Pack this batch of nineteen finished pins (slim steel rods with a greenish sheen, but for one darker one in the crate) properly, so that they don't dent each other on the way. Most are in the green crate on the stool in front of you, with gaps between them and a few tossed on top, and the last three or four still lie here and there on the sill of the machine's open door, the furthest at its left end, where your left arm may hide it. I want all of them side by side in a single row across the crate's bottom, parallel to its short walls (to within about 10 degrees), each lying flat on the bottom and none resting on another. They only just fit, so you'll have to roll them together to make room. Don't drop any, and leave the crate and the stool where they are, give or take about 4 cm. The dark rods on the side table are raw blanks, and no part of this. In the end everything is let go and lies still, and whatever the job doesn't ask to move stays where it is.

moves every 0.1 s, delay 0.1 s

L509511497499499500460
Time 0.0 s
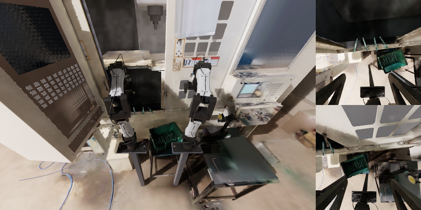C538 R563603419501590544600500498093 L444604420501589545600499499093

L518523494499498500460
L525529491499496500460
L516515491501495501460
L514513491502493501465
L516518493503493501484
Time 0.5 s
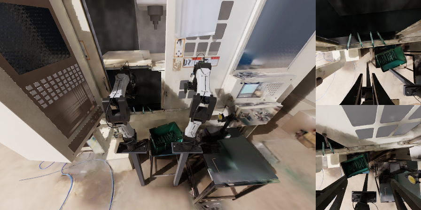C538 R563603419501590544600500498093 L453615418502591541600498499007

L522525490501493501500
L513515493501493501500
L512515494502492501500
L515519494503492501500
L521526490501493501500
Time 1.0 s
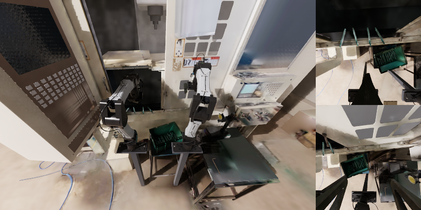C538 R563603419501590544600500498093 L463628415500592539600499502001

L512516494502493501500
L511515495502492501500
L515518495503492500500
L521525493502492500500
L512516495502493500500
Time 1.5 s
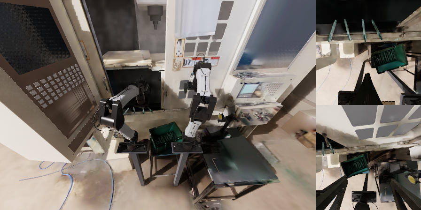C538 R563603419501590544600500498093 L472638412498593537600499506001

L512516496502492501500
L516521497502492501500
L521529494501493501500
L512522496500493501500
L512521497501492501500
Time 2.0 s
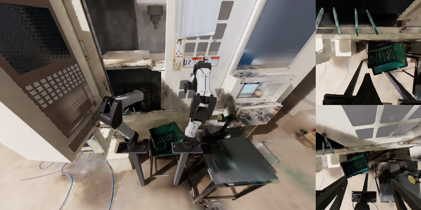C538 R563603419501590544600500498093 L480647409497593536599500510001

L517524499502492501500
L521531496500493501500
L512522496500493502500
L512521498500493501500
L517524501502493500500
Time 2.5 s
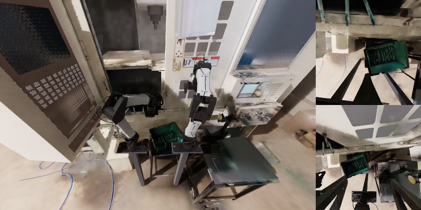C538 R563603419501590544600500498093 L489658408495594535599499516001

L522532498500493501500
L512523497500494502500
L513522498501494501500
L517524500502494500500
L522532498500494501500
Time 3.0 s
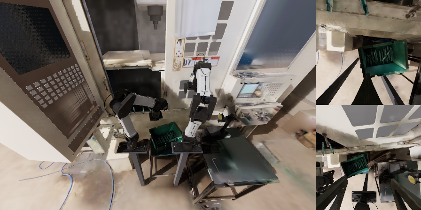C538 R563603419501590544600500498093 L497668407495594533598498520001

L512523498500495502500
L513522499500494501500
L519523501502494500500
L525531499501494501500
L519519501502495500500
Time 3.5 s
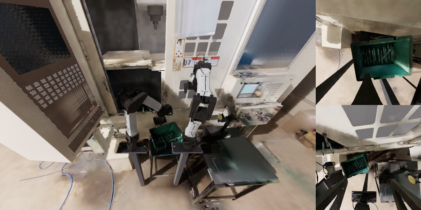C538 R563603419501590544600500498093 L503682404490595528597503525001

L523515505503495498500
L529516508504495497500
L532522506502495498500
L523517505502496499500
L522513506503496498500
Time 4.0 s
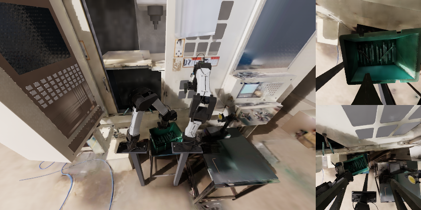C538 R563603419501590544600500498093 L511692402488596526596504529001

L523510507503496497500
L522511506503497497500
L519509505502497498500
L517507505502498498500
L517505505502498498500
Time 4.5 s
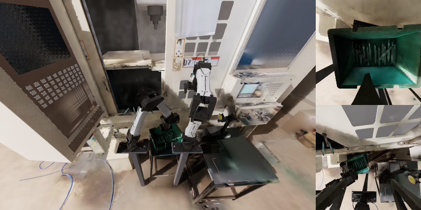C538 R563603419501590544600500498093 L515698403487596526595504532001

L516504505502498498500
L516504505502499498500
L515504505502499498500
L515505504502499498500
L514503504502499497500
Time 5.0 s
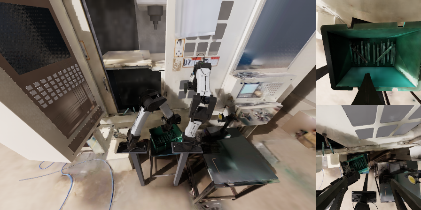C538 R563603419501590544600500498093 L518700402487596525594504534001

L512500505502499497500
L510498505502500498500
L510498505502500498500
L510498505502500498500
L510498505502500498500
L510498505502500498500
L510498505502500498500
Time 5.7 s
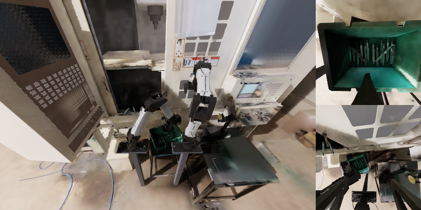C538 R563603419501590544600500498093 L519701403487596526594503534001

L507499504
L504500502
hold
hold
L501500502
L501500502
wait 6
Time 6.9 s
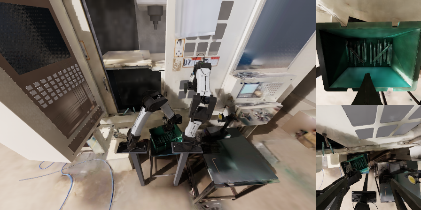C538 R563603419501590544600500498093 L521701403489596527594501535001

L499514502
L498529504502500501500
L495529502
L491530501501500503500
L494527503502499502500
L492528502501499503500
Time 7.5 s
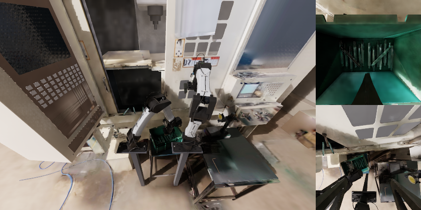C538 R563603419501590544600500498093 L522712405490595530594498535001

L491520500500500503500
L495514502
L498512503502500501500
L495514501
L494513501
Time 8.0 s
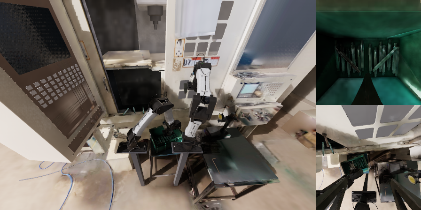C538 R563603419501590544600500498093 L521720406488594531594500535001

L496510502
L498508502
L497508502
L496509501
L496508501
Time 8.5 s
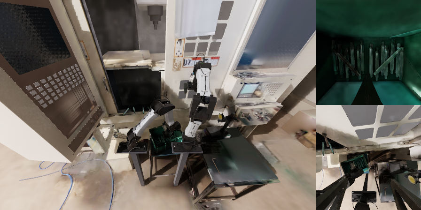C538 R563604419501590544600500498093 L521724406488594532594500535001

L496505501
L497502501
L497500501
L497500501
L497500501
L497500501
L497500501
L496500500
L496500500
L496500500
L496500500
L496500500
L496501500
L497501500
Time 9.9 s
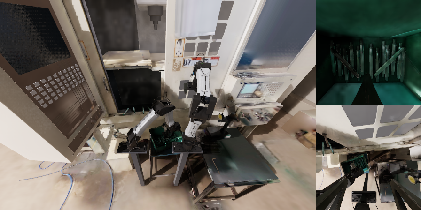C538 R563604419501590544600500498093 L521725406488594532594501534001

L497501500
L497501500
L497501500
L497500500
L497500500
L497501500
L497501500
L497501500
L497500500
L497501500
L497501500
L496513502500499501500
L495523504
L494528505
L497523505
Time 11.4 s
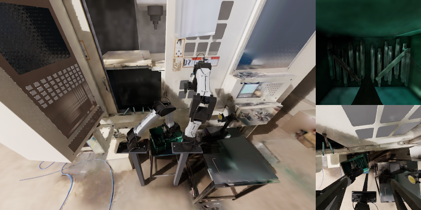C538 R563604419501590544600500498093 L519731406486594531594502535001

L502517506
L504513505
L503511504
L502510503
L502509503
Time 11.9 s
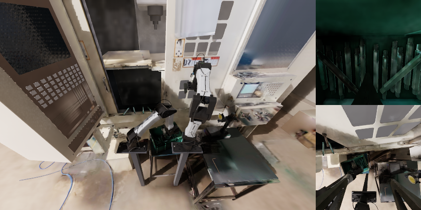C538 R563604419501590544600500498093 L518738407486594531594502534001

L503508503
L503508503
L503507503
L502505503
L502502503
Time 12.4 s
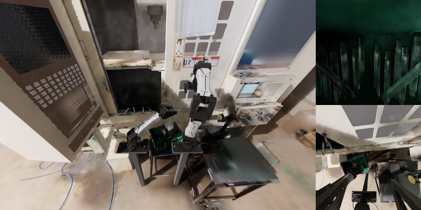C538 R563604419501590544600500498093 L518741407486594531594502534001

L503500503
L503500503
L503500503
L503500503
L503500503
L502500503
L502500503
L502500502
L502500502
L502500502
hold
L501500501501499499536
L501500501501499499537
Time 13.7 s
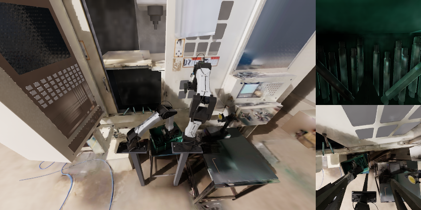C538 R563604419501590544600500498093 L519741407487594532594501535020

L500500500500499500517
hold
hold
hold
hold
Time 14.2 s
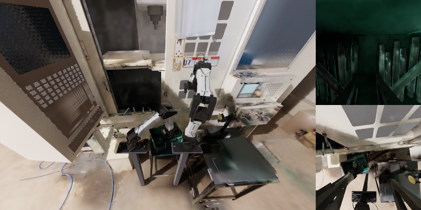C538 R563604419501590544600500498093 L519741408487594532594501535037

hold
hold
hold
hold
hold
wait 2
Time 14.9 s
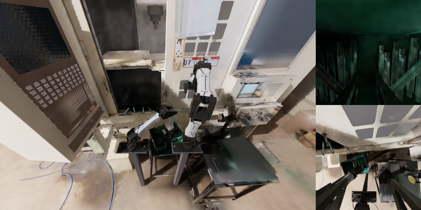C538 R563604419501590544600500498093 L519741408487594532594501535037

L501491501
L502482502
L503467503
L506453504
L509442506502501496500
L511440507503501495500
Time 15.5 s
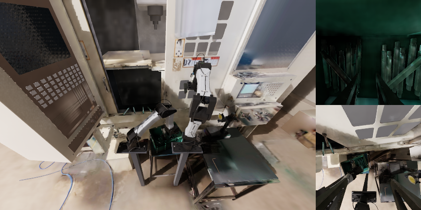C538 R563604419501590544600500498093 L518732407484594530594504535037

L510448506502505496500
L510456506502510496500
L511469506501518497500
L513478506501524498500
L515485505500528498500
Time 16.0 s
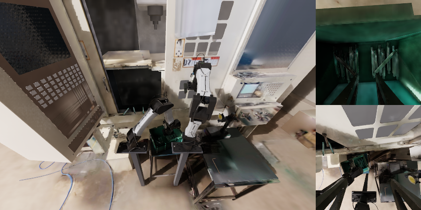C538 R563604419501590544600500498093 L522719410492593535598501522037

L518487505500530497500
L520487505499531496500
L521487505499532496500
L521488504499532496500
L521488503499533496500
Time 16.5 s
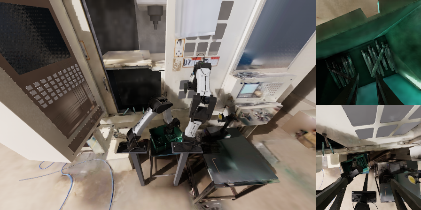C538 R563604419501590544600500498093 L528719413506594535599498488037

L520495502499531496500
L519502501499530496500
L514509498499522497500
L508515495498516499500
L504516494497510499500
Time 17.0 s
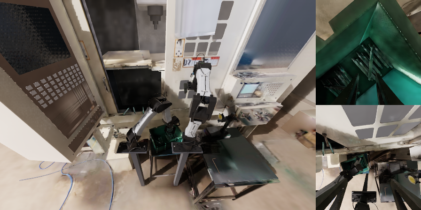C538 R563604419501590544600500498093 L532721415516593532594496465037

L507511497498507498500
L509507500499505497500
L510506501499505497500
L509506500499505497500
L508506500499504497500
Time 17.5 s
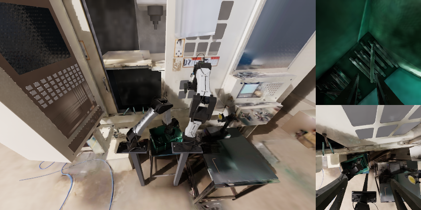C538 R563604419501590544600500498093 L532726414516594531592496462037

L507505500499504497500
L507502500499503497500
L508499500500503497500
L508498500500503496500
L508498500500503497500
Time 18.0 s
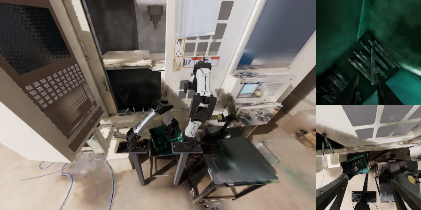C538 R563604419501590544600500498093 L532728414517594531592496461037

L506499499499503497500
L506499498499503498500
L506499498499503498500
L506499498499503498500
L506499498499503498500
L506499498499503498500
L506499498499503498500
L505499499499503498500
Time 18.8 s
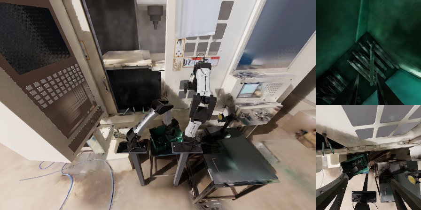C538 R563604419501590544600500498093 L533728414518594530592495460037

L503499499
L503499500
L502499500
L502499501
L502499501
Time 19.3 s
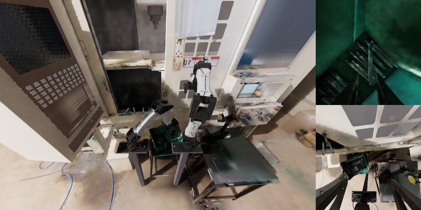C538 R563604419501590544600500498093 L533728414520594529591494459037

L502499501
L502499501
L502499501
L501499501
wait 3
L499508502501497502516
L498516502502495504516
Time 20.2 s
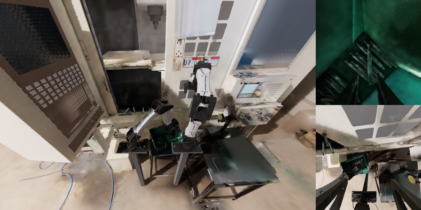C538 R563604419501590544600500498093 L534729414520593529591494458049

L496520502502494506508
L495515500502494506500
L496511501503495504500
L497509500503496503500
L497510499502497503500
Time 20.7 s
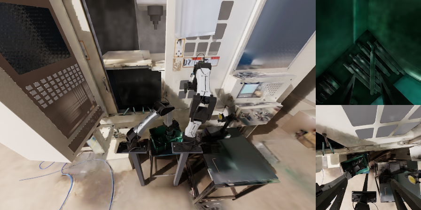C538 R563604419501590544600500498093 L533734415515594531593497462053

L499510499502497503500
L501508499502498502500
L500508499502498502500
L499508498502498502500
L500506498502498502500
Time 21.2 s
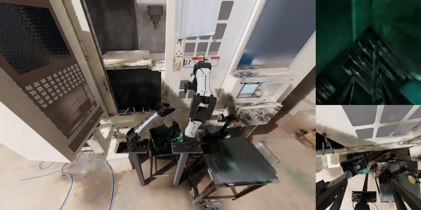C538 R563604419501590544600500498093 L532739415513594530593499463053

L500502498502498501500
L501500498503498501500
L500500498502498501500
L500500497502499502500
L499500497
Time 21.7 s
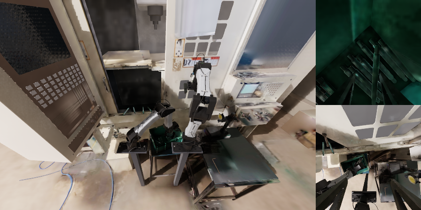C538 R563604419501590544600500498093 L532739416513594531593499464053

L499500498
L499500498
L499500498
L499500498
L499500498
L499500498
L499501498
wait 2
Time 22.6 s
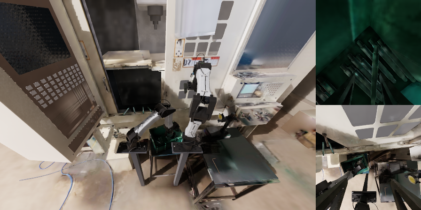C538 R563604419501590544600500498093 L533739415512594533593500464053

L499501499
hold
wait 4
L499501499500500500460
L499500500500500500460
L498500499500500500468
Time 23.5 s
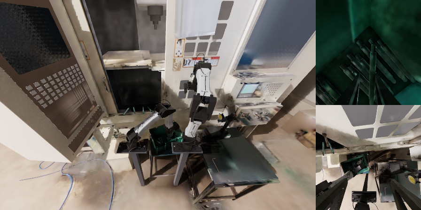C538 R563604419501590544600500498093 L533739415512594533593501464014

L498501499500499500486
L498501499500499500489
L498500499500500500489
L498500499500500500489
L498491499
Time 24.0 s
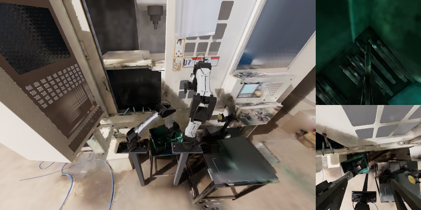C538 R563604419501590544600500498093 L533739415512594533594501465012

L498482499
L498468499
L500453501
L508441506502500496490
L514435510504499494490
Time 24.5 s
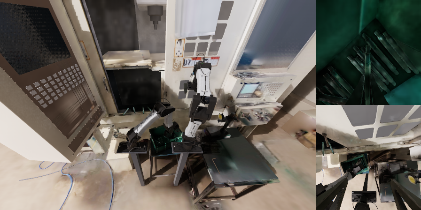C538 R563604419501590544600500498093 L529732413507595530594504465012

L507444506504493495490
L499456501503487496490
L491471496502480497490
L488479495503476497490
L487482495504473496490
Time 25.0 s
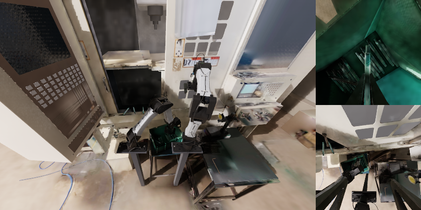C538 R563604419501590544600500498093 L528721412503595531598504479012

L488482496504472496490
L488482497504471496490
L489482498505470495490
L489485498506471495490
L490488498506471495490
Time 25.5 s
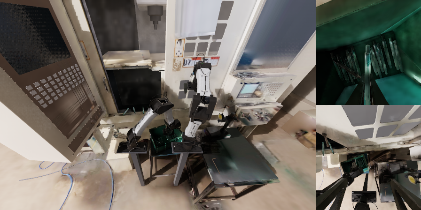C538 R563604419501590544600500498093 L522720408491594532599505513012

L491501499505477496490
L494510501504483496490
L494514500503489498490
L495518500502493500490
L499515502502496499490
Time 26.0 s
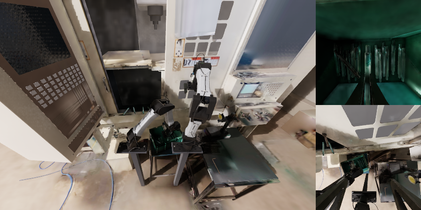C538 R563604419501590544600500498093 L518725406485594531594504534012

L503512504503498498490
L504509505503499498490
L503507504
L503506504
L503506504
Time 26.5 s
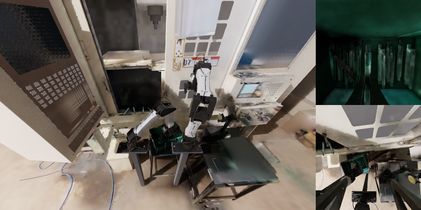C538 R563604419501590544600500498093 L518730406485594532594503535012

L503506505
L503505504
L503502504
L503499504
L504498505
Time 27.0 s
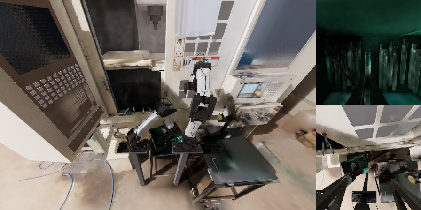C538 R563604419501590544600500498093 L518733406485594532594503535012

L504498505
L503497505
L503498504
L502498504
L503498504
L502498504
L502498504
L502497504
L502498504
L502498504
L502497504
L502498504
L502498504
L502498504
L502498504
L502497504
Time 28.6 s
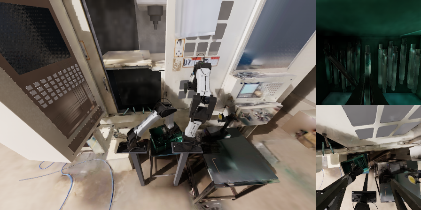C538 R563604419501590544600500498093 L519733406486594532594502535012

L501498503
L501498502
L501498502
L501498502
L501498501
L501498501
L505508505
L509518508
L507517507
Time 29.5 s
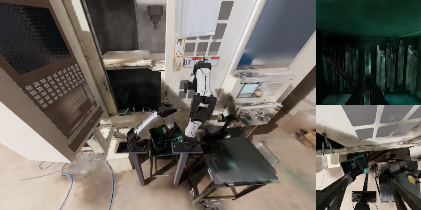C538 R563604419501590544600500498093 L521735408487593534594501535012

L503515504
L503514504
L507511505
L507507505
L508502505
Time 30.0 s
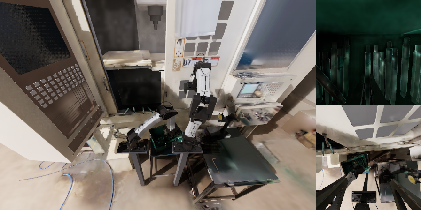C538 R563604419501590544600500498093 L523741409487593534594501535012

L509500505
L510499505
L511499505
L509499503
L508500503
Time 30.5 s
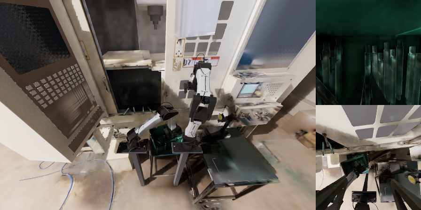C538 R563604419501590544600500498093 L526741411486593534594501535012

L509500503
L509500503
L508499502
L506499501
L503499500
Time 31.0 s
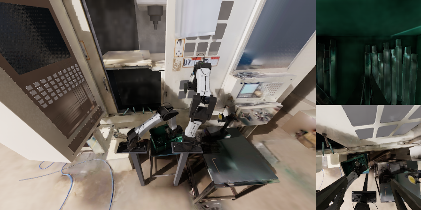C538 R563604419501590544600500498093 L528741412486593534594501535012

L502499500
L502499499
L502499499
L502499500
L502499500
L502499500
L502499499
L502499499
L503499500
L502499500
L503499500
L503499500
L502499500
L502499500
L502500499
L502500500
L502500500
L502499500
L502499499
L502500500
L502500499
L502499500
L502499500499500500514
L502500499499500500505
L503500500
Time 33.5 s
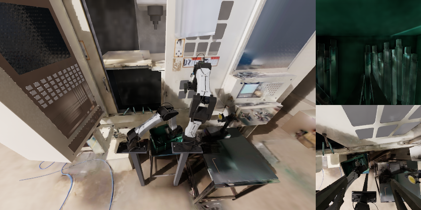C538 R563604419501590544600500498093 L527741412485593533593502535020

L504500500
L502500499
L502500499
L502500499
L503494500
L504489501
L505483502
L508476503
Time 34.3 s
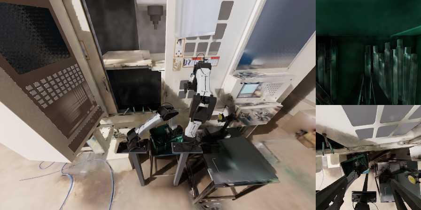C538 R563604419501590544600500498093 L527741412484593533593503535017

L510463504
L512452505501500496500
L510445505501500496500
L506444502501500497500
L493451497500496497500
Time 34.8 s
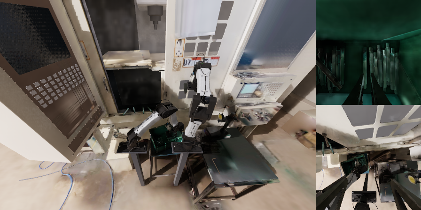C538 R563604419501590544600500498093 L529725413485593533593502536017

L484458493499491498500
L470471488498485498500
L464481485498480497500
L470488488498483497500
L469491489498480496500
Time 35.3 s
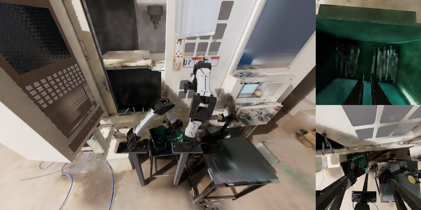C538 R563604419501590544600500498093 L520718408480593530588504548017

L466491488498478495500
L472491490498481495500
L476497492499482494500
L480502493499484494500
L478504491498485495500
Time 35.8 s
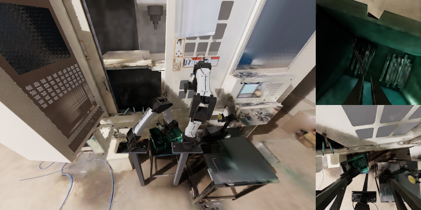C538 R563604419501590544600500498093 L508719404475594525576503565017

L485507493498489496500
L491509495498492496500
L493511495497495497500
L489514493496496500500
L487515491495497501500
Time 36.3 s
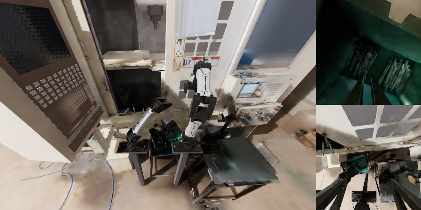C538 R563604419501590544600500498093 L507722404477594525570499571017

L489514493496497500500
L492512495497497499500
L491512495497497500500
L491511494496497500500
L493507495496497500500
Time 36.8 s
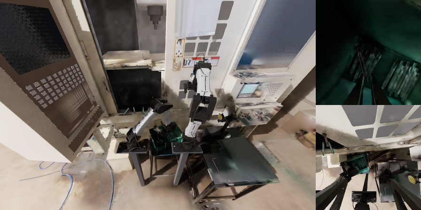C538 R563604419501590544600500498093 L505726403476594524570500572017

L495504497497498499500
L496503498497498498500
L496503498497498499500
L495503497497498499500
L495503497497498499500
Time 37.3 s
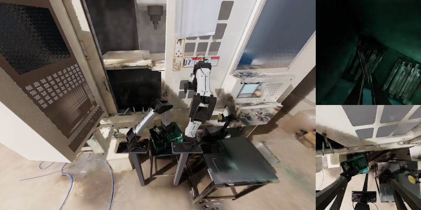C538 R563604419501590544600500498093 L505726403476594523569500572017

L495503497497498499500
L495503497497498499500
L495503497497498499500
L495503497497498499500
L496502496
L496502496
L496501496
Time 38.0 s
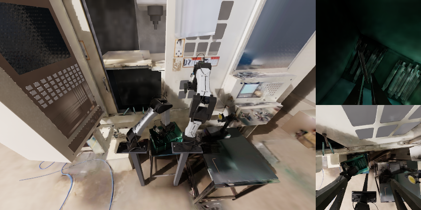C538 R563604419501590544600500498093 L505727403477595522568500573017

L496501496
L496501496
L496501497
L496501497
L496501497
L496501497
L496501497
L496501497
L496501497
L497501498
L498500499
hold
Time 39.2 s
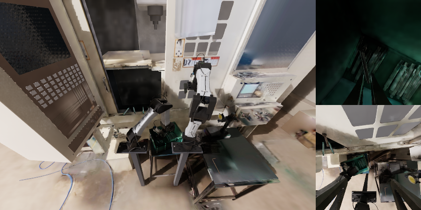C538 R563604419501590544600500498093 L504727402477595521568501573017

hold
hold
hold
L501509500500499500529
L502516500500498500529
L504520501501498500513
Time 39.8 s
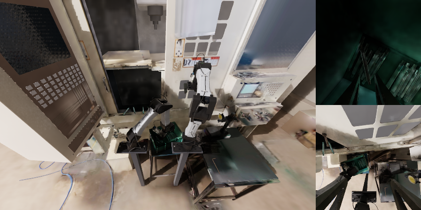C538 R563604419501590544600500498093 L502730401475595519567503574045

L509516504
L512512507502499497500
L512509506502499498500
L511509506
L511508506502500498500
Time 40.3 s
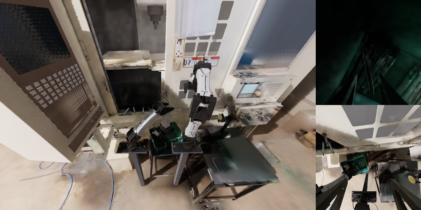C538 R563604419501590544600500498093 L502736400473595518565504575045

L510508505502500498500
L510508505502500498500
L510506505502500498500
L510503505502501498500
L511501506502501497500
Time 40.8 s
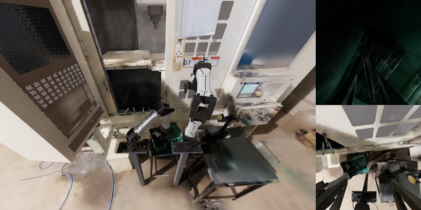C538 R563604419501590544600500498093 L502739400473595518565504576045

L511500506502501497500
L510500505
L509500504
L509500504
L509500504
L509500504
L509500504
L509500504
L509500504
L509500504
L508500504
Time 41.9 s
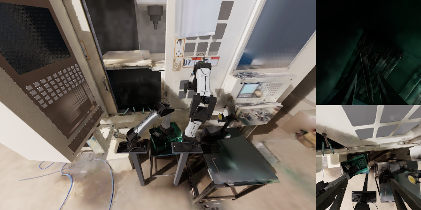C538 R563604419501590544600500498093 L504739401475595519565502576045

L506500502
L503500500
L502500500
hold
L502500500
L502500500
L502500500
L502500500
hold
L501500500500500500460
L500500500500500500460
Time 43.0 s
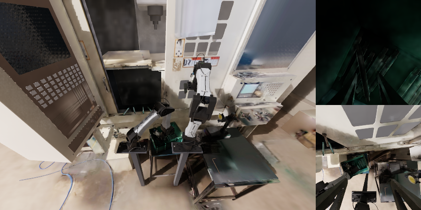C538 R563604419501590544600500498093 L504739402476595520565501576021

L500500500500500500479
L500500499500500501489
L500500500500500501489
L500500500500500501489
L500491500
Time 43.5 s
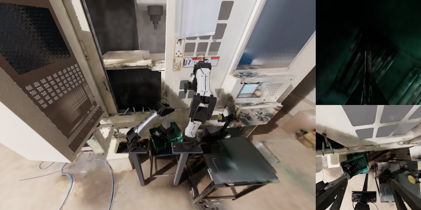C538 R563604419501590544600500498093 L505739402476595520565501576012

L499483500
L500470500
L502457502
L506448506503500497490
L508445507503500497490
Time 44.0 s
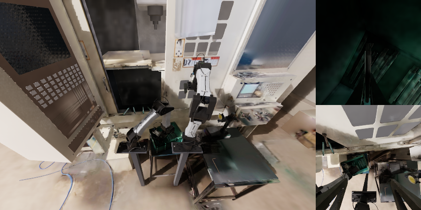C538 R563604419501590544600500498093 L504728402474595518565503576012

L509452505502505498490
L512459504502510498490
L517471503502517499490
L520479501501522500490
L522486503501525501490
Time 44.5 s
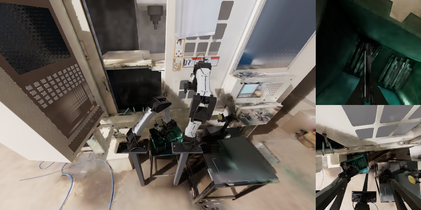C538 R563604419501590544600500498093 L509719402479595522575502566012

L525487507501526500490
L529490510502527499490
L530495510502527499490
L524508507502521500490
L515518504501515501490
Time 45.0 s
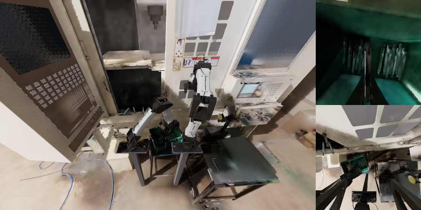C538 R563604419501590544600500498093 L519719405488595527590499544012

L505522499500510503490
L500519499500507503490
L503514501501505501490
L505511503502504500490
L504509502501503500490
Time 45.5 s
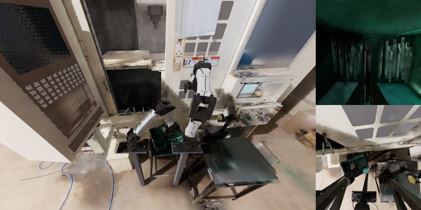C538 R563604419501590544600500498093 L519728404488595527593501538012

L503507501
L503506501
L503506502
L503507502
L503505501
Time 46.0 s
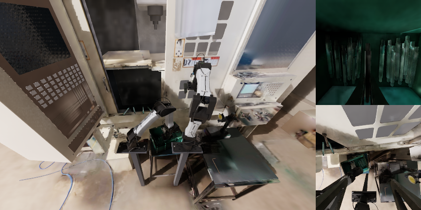C538 R563604419501590544600500498093 L519732404488595527593501537012

L503502501
L503499502
L504498502
L504498502
L503498502
L503498502
L503498501
L503498501
L503498501
L503498501
L503498501
L503498502
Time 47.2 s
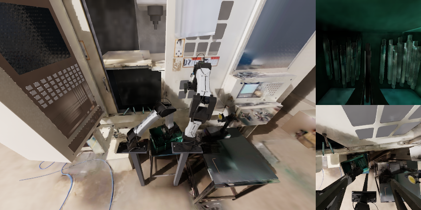C538 R563604419501590544600500498093 L519733404488595527593501537012

L502498502
L502498502
L501499502
L501499502
L501499502
L501499501
L501499501
L501499501
L501499502
L500499502
hold
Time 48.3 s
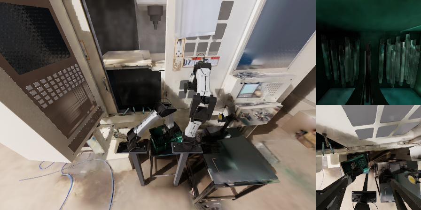C538 R563604419501590544600500498093 L520733404488595528593501536012

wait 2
L494510502502500501490
L489519503503500501490
L486518501502500503490
L484517499501500505490
L488514501501500503490
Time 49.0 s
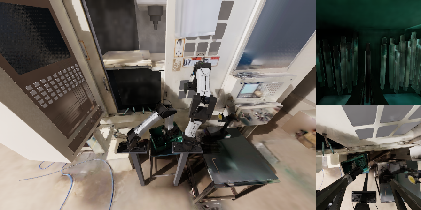C538 R563604419501590544600500498093 L519738404489595529594500535012

L488511502
L486506502
L484502502
L478501501501498503490
L474501499500498504490
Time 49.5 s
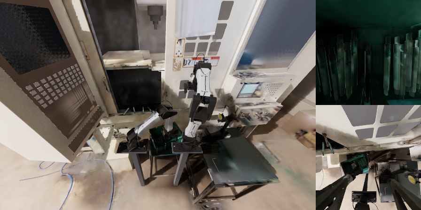C538 R563604419501590544600500498093 L518741404491595530594498533012

L476500500500498504490
L480500501501498503490
L481499501501498503490
L478499500500498503490
L478499500500498504490
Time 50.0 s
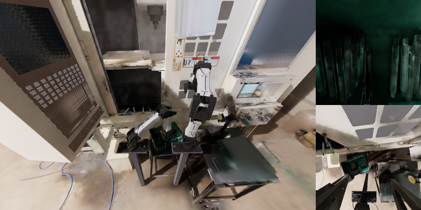C538 R563604419501590544600500498093 L515741404491595531594498534012

L480498500500498504490
L483498500500499504490
L483498500500499504490
L483498500500499504490
L483498500500498504490
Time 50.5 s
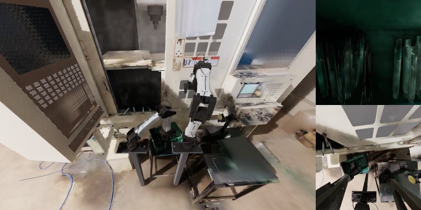C538 R563604419501590544600500498093 L514742404491595531594498533012

L483498500500498504490
L483498500500498504490
L483498500500498504490
L483498500500498504490
L483498500500498504490
L486498501500498503490
L488498501500498503490
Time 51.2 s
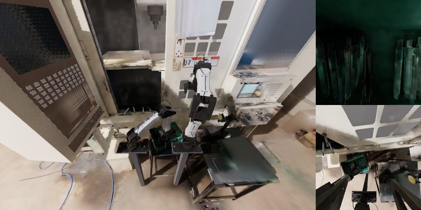C538 R563604419501590544600500498093 L512742404490595530594499534012

L491498501
L493498500
L494498500
L494498500
L494498500
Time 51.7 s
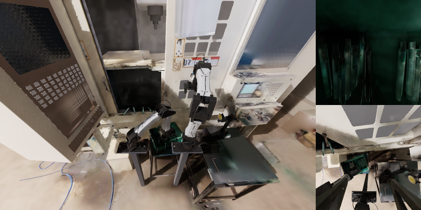C538 R563604419501590544600500498093 L511742404489595530594500535013

L494498500
L494498500
L496498501501500501514
L496498501501500501505
L497498501
hold
L502498501
L502498501
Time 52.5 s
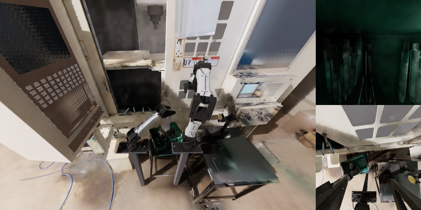C538 R563604419501590544600500498093 L510741404488594531594501535016

L502498501
L503492502
L504486503
L505480504
L506477504
L509468505
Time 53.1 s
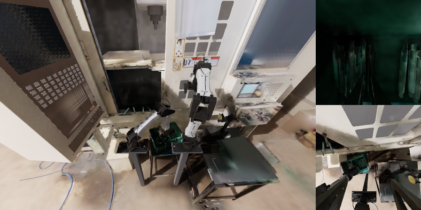C538 R563604419501590544600500498093 L508737403485594530594504535016

L512459505501500496500
L514450506502500496500
L514446505502500495500
L511440503502500495500
L508435501501499495500
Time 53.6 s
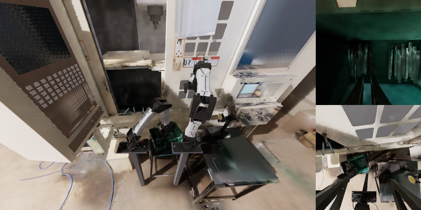C538 R563604419501590544600500498093 L508715403484594530594505535016

L499433502501498495500
L491434504502497494500
L482437507501496494500
L478439509500497494500
L477441516500497494500
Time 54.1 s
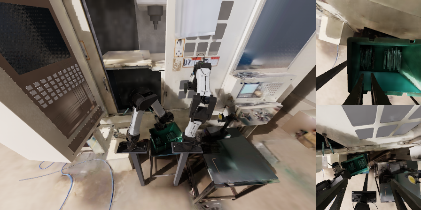C538 R563604419501590544600500498093 L497687406484594530591502542016

L477442520500498493500
L480448530499498493500
L486449541500499491500
L495459547501501491500
L500468545502502491500
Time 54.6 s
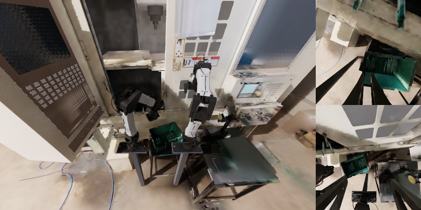C538 R563604419501590544600500498093 L483670417483595528587501550016

L502475542501503492500
L505483532500503493500
L506492534499503494500
L507496538498502495500
L506497544498501494500
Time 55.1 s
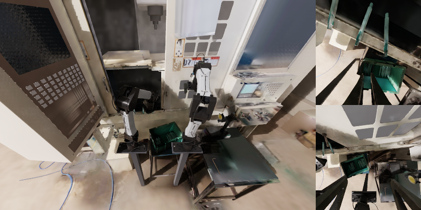C538 R563604419501590544600500498093 L478664432485595528585498552016

L508497536499501494500
L509498532500502494500
L511500529500503495500
L511501529500503495500
L511502525499502495500
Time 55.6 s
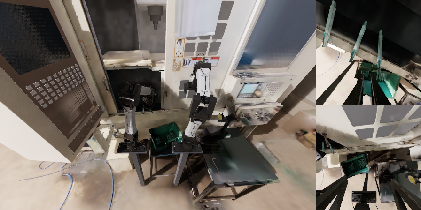C538 R563604419501590544600500498093 L477664442486595528585497552016

L511501522500502495500
L511500520500502495500
L511500518500502495500
L511500518500502495500
L511501516500502495500
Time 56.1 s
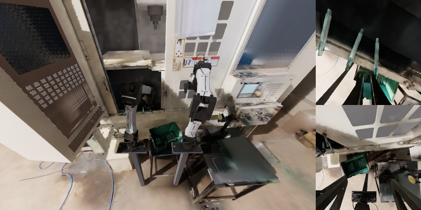C538 R563604419501590544600500498093 L476664447486595528585497552016

L512501516500502495500
L512501514500502495500
L512500512500502495500
L512500510500502495500
L512499510500501495500
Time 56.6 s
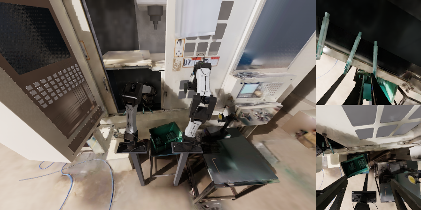C538 R563604419501590544600500498093 L476665449486595528585497552016

L512500509500501495500
L512500509500501495500
L512500509500501495500
L512500509500501495500
L512500509500501495500
L512500509500501495500
L512500508500501495500
L510500506500501496500
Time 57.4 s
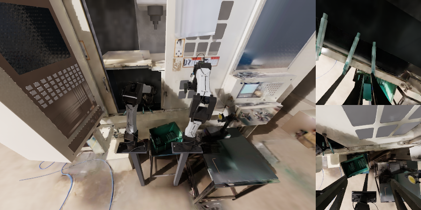C538 R563604419501590544600500498093 L477665450488595528586496551016

L507500503
L505500503
L505500503
L505500503
L505500503
L504500503
L504499503
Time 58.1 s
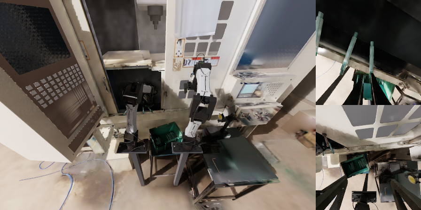C538 R563604419501590544600500498093 L478665451489595528586495551016

L504500502
L504500502
L503500502
L503500502
L503500502
L503500502
L503500502
L503500502
L503499501
L502499501
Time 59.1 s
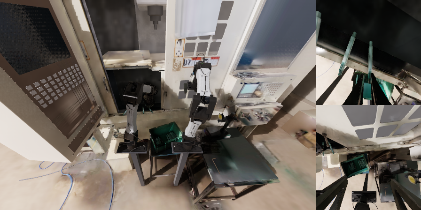C538 R563604419501590544600500498093 L479665451490596528586494551016

hold
L502509503500501500518
L501517505500502500518
L501521506500503500508
L499520501499503500500
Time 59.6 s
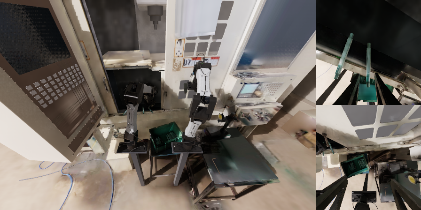C538 R563604419501590544600500498093 L480668454491595530586492550034

L498519498
L497519496497501501500
L497520494496501502500
L497519494497501501500
L497516496
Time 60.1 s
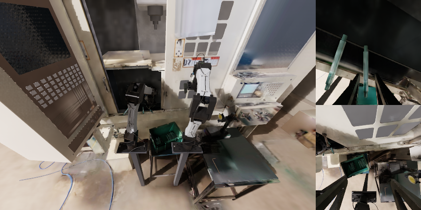C538 R563604419501590544600500498093 L480672456492595530587492549034

L497516495
L496517493497501501500
L496516492496501502500
L495513491496500502500
L496510492497500501500
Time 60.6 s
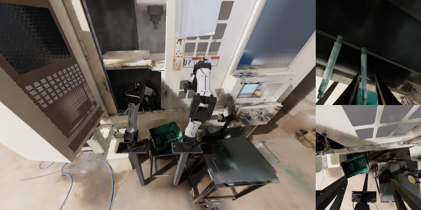C538 R563604419501590544600500498093 L480675457492595530587492548034

L496508493
L496507492
L496507492
L496507493
L496507492
L496507493
L496507492
L496507492
L496507492
L496507492
L496508492
L497506494
L498503497
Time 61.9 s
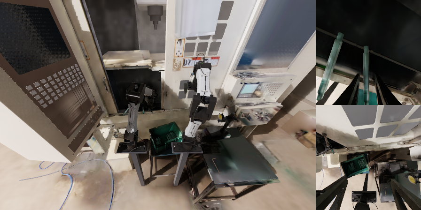C538 R563604419501590544600500498093 L480676455491596528587493549034

L499502498
L499502498
L499502498
L499501498
L499501498
L499501498
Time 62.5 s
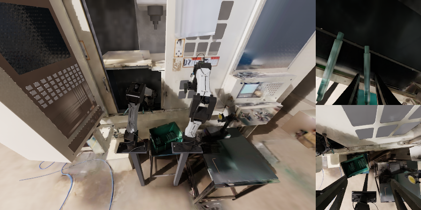C538 R563604419501590544600500498093 L479676455492596528587493549034

L500501498
L500501498
hold
L500501498500500500466
L500501498500500500466
L500499500500500500490
L500499500500500500489
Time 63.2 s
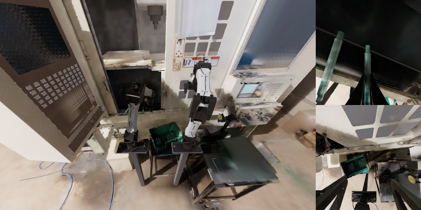C538 R563604419501590544600500498093 L479677455491596528587494549012

L500499500500500500489
L501477495
L501456489
L504450480
L508450476505500499490
L510456480508500498490
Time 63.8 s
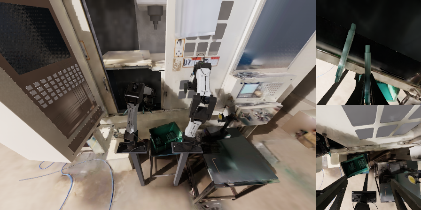C538 R563604419501590544600500498093 L478669448490597524587497549012

L512469469505500499490
L512480464504500500490
L511484459504500500490
L508484474505499500490
L509486477505499501490
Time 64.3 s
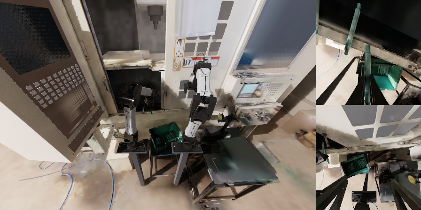C538 R563604419501590544600500498093 L482665432492597523589496546012

L511491473505499501490
L515495465505500502490
L511491479506499501490
L513495484507499500490
L516501483507499500490
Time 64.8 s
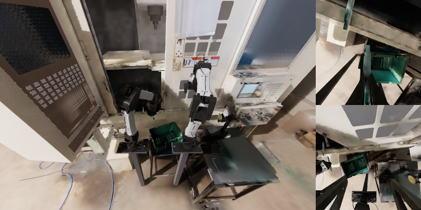C538 R563604419501590544600500498093 L486667420491597523590498543012

L519507474506500501490
L514501484506499501490
L515503489506498500490
L519508492507498500490
L523516486505499501490
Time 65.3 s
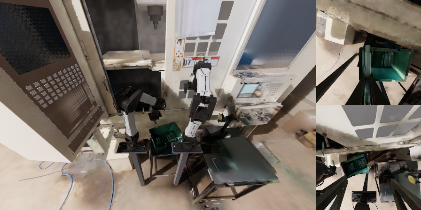C538 R563604419501590544600500498093 L494673411492597524592498539012

L515513489503498502490
L514518492503498503490
L518522495504498502490
L523529492503499502490
L513520493502499503490
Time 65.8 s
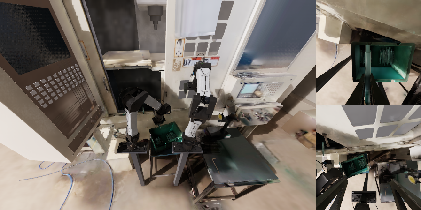C538 R563604419501590544600500498093 L503685406491597524593499537012

L514520496503499502490
L519523499504499501490
L523531497504500502490
L517520499503499503490
L520517504504499501490
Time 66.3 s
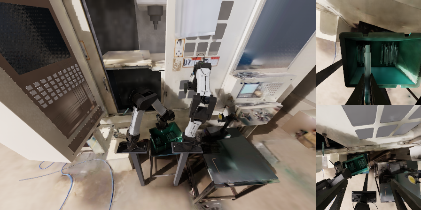C538 R563604419501590544600500498093 L507697402488597522593503535012

L529519510506499499490
L534526510506500499490
L525517507505500500490
L519519508505499499490
L519524510506499498490
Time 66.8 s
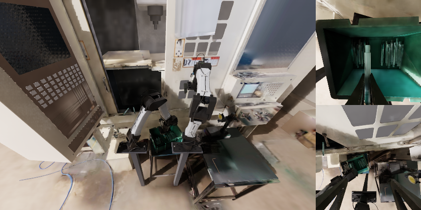C538 R563604419501590544600500498093 L514709403489597523594503535012

L518532509505499499490
L513534505504499501490
L512530506505499500490
L513525507505500499490
L512516507505500499490
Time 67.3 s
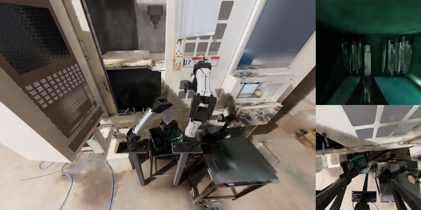C538 R563604419501590544600500498093 L515723402488597523594503535012

L512512507505500499490
L512510507505500499490
L512510506505500499490
L511509506505500500490
L511507506505499499490
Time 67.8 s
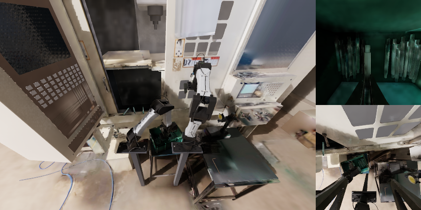C538 R563604419501590544600500498093 L515729402488597522594504535012

L512505507505499499490
L512505507505499499490
L512506507505500499490
L511504506505500499490
L511501506505500500490
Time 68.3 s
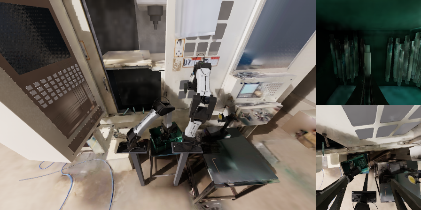C538 R563604419501590544600500498093 L515733402488597523594503535012

L511498507505500499490
L512498507505500499490
L510498507505499499490
L510498507505499500490
L510498507505499500490
L510497507505500499490
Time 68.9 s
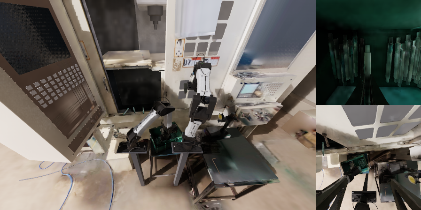C538 R563604419501590544600500498093 L515733402489597523594503535012

L509497506505500500490
L509498506505500500490
L508498505505500500490
L509498505504500500490
L508498505504500500490
L508498506504500500490
L508498505504500500490
L509498505505499500490
L508498505504499500490
L508498506504500500490
L508498506504500500490
L508498506504500500490
L508498506504499500490
L508498506504499500490
L508498506504500500490
L508498506504500500490
L508498506504500500490
L508498506504499500490
L508498506504499500490
L508498506504500500490
L509498506504500500490
L508498506504500500490
L509498506504499500490
L508498506504499500490
L508498506504500500490
L508498505504500500490
L508498505504500500490
L508498505504499500490
L508498505504499500490
L508498505504500500490
L508498505504500500490
L508498505504500500490
L508498505504500500490
L508498505504499500490
L508498505504499500490
L508498506504500500490
L508498505504500500490
L508498505504500500490
L508498505504499500490
L508498505504499500490
L508498505504500500490
L508498505504500500490
L508498505504500500490
L508498505504500500490
L508498505504500500490
L508498505504499500490
L507498505504499500490
L504498504
L502499503
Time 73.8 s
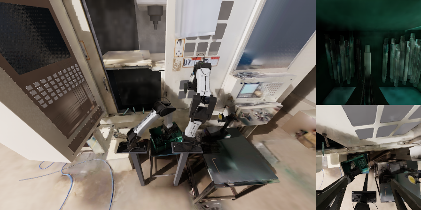C538 R563604419501590544600500498093 L517733403489596526594501535012

L502499502
L502499502
L500509502
L497517501
L496520501
L496517502502500501490
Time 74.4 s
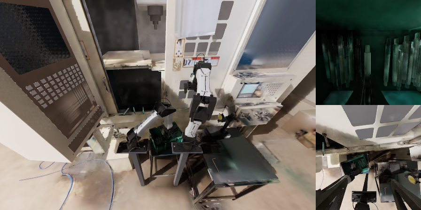C538 R563604419501590544600500498093 L516737402488596526593502535012

L500513504
L502510505
L498505505
L496502506
L495501505
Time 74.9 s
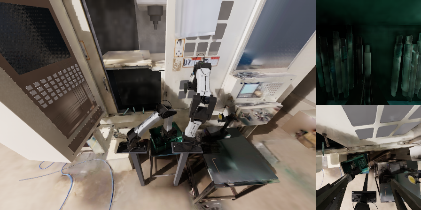C538 R563604419501590544600500498093 L516741403489596527594500535012

L490501504
L486501503
L484501502
L487501501
L490500502
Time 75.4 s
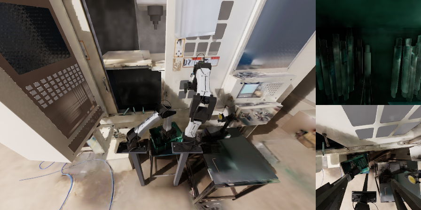C538 R563604419501590544600500498093 L514741403490596528594499535012

L491500501
L491500501
L491500501
L492500501
L491500501
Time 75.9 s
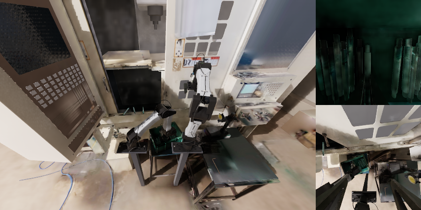C538 R563604419501590544600500498093 L514741403490596528594500535012

L493500501
L494500501
L495500501
L495500501
L495500501
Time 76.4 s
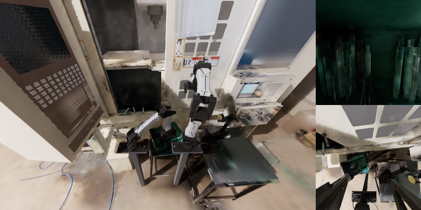C538 R563604419501590544600500498093 L513741403489595528594500535012

L496500501
L497500501
L498500500
hold
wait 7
L499500500500500500514
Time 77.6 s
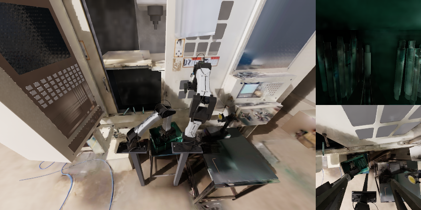C538 R563604419501590544600500498093 L513742404489595528594501535012

L498500500500500500505
hold
L497500499
L498500499
L498500499
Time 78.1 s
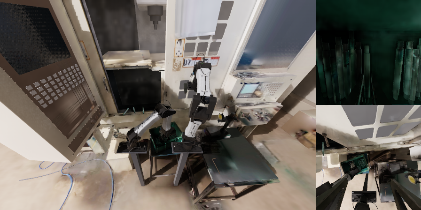C538 R563604419501590544600500498093 L513741404490595529594499535017

hold
L499494500
L500488501
L502482502
L504475504
L505465504
L507458505
L515448508502500496500
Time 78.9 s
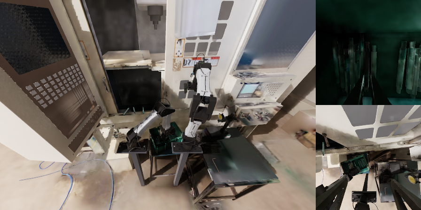C538 R563604419501590544600500498093 L509733402484595526593506535016

L519442510503500494500
L516436507503500494500
L514432505502500495500
L505430504502501495500
L498430504503502494500
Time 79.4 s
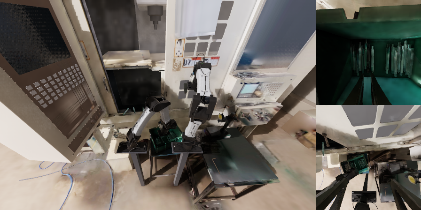C538 R563604419501590544600500498093 L510711403485595526594505535016

L485432505502503494500
L478435507501504495500
L474438511501505495500
L473440513501507495500
L471443518500508496500
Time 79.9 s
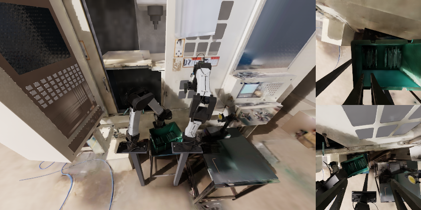C538 R563604419501590544600500498093 L496685406486595528594504535016

L471446521499510496500
L471452528499511495500
L475453537501512493500
L483460542502512493500
L488467541502513493500
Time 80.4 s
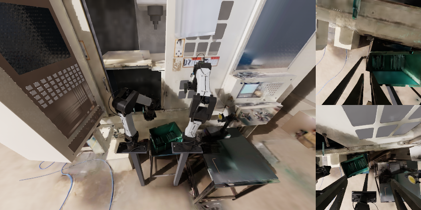C538 R563604419501590544600500498093 L477670416485596526595506531016

L491473538502513493500
L498480527501511494500
L499487528500510495500
L497490533500508495500
L492490540501507495500
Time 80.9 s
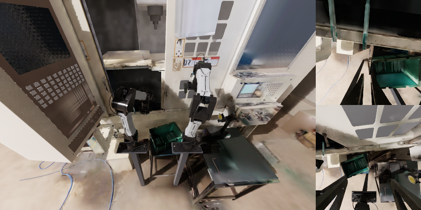C538 R563604419501590544600500498093 L469666427488596526597505524016

L497489533502506494500
L502491530502506494500
L504491529503505494500
L504492529503504494500
L505492527503504494500
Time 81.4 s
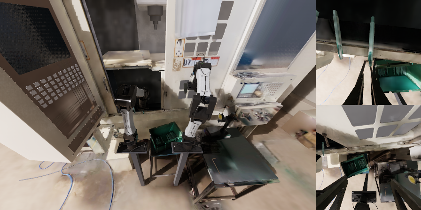C538 R563604419501590544600500498093 L463667436489596524598506521016

L506491525504503494500
L507490523504503494500
L507490521504503494500
L508490521504502494500
L508490521504502494500
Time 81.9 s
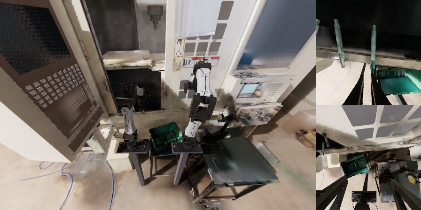C538 R563604419501590544600500498093 L461667440489597524598506520016

L508490521504502494500
L508490518504502494500
L509490515504502495500
L510490514504502495500
L511489514504502494500
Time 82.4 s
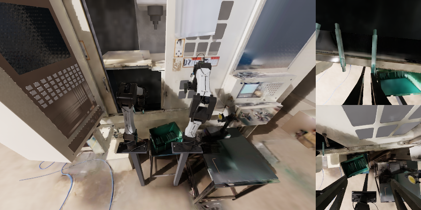C538 R563604419501590544600500498093 L460668442490597524598506520016

L511489514505502494500
L511489513505501494500
L511489513504501495500
L510490512504501495500
L510489512504501495500
L510489512504501495500
L510489512504501495500
L510489512504501495500
L510489512504501495500
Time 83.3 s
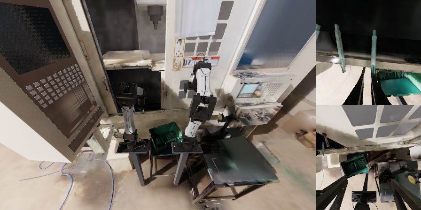C538 R563604419501590544600500498093 L460667443490596525598505519016

L509491510503501495500
L507495506502501496500
L505498503
L503499501
L503499501
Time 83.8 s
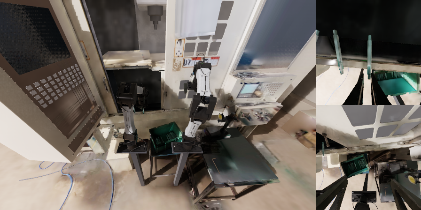C538 R563604419501590544600500498093 L462665445494596527598501519016

L502499501
L502499501
L502499501
L502499501
L502499501
L502499502
L501499501
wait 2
L501508504500501500517
L500516507500501500517
L500522506499502500509
L499521502498502500500
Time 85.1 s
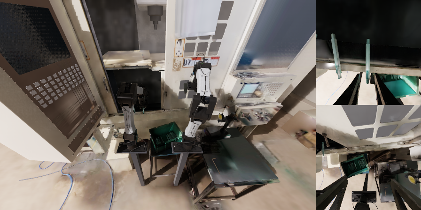C538 R563604419501590544600500498093 L463668449495595530598500518033

L498519499497501501500
L497518497497501501500
L497518496496501501500
L497517495496501501500
L497517495497500501500
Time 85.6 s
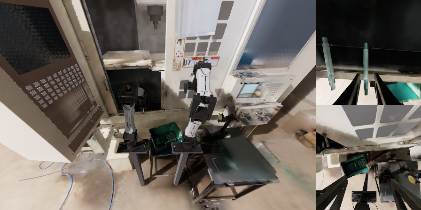C538 R563604419501590544600500498093 L463672451495595530599500517034

L497516496
L497516494497500500500
L497515492496500500500
L497513490495500501500
L497512490496500501500
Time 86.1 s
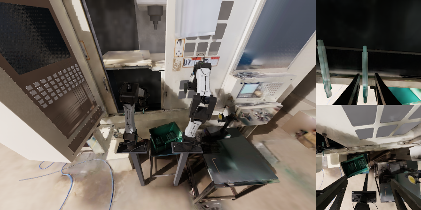C538 R563604419501590544600500498093 L463674453495595531599499517034

L497510490496500501500
L497510490496500501500
L497510490496500501500
L497510490496500501500
L497510490496500500500
L497510490496500500500
L497510491496500500500
L498509491496500501500
L498509491497501501500
L498508491497501501500
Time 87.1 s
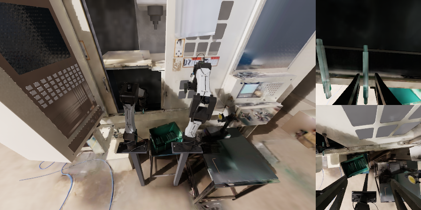C538 R563604419501590544600500498093 L463674452495595531599500517034

L498508491497501501500
L498507493
L498507493
L498507493
L499507493
L499507493
L499506494
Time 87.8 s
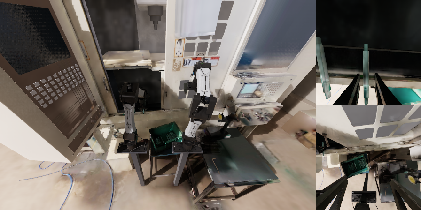C538 R563604419501590544600500498093 L463675451495595530599500517034

L499505494
L499505495
L499504495
L499504495
L499504496
L499504496
L499504496
L499504496
L499504495
L499504496
L499503497
L499502498
L500502498
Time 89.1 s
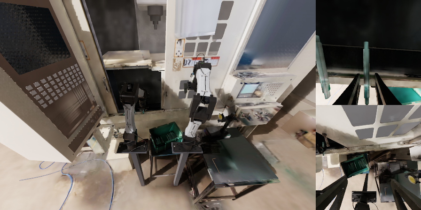C538 R563604419501590544600500498093 L463676451495596529599500516034

L499502498
L499502498
L499502498
L499502498499500500466
L499502498499500500466
L500502498499500500489
L500502498499499500489
L499502498499499500489
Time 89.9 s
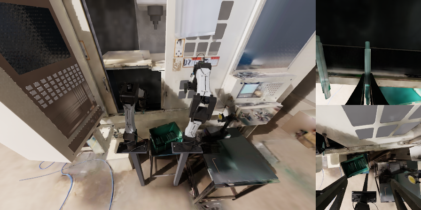C538 R563604419501590544600500498093 L462676451495596529599501516012

L501480493
L502458487
L508452479
L516451481507499499490
L519456483509499498490
L522471471506498499490
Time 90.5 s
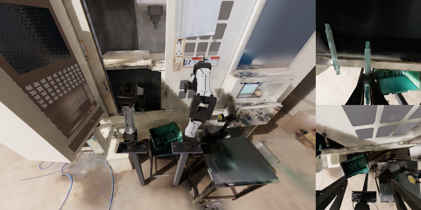C538 R563604419501590544600500498093 L465665441495597525599501515012

L522483466504496500490
L523487463503495500490
L516486475504495501490
L516489478505494501490
L519493475505493501490
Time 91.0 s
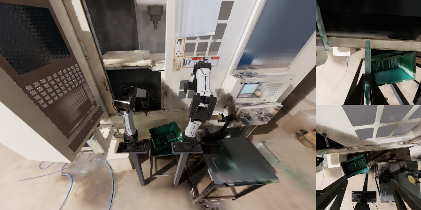C538 R563604419501590544600500498093 L474664428496597524599500516012

L524496470505493501490
L517493480506492501490
L517497484506491501490
L520502484506491501490
L526506480506492500490
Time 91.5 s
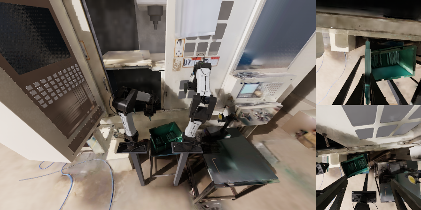C538 R563604419501590544600500498093 L485669416494597523598502519012

L518503487506492500490
L518507490506491500490
L521513491506492501490
L526520487504492502490
L516516489503493502490
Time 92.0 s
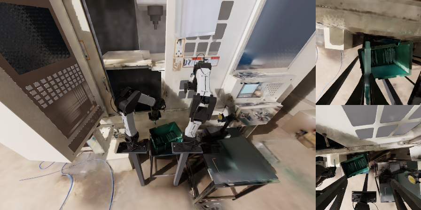C538 R563604419501590544600500498093 L496675409494597524597500523012

L516517493504492502490
L520520496505492501490
L525526494504493502490
L518518496503494502490
L519517500504494501490
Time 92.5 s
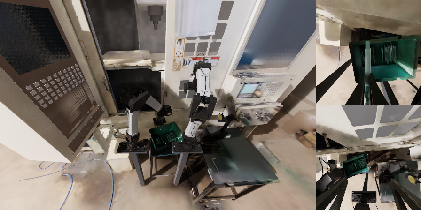C538 R563604419501590544600500498093 L503687405490597522596503527012

L526517505506494499490
L532522505506494499490
L526514506506495499490
L527514508507495499490
L530518510507495498490
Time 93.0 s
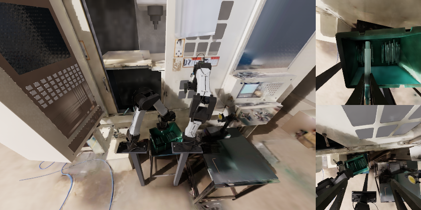C538 R563604419501590544600500498093 L509697403489597522595504530012

L534524509507495498490
L525516507505496499490
L520519508505496499490
L520524510506496498490
L520532509506497499490
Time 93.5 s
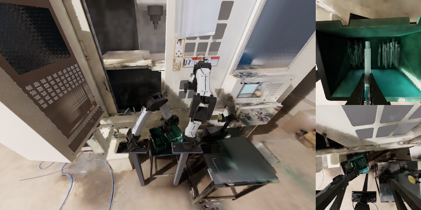C538 R563604419501590544600500498093 L517710405490597523594502534012

L513521505505498501490
L511520506505498500490
L512519509506499498490
L511523509506499499490
L507518506505499501490
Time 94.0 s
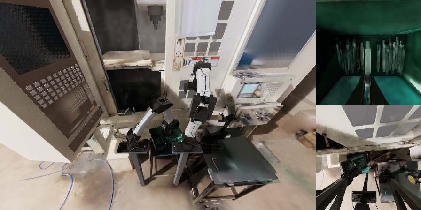C538 R563604419501590544600500498093 L519723404489597523594502535012

L508513507505499500490
L511509509506499499490
L511508508506499499490
L509507507505499500490
L509506507505499500490
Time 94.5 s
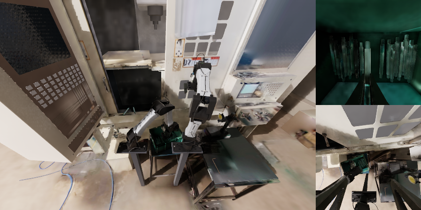C538 R563604419501590544600500498093 L518729404488597522594503535012

L510505508505499499490
L510504508506500499490
L509504507505500499490
L509502507505499500490
L509500507505499500490
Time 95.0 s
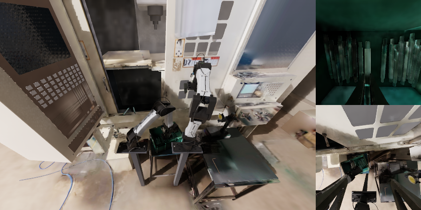C538 R563604419501590544600500498093 L518733404488597523594503535012

L510497508505499499490
L509496507505500500490
L509496507505500500490
L509496507505500500490
L508496507505499500490
L508496506505499500490
L506497505504499500490
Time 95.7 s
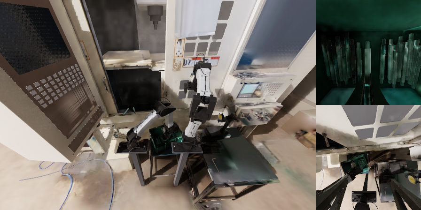C538 R563604419501590544600500498093 L519733405489596524594502535012

L505498504504499500490
L504498504503499500490
L504498504503500500490
L504498504503500500490
L504498504503500500490
L505498504503499500490
L505498504503499500490
L504498503
L503498502
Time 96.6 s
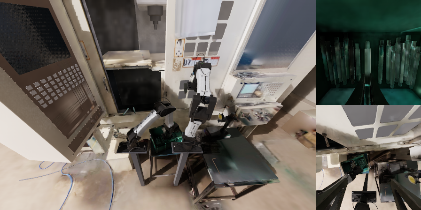C538 R563604419501590544600500498093 L520733405489596525594502535012

L502498502
L503498502
L503498502
L503498502
L503498502
L503498502
L502498502
L501499502
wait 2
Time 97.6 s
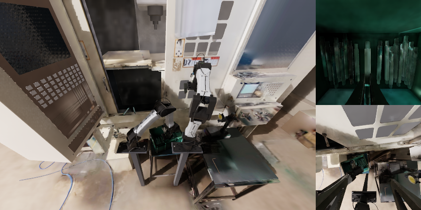C538 R563604419501590544600500498093 L520733406489596527593501536012

hold
L504509503
L506517506501500500490
L505520505
L502518503
L504514504
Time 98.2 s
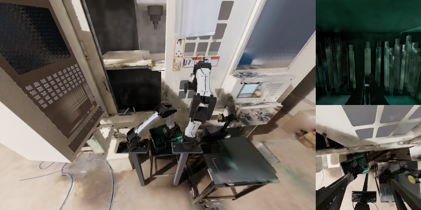C538 R563604419501590544600500498093 L522738407488596527593502536012

L505511504
L506507504
L507504504
L506504502
L506504500
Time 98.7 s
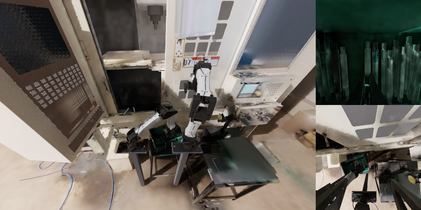C538 R563604419501590544600500498093 L525741410489595529593500536012

L505504499
L505504498
L503504497
L502504496
L502504496
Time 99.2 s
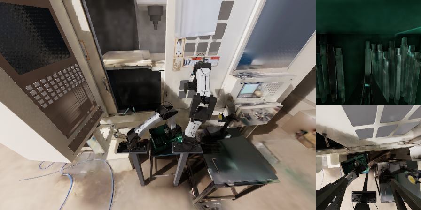C538 R563604419501590544600500498093 L526741410488595530593501536012

L502504496
L502504496
L502503496
L502503496
L502503496
L502503496498501499514
L502503496498501499505
L502503496
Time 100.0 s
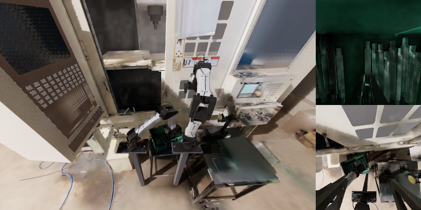C538 R563604419501590544600500498093 L525742410486595529593503536020

L505499499
L502499499
L502499499
hold
L503494500
L504488501
L504481502
L505475502
L507462504
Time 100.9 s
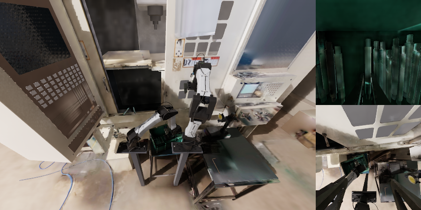C538 R563604419501590544600500498093 L526741409487595528593502536017

L506450505
L506442505
L504440505
L501435503
L498431501
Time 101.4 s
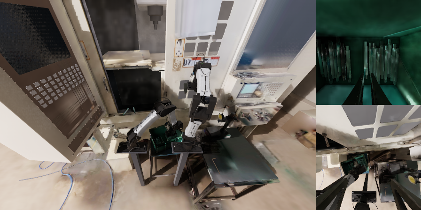C538 R563604419501590544600500498093 L528721410488596527593502536017

L488430500
L479431500
L463436500
L454441502
L446444507501501501500
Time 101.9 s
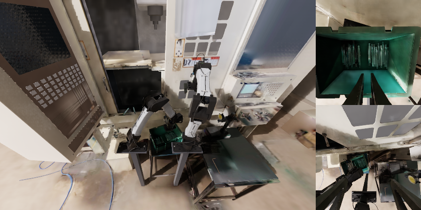C538 R563604419501590544600500498093 L518696409490595528593500536017

L444447508
L442450509500504501500
L441453510500505501500
L439457512500505501500
L439460513500506502500
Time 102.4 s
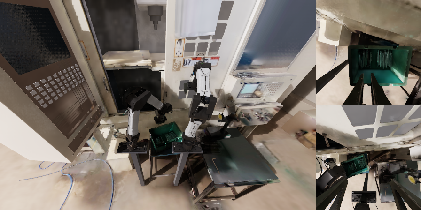C538 R563604419501590544600500498093 L496676414490595529593498537017

L444469513499506502500
L451476511499507502500
L455482509498507502500
L468487503498506502500
L469487506499506501500
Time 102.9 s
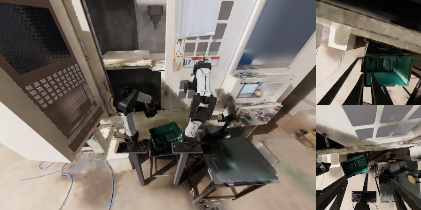C538 R563604419501590544600500498093 L480669420490596527593500536017

L467486511500505501500
L460483517501504501500
L472483513502505500500
L474483517502506500500
L471484520502505500500
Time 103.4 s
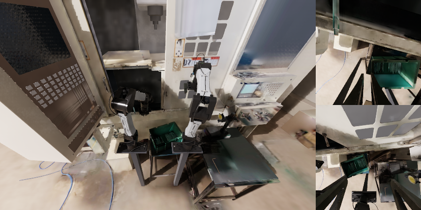C538 R563604419501590544600500498093 L468667424490596525594501534017

L464483526502504500500
L473489517501504501500
L474496516499505501500
L471498519499504501500
L466498524499503501500
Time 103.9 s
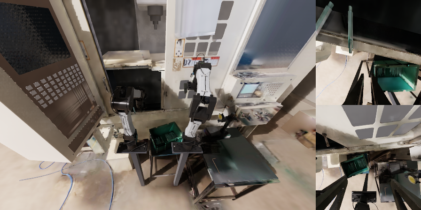C538 R563604419501590544600500498093 L455664434491596527594500533017

L473497519500504501500
L478497517501504500500
L481497516501503500500
L481498516
L483498515
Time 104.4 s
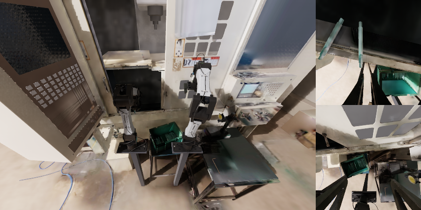C538 R563604419501590544600500498093 L448665439491596526595501532017

L484497512
L486496511
L487496510
L488496509
L488497509
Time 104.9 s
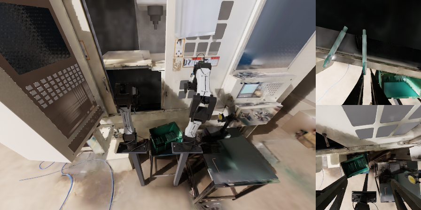C538 R563604419501590544600500498093 L444666443491596526595501531017

L487497509
L489496507
L491496505
L493495504
L493495503
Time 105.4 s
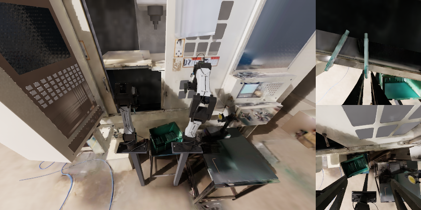C538 R563604419501590544600500498093 L443666444491596526595501530017

L493495503
L493496503
L493496503
L493496503
L493495503
L493495503
L495496503
L496497502
L496497502
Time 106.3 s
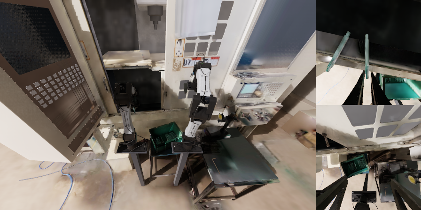C538 R563604419501590544600500498093 L442665445491596526595501530017

L496497502
L496497502
L496497502
L496497502
L497498501
L498499500
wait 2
L499509503500500500517
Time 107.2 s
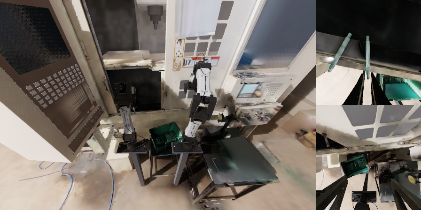C538 R563604419501590544600500498093 L441665445491596527595500530021

L498516506500500500517
L498522504499500500508
L499521500
L499518497
L500518495497499500500
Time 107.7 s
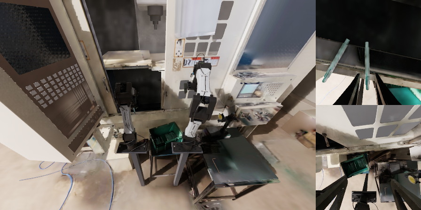C538 R563604419501590544600500498093 L440670450490595530595500530033

L500519494496499500500
L501519493496499499500
L501518493496499499500
L500516493497499500500
L500515493497499500500
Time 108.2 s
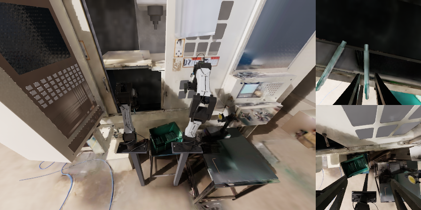C538 R563604419501590544600500498093 L440673451491595530595500530033

L501513491496499500500
L501512489496499499500
L501510490496499499500
L501509490497499500500
L501509490497499500500
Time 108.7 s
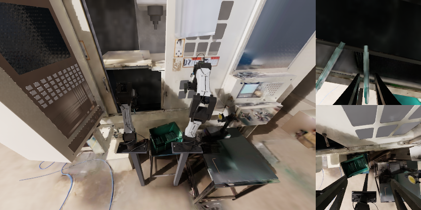C538 R563604419501590544600500498093 L440674452491595530595500531033

L501509490497499500500
L501509489496499500500
L501509489496499500500
L501509489496499499500
L501509490497499499500
L501509490497499500500
L501509489496499500500
L501509489496499500500
L501509489496499500500
L501509489496499500500
L501509489496499499500
L502509490497500499500
L502508491
L501506493
L500504495
L500504495
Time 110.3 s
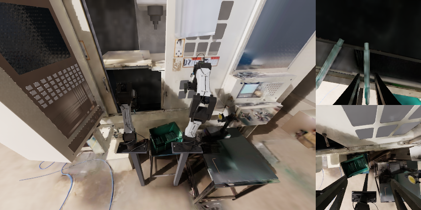C538 R563604419501590544600500498093 L440676450491596528595500531033

L500504495
L500504495
L500504495
L500503496
L500502497
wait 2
L500501499499500500467
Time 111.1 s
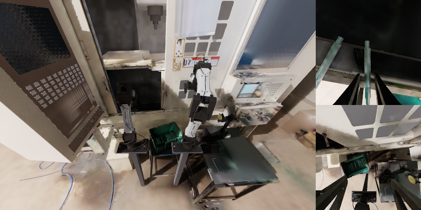C538 R563604419501590544600500498093 L440677449491596527595500531022

L501501499499500500467
L501500499500500500489
L500500499500500500489
L500501499499500500489
L502478494
L504456489
L512451483
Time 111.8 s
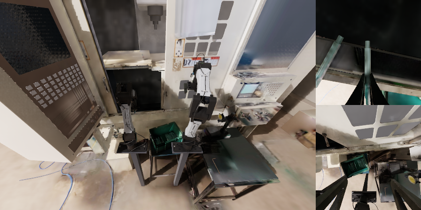C538 R563604419501590544600500498093 L440675445492598521595502531012

L520451486507499501490
L524456489510499501490
L532472477506499501490
L532483473503498501490
L532487470502498501490
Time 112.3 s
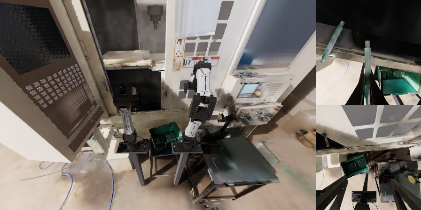C538 R563604419501590544600500498093 L450665437493597524596499529012

L522486480504497502490
L522486481505496502490
L525489479504496503490
L530491474504496502490
L522491481504496502490
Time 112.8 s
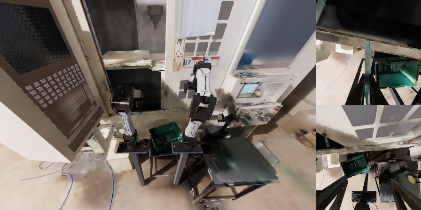C538 R563604419501590544600500498093 L463665426494597524596500528012

L521493482504495502490
L524497482504495503490
L530500477504496502490
L521497484505495502490
L521498488506494501490
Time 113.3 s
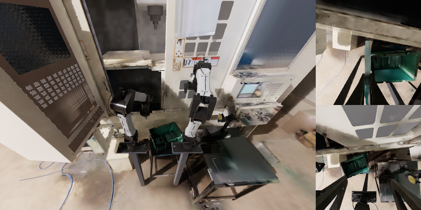C538 R563604419501590544600500498093 L475668416492597522596501529012

L525501489507494501490
L531506486506495501490
L522504490505495501490
L521509492504494502490
L523515492504494503490
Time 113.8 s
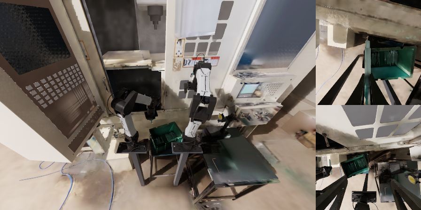C538 R563604419501590544600500498093 L487672411493597524595499530012

L529521488503495503490
L520515491503495503490
L519516494504495502490
L522518497505495502490
L527524494504496502490
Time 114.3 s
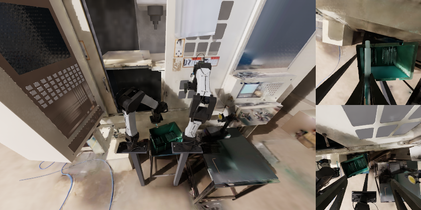C538 R563604419501590544600500498093 L497680408492597524595500531012

L520517496503496502490
L522516500505496501490
L528517505506497500490
L534522505506498500490
L528514506506498500490
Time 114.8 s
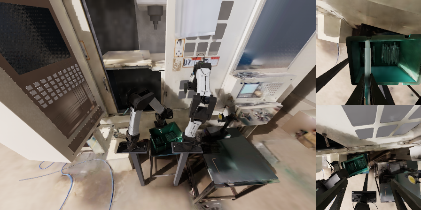C538 R563604419501590544600500498093 L506693404489597522594503533012

L528514508506497499490
L530517510506497499490
L534524509506498499490
L527517507506498500490
L522520507506498500490
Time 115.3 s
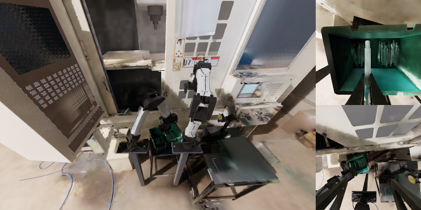C538 R563604419501590544600500498093 L514705403488597522594504534012

L521524510506498499490
L520532509506499499490
L514521506505499500490
L511521506505500501490
L512521508506500499490
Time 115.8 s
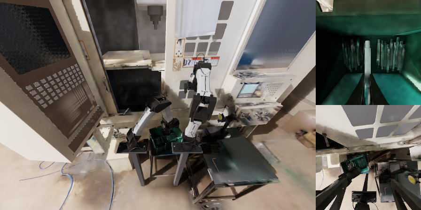C538 R563604419501590544600500498093 L517717404488597522593503535012

L511525508506500499490
L506519505504500501490
L507514506504500501490
L511510508505500500490
L512509508506500499490
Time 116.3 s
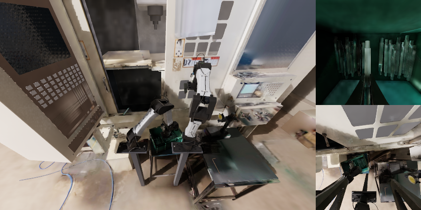C538 R563604419501590544600500498093 L518727404488597522593503535012

L510508507505500500490
L508506506505500500490
L509505507505500500490
L509505507505500500490
L509505507505500500490
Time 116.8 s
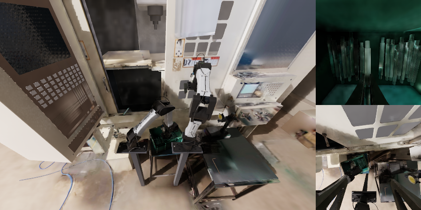C538 R563604419501590544600500498093 L518731404488597522593503536012

L509503507505500500490
L509500507505500500490
L510498507506500499490
L510497507506500499490
L508497506505500500490
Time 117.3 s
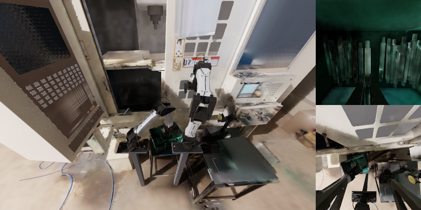C538 R563604419501590544600500498093 L518733404489597523593502536012

L506497505505500501490
L507497505505500501490
L506497505505500501490
L507497505504501501490
L506497505504501501490
L507497505505501501490
L507497505505500501490
L506497505505500501490
L506497505504500501490
L506497505504500501490
L506497505504501501490
L507497506504501501490
L506497505504500501490
L506497505504500501490
L506497505504500501490
L506497505504500501490
L506497505504500501490
L506498505504500501490
L506497505504501501490
L506497505504501501490
L506497505504500501490
L506497505504500501490
L506497505504500501490
L506497506504500501490
L506497505504500501490
L506497506504500501490
L506497506504500501490
L507497506504501501490
L507497505504501501490
L506497505504500501490
L506497505504500501490
L506497505504500501490
L506497505504500501490
L506497505504500501490
L505498505504500500490
L504498504504500501490
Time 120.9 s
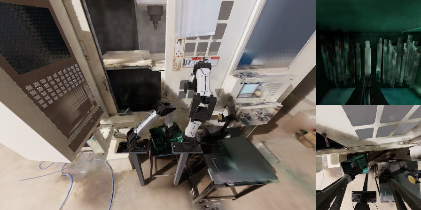C538 R563604419501590544600500498093 L519733405490596524593501536012

L503498502503500501490
L504507505504500501490
L505513506504501501490
L506517507504501501490
L506513507504500501490
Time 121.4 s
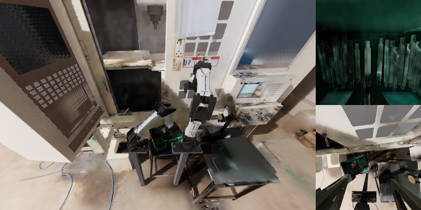C538 R563604419501590544600500498093 L519738405488596525593502536012

L509509508504500500490
L510506508504500500490
L510505508504500500490
L508504507504501500490
L509502506504501500490
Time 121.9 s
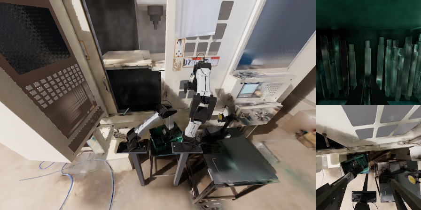C538 R563604419501590544600500498093 L521741407488596526593502536012

L510502506503501500490
L511501505
L509501502
L506501500
L505501499
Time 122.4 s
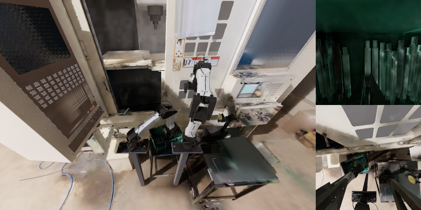C538 R563604419501590544600500498093 L523741409489595528593500536012

L505501499
L505501499
L505501499
L505501499
L504501499
L503501499
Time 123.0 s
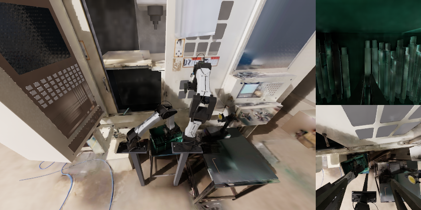C538 R563604419501590544600500498093 L524741409489595529594500535012

hold
hold
hold
hold
L501500499500500500514
L501500499500500500505
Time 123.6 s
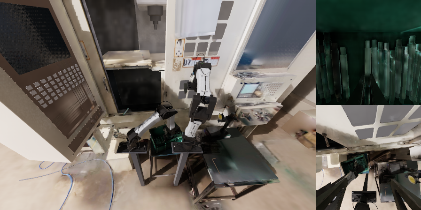C538 R563604419501590544600500498093 L523741408488595529594502535017

hold
L504499501
L502499501
L501499501
L501499501
L502493502
L503487503
L504481504
L507474505
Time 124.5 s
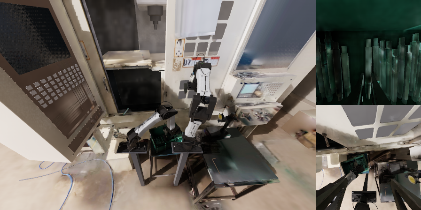C538 R563604419501590544600500498093 L522741407486595527594504535017

L509460507501499497500
L511448508502499496500
L510440507502499495500
L507439505502499496500
L503434503502500497500
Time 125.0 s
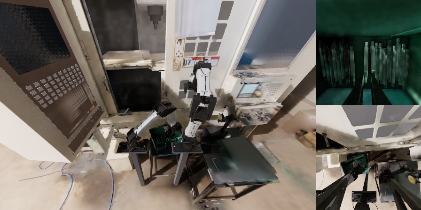C538 R563604419501590544600500498093 L524724409486595527594504535017

L501430501502500497500
L489429501502503497500
L478430501502506496500
L463436501500509498500
L454440504500512500500
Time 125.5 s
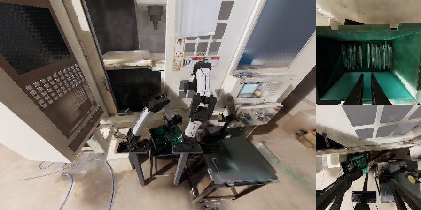C538 R563604419501590544600500498093 L519701407489595529595502531017

L448445507500513500500
L447448506499515500500
L445452507499516501500
L444456509499518501500
L449465508499517501500
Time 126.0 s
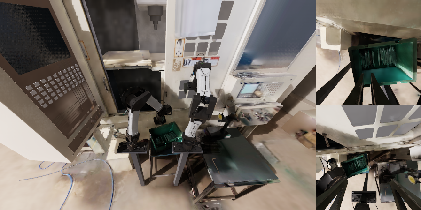C538 R563604419501590544600500498093 L495678412492595529598503519017

L454472507499517501500
L459478505499516502500
L471485501499514501500
L471486502499513501500
L466487503499513501500
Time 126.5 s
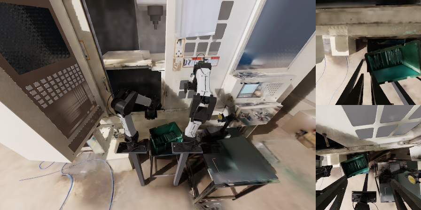C538 R563604419501590544600500498093 L481670415494596529600505506017

L459484507499512500500
L471487504500511500500
L473488505500513500500
L471487509501513499500
L463483514502513499500
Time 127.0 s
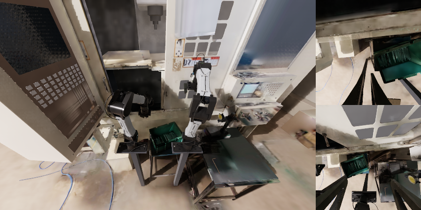C538 R563604419501590544600500498093 L468668418494596526600506499017

L475483513503512499500
L476482516505513499500
L472483518504513499500
L464484521504512499500
L475487517503511499500
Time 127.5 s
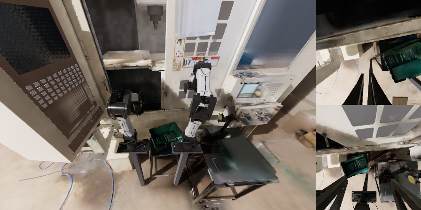C538 R563604419501590544600500498093 L452664424496596528599507490017

L476493515501512499500
L473494517501512499500
L465493521502511499500
L475493515502510499500
L475494516503509499500
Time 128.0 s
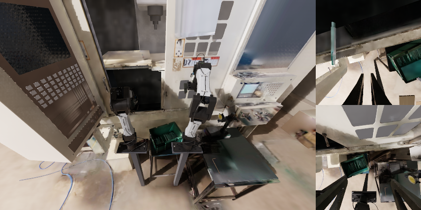C538 R563604419501590544600500498093 L441664430498596527598507482017

L472495519503509499500
L466496522503508499500
L474496517502507499500
L479496514502506499500
L481496513503505498500
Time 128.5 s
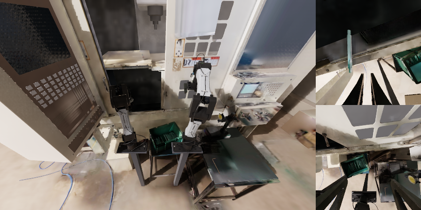C538 R563604419501590544600500498093 L430664436499597526597507477017

L481496513503504498500
L483496511503503498500
L487496509503503499500
L489495508503502499500
L490495507502502499500
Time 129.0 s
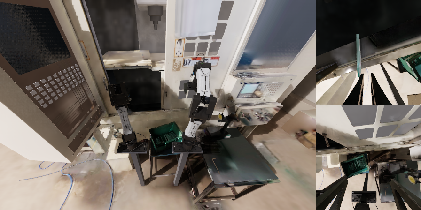C538 R563604419501590544600500498093 L424665440500596527596507475017

L489495507502502498500
L489495506503501498500
L489496506503501498500
L492495505503501499500
L495495504503502499500
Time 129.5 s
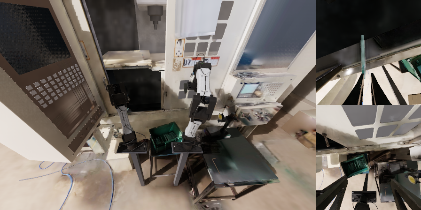C538 R563604419501590544600500498093 L421666442500596526597507475017

L496494503503501499500
L496494503503501499500
L496494503503501499500
L496494503503501499500
L496494503503501499500
L496494503503501499500
L496494503503501499500
L497495502
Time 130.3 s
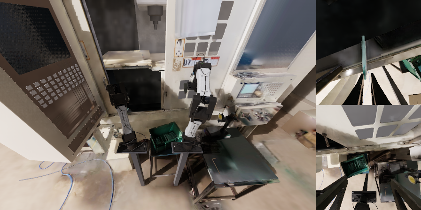C538 R563604419501590544600500498093 L420665442500596527596507474017

L499496502
L500496502
L500497502
L500497502
L500497501
L500497501
L500497501
L500497501
L500497501
L500497501
L499497501
L499497501
L499497501
L499497501
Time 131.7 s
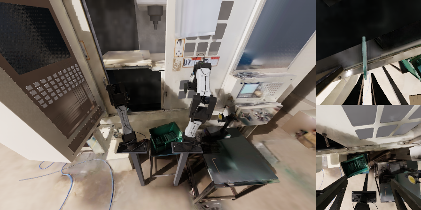C538 R563604419501590544600500498093 L420665442502596528596506474017

L499497501
L499497501
L499507507501497500517
L498515511500495500517
L499522511499493499508
L502526508497493499500
L503524505497494499500
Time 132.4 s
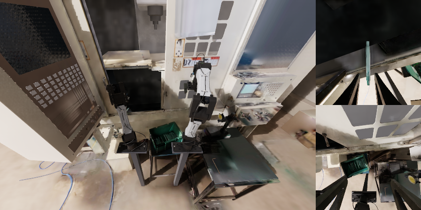C538 R563604419501590544600500498093 L418668446500595531597507477033

L502521502496495500500
L503521500496497500500
L503521500496498500500
L503520500496498500500
L504520499496498500500
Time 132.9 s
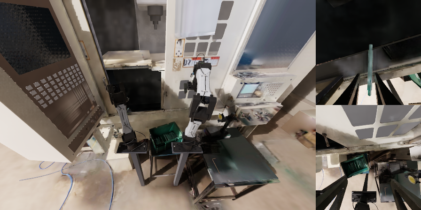C538 R563604419501590544600500498093 L417672448500595532598507480033

L504520500496498500500
L504517499496498501500
L505515497496499501500
L504512497496499501500
L504512496496499501500
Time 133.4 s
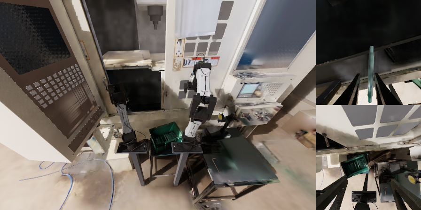C538 R563604419501590544600500498093 L417674449500595532598507481033

L504512496496499501500
L504512496496499501500
L504512496496499501500
L504512496496499501500
L504511496496499500500
L502508496497499500500
L501505497
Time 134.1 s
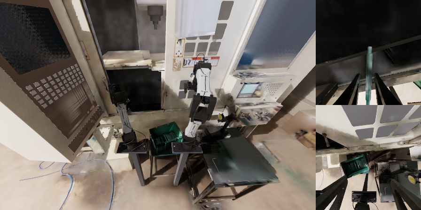C538 R563604419501590544600500498093 L418676449500595530598506481033

L501503497
L501503497
L501503497
L502503497
L502503497
L501503497
L502503497
L502503497
L501503497
L502503497
L502503497
L502503497
L502503497
L502503497
L501503497
L501503497
L501503497
L501503497
L501503497
L501503497
L501502498
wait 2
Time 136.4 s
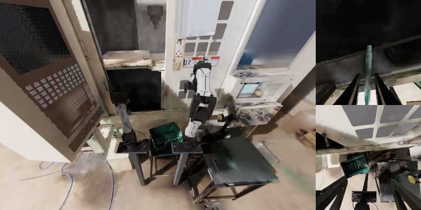C538 R563604419501590544600500498093 L419677448500596529598506482033

hold
L500500500500500500467
L500500500500500500467
L500500500500500500488
L500500500500500500489
L500500500500500500489
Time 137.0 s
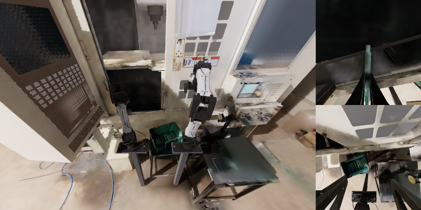C538 R563604419501590544600500498093 L419677448499596529598506482012

L501478491
L502456482
L511451477
L518451482506500502490
L522459485507500503490
L530471481505499501490
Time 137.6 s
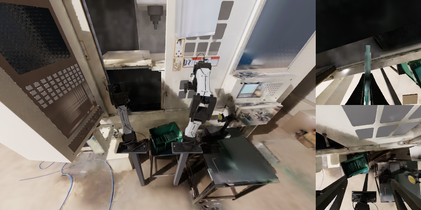C538 R563604419501590544600500498093 L425667439500597525598505481012

L532479480504497501490
L534481479504496501490
L524481486505496501490
L524482487505494501490
L526485486505493501490
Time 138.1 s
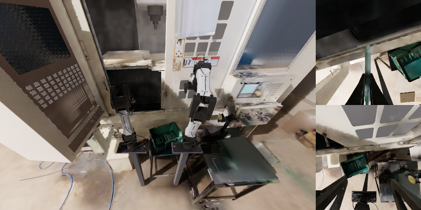C538 R563604419501590544600500498093 L439665431501597525598504482012

L533487483505492501490
L524486488505493501490
L523487489505491500490
L526490488505490500490
L533492484505490500490
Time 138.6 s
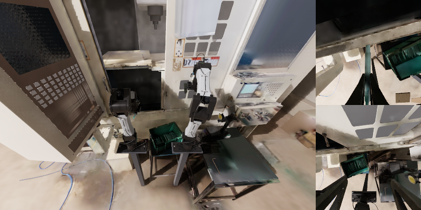C538 R563604419501590544600500498093 L453665423499597524599504486012

L524491489505490500490
L523492491506489500490
L525495490506488500490
L532498487506489499490
L523496493506489499490
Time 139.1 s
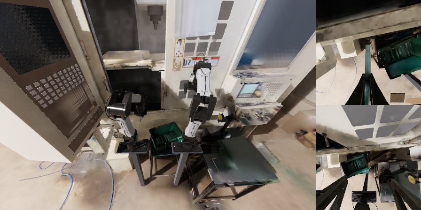C538 R563604419501590544600500498093 L467668415497597523600505492012

L523497495506488499490
L526500495507487499490
L532505492506488499490
L523505494504488499490
L522509496503487499490
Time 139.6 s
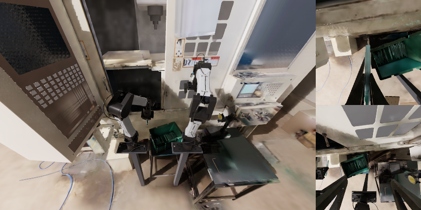C538 R563604419501590544600500498093 L480671410496597525600504500012

L524512496504487500490
L530516494504488500490
L522512496503489500490
L520513498503488499490
L524515501504488499490
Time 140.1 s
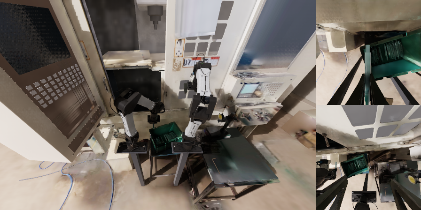C538 R563604419501590544600500498093 L491679406493597525599504510012

L531519500504489499490
L526512503505490498490
L529509509506489497490
L533511513507489496490
L537517511507490496490
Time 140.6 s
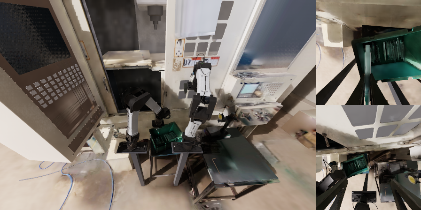C538 R563604419501590544600500498093 L501690403490597523598506519012

L529512510506491497490
L528513511506491497490
L532517514506491496490
L535523513506491497490
L527516511505492497490
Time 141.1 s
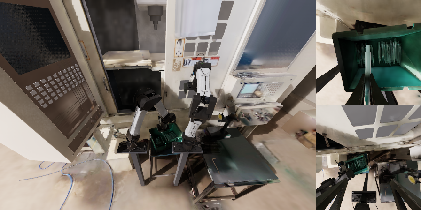C538 R563604419501590544600500498093 L511702403488597523596505528012

L523518512505493497490
L522523513505494497490
L522531512505495497490
L516521510504497498490
L512521510504498499490
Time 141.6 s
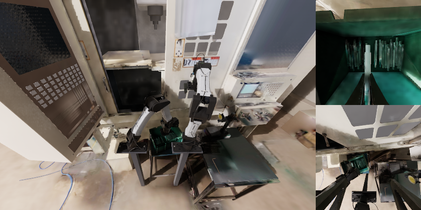C538 R563604419501590544600500498093 L515715402487596523594505534012

L512521513505498498490
L511524512505499498490
L507518509504499499490
L508514510504500499490
L511510512504500498490
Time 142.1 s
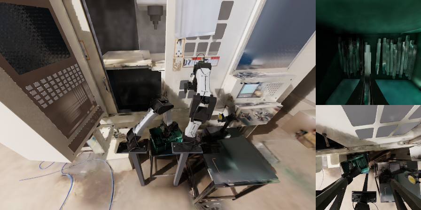C538 R563604419501590544600500498093 L515726402487596523594504535012

L512509512504500498490
L510507511504500499490
L510505511504500498490
L510504511504500498490
L510503511504500498490
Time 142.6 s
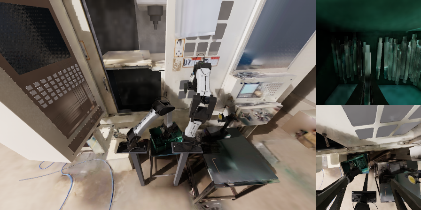C538 R563604419501590544600500498093 L516731403488596524594503535012

L510504511504500499490
L510503511504500499490
L510500511504500498490
L510497511504500498490
L510495511504500498490
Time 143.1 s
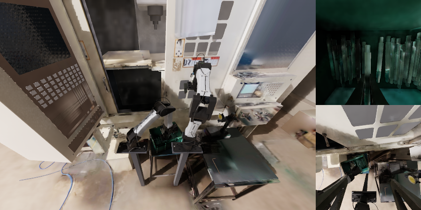C538 R563604419501590544600500498093 L516733403488596524594503535012

L509495510504500499490
L509496510504500499490
L509496510504500499490
L509495510504500499490
L509496511504500499490
L509496511504500499490
L509496510504500499490
L508496510504500499490
L508496510504500499490
L508496510504500499490
L508496510503500499490
L508496510503500499490
L506496509503500499490
L504496507
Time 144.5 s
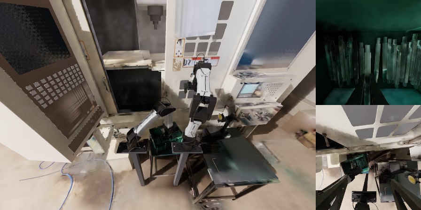C538 R563604419501590544600500498093 L517733404488596525594502535012

L504497507
L504497507
L504497507
L504497507
L504497507
L504497506
L504497505
L503498503
L502498502
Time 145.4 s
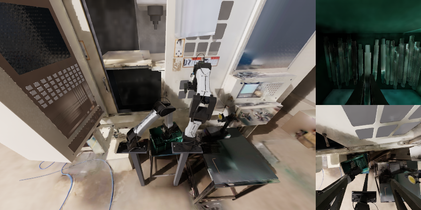C538 R563604419501590544600500498093 L518733405488596527594502535012

L501498502
L501498502
L501506502
L500511502501501500490
L499515502
L497513501501502501490
L499510501
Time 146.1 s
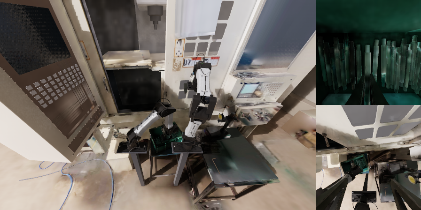C538 R563604419501590544600500498093 L518737405489595528594501535012

L501508502
L501508502
L500509502
L500509501
L500507501
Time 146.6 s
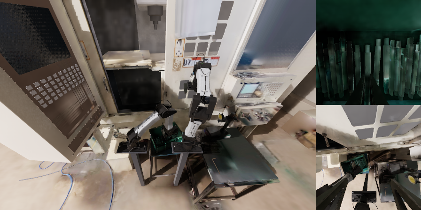C538 R563604419501590544600500498093 L518740405489595528594501535012

L500503501
hold
hold
hold
L501500501500502500514
L501500501500502500505
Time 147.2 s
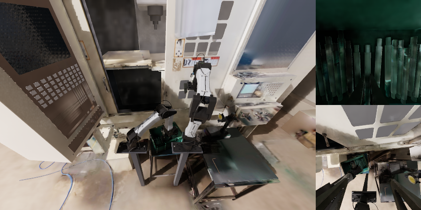C538 R563604419501590544600500498093 L518741406489595528594501534014

hold
hold
hold
hold
hold
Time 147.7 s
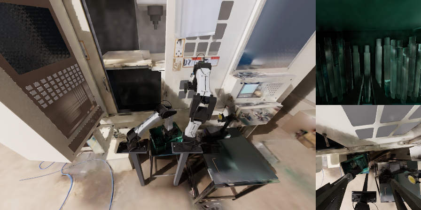C538 R563604419501590544600500498093 L518741406489595529594501533017

L501495500
L502490501
L502484501
L504478502
L506467503
L506458504
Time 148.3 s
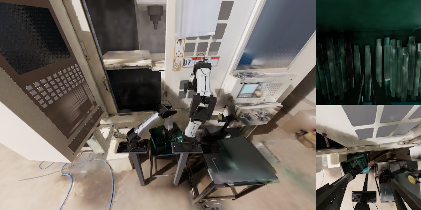C538 R563604419501590544600500498093 L518738406488595528594502533017

L505451503
L503449502
L501444500
L500440499
L499434498
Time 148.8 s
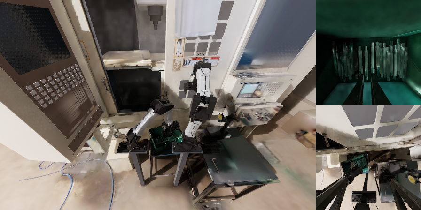C538 R563604419501590544600500498093 L519720406488595528595502532017

L499430498
L499451499
L500474499
L495492496
L492496495
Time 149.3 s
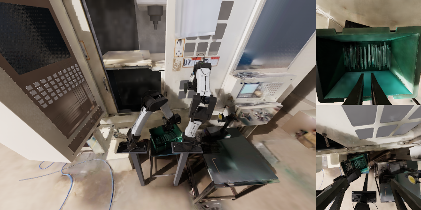C538 R563604419501590544600500498093 L521703407491595530595499532017

L492496495
L493496495
L493496495
L493496495
L493496495
L493496495
L496495496
L500494499
L502495500
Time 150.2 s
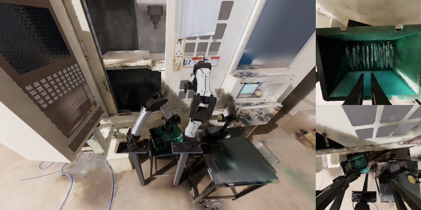C538 R563604419501590544600500498093 L518703406489595529595501532017

L501496500
L501497500
L501497500
L501497500
L501497500
L501497500
L501497499
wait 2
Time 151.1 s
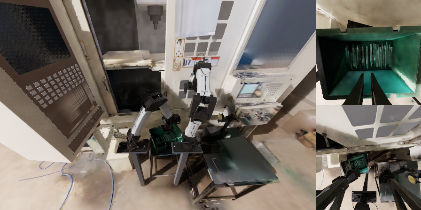C538 R563604419501590544600500498093 L519702406490595529595500532017

hold
hold
hold
hold
hold
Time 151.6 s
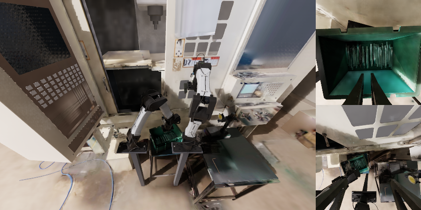C538 R563604419501590544600500498093 L519702406490595529595500532017

hold
hold
hold
hold
hold
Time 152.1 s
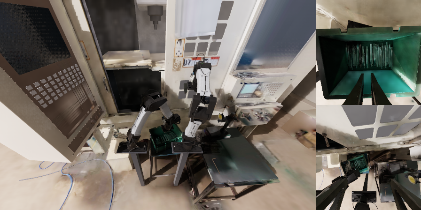C538 R563604419501590544600500498093 L519702406490595529595500532017

hold
hold
hold
hold
hold
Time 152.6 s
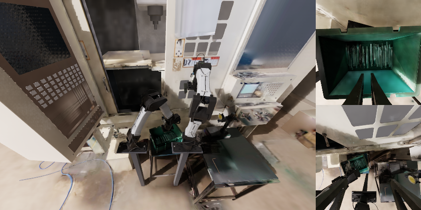C538 R563604419501590544600500498093 L519702406490595529595500532017

done
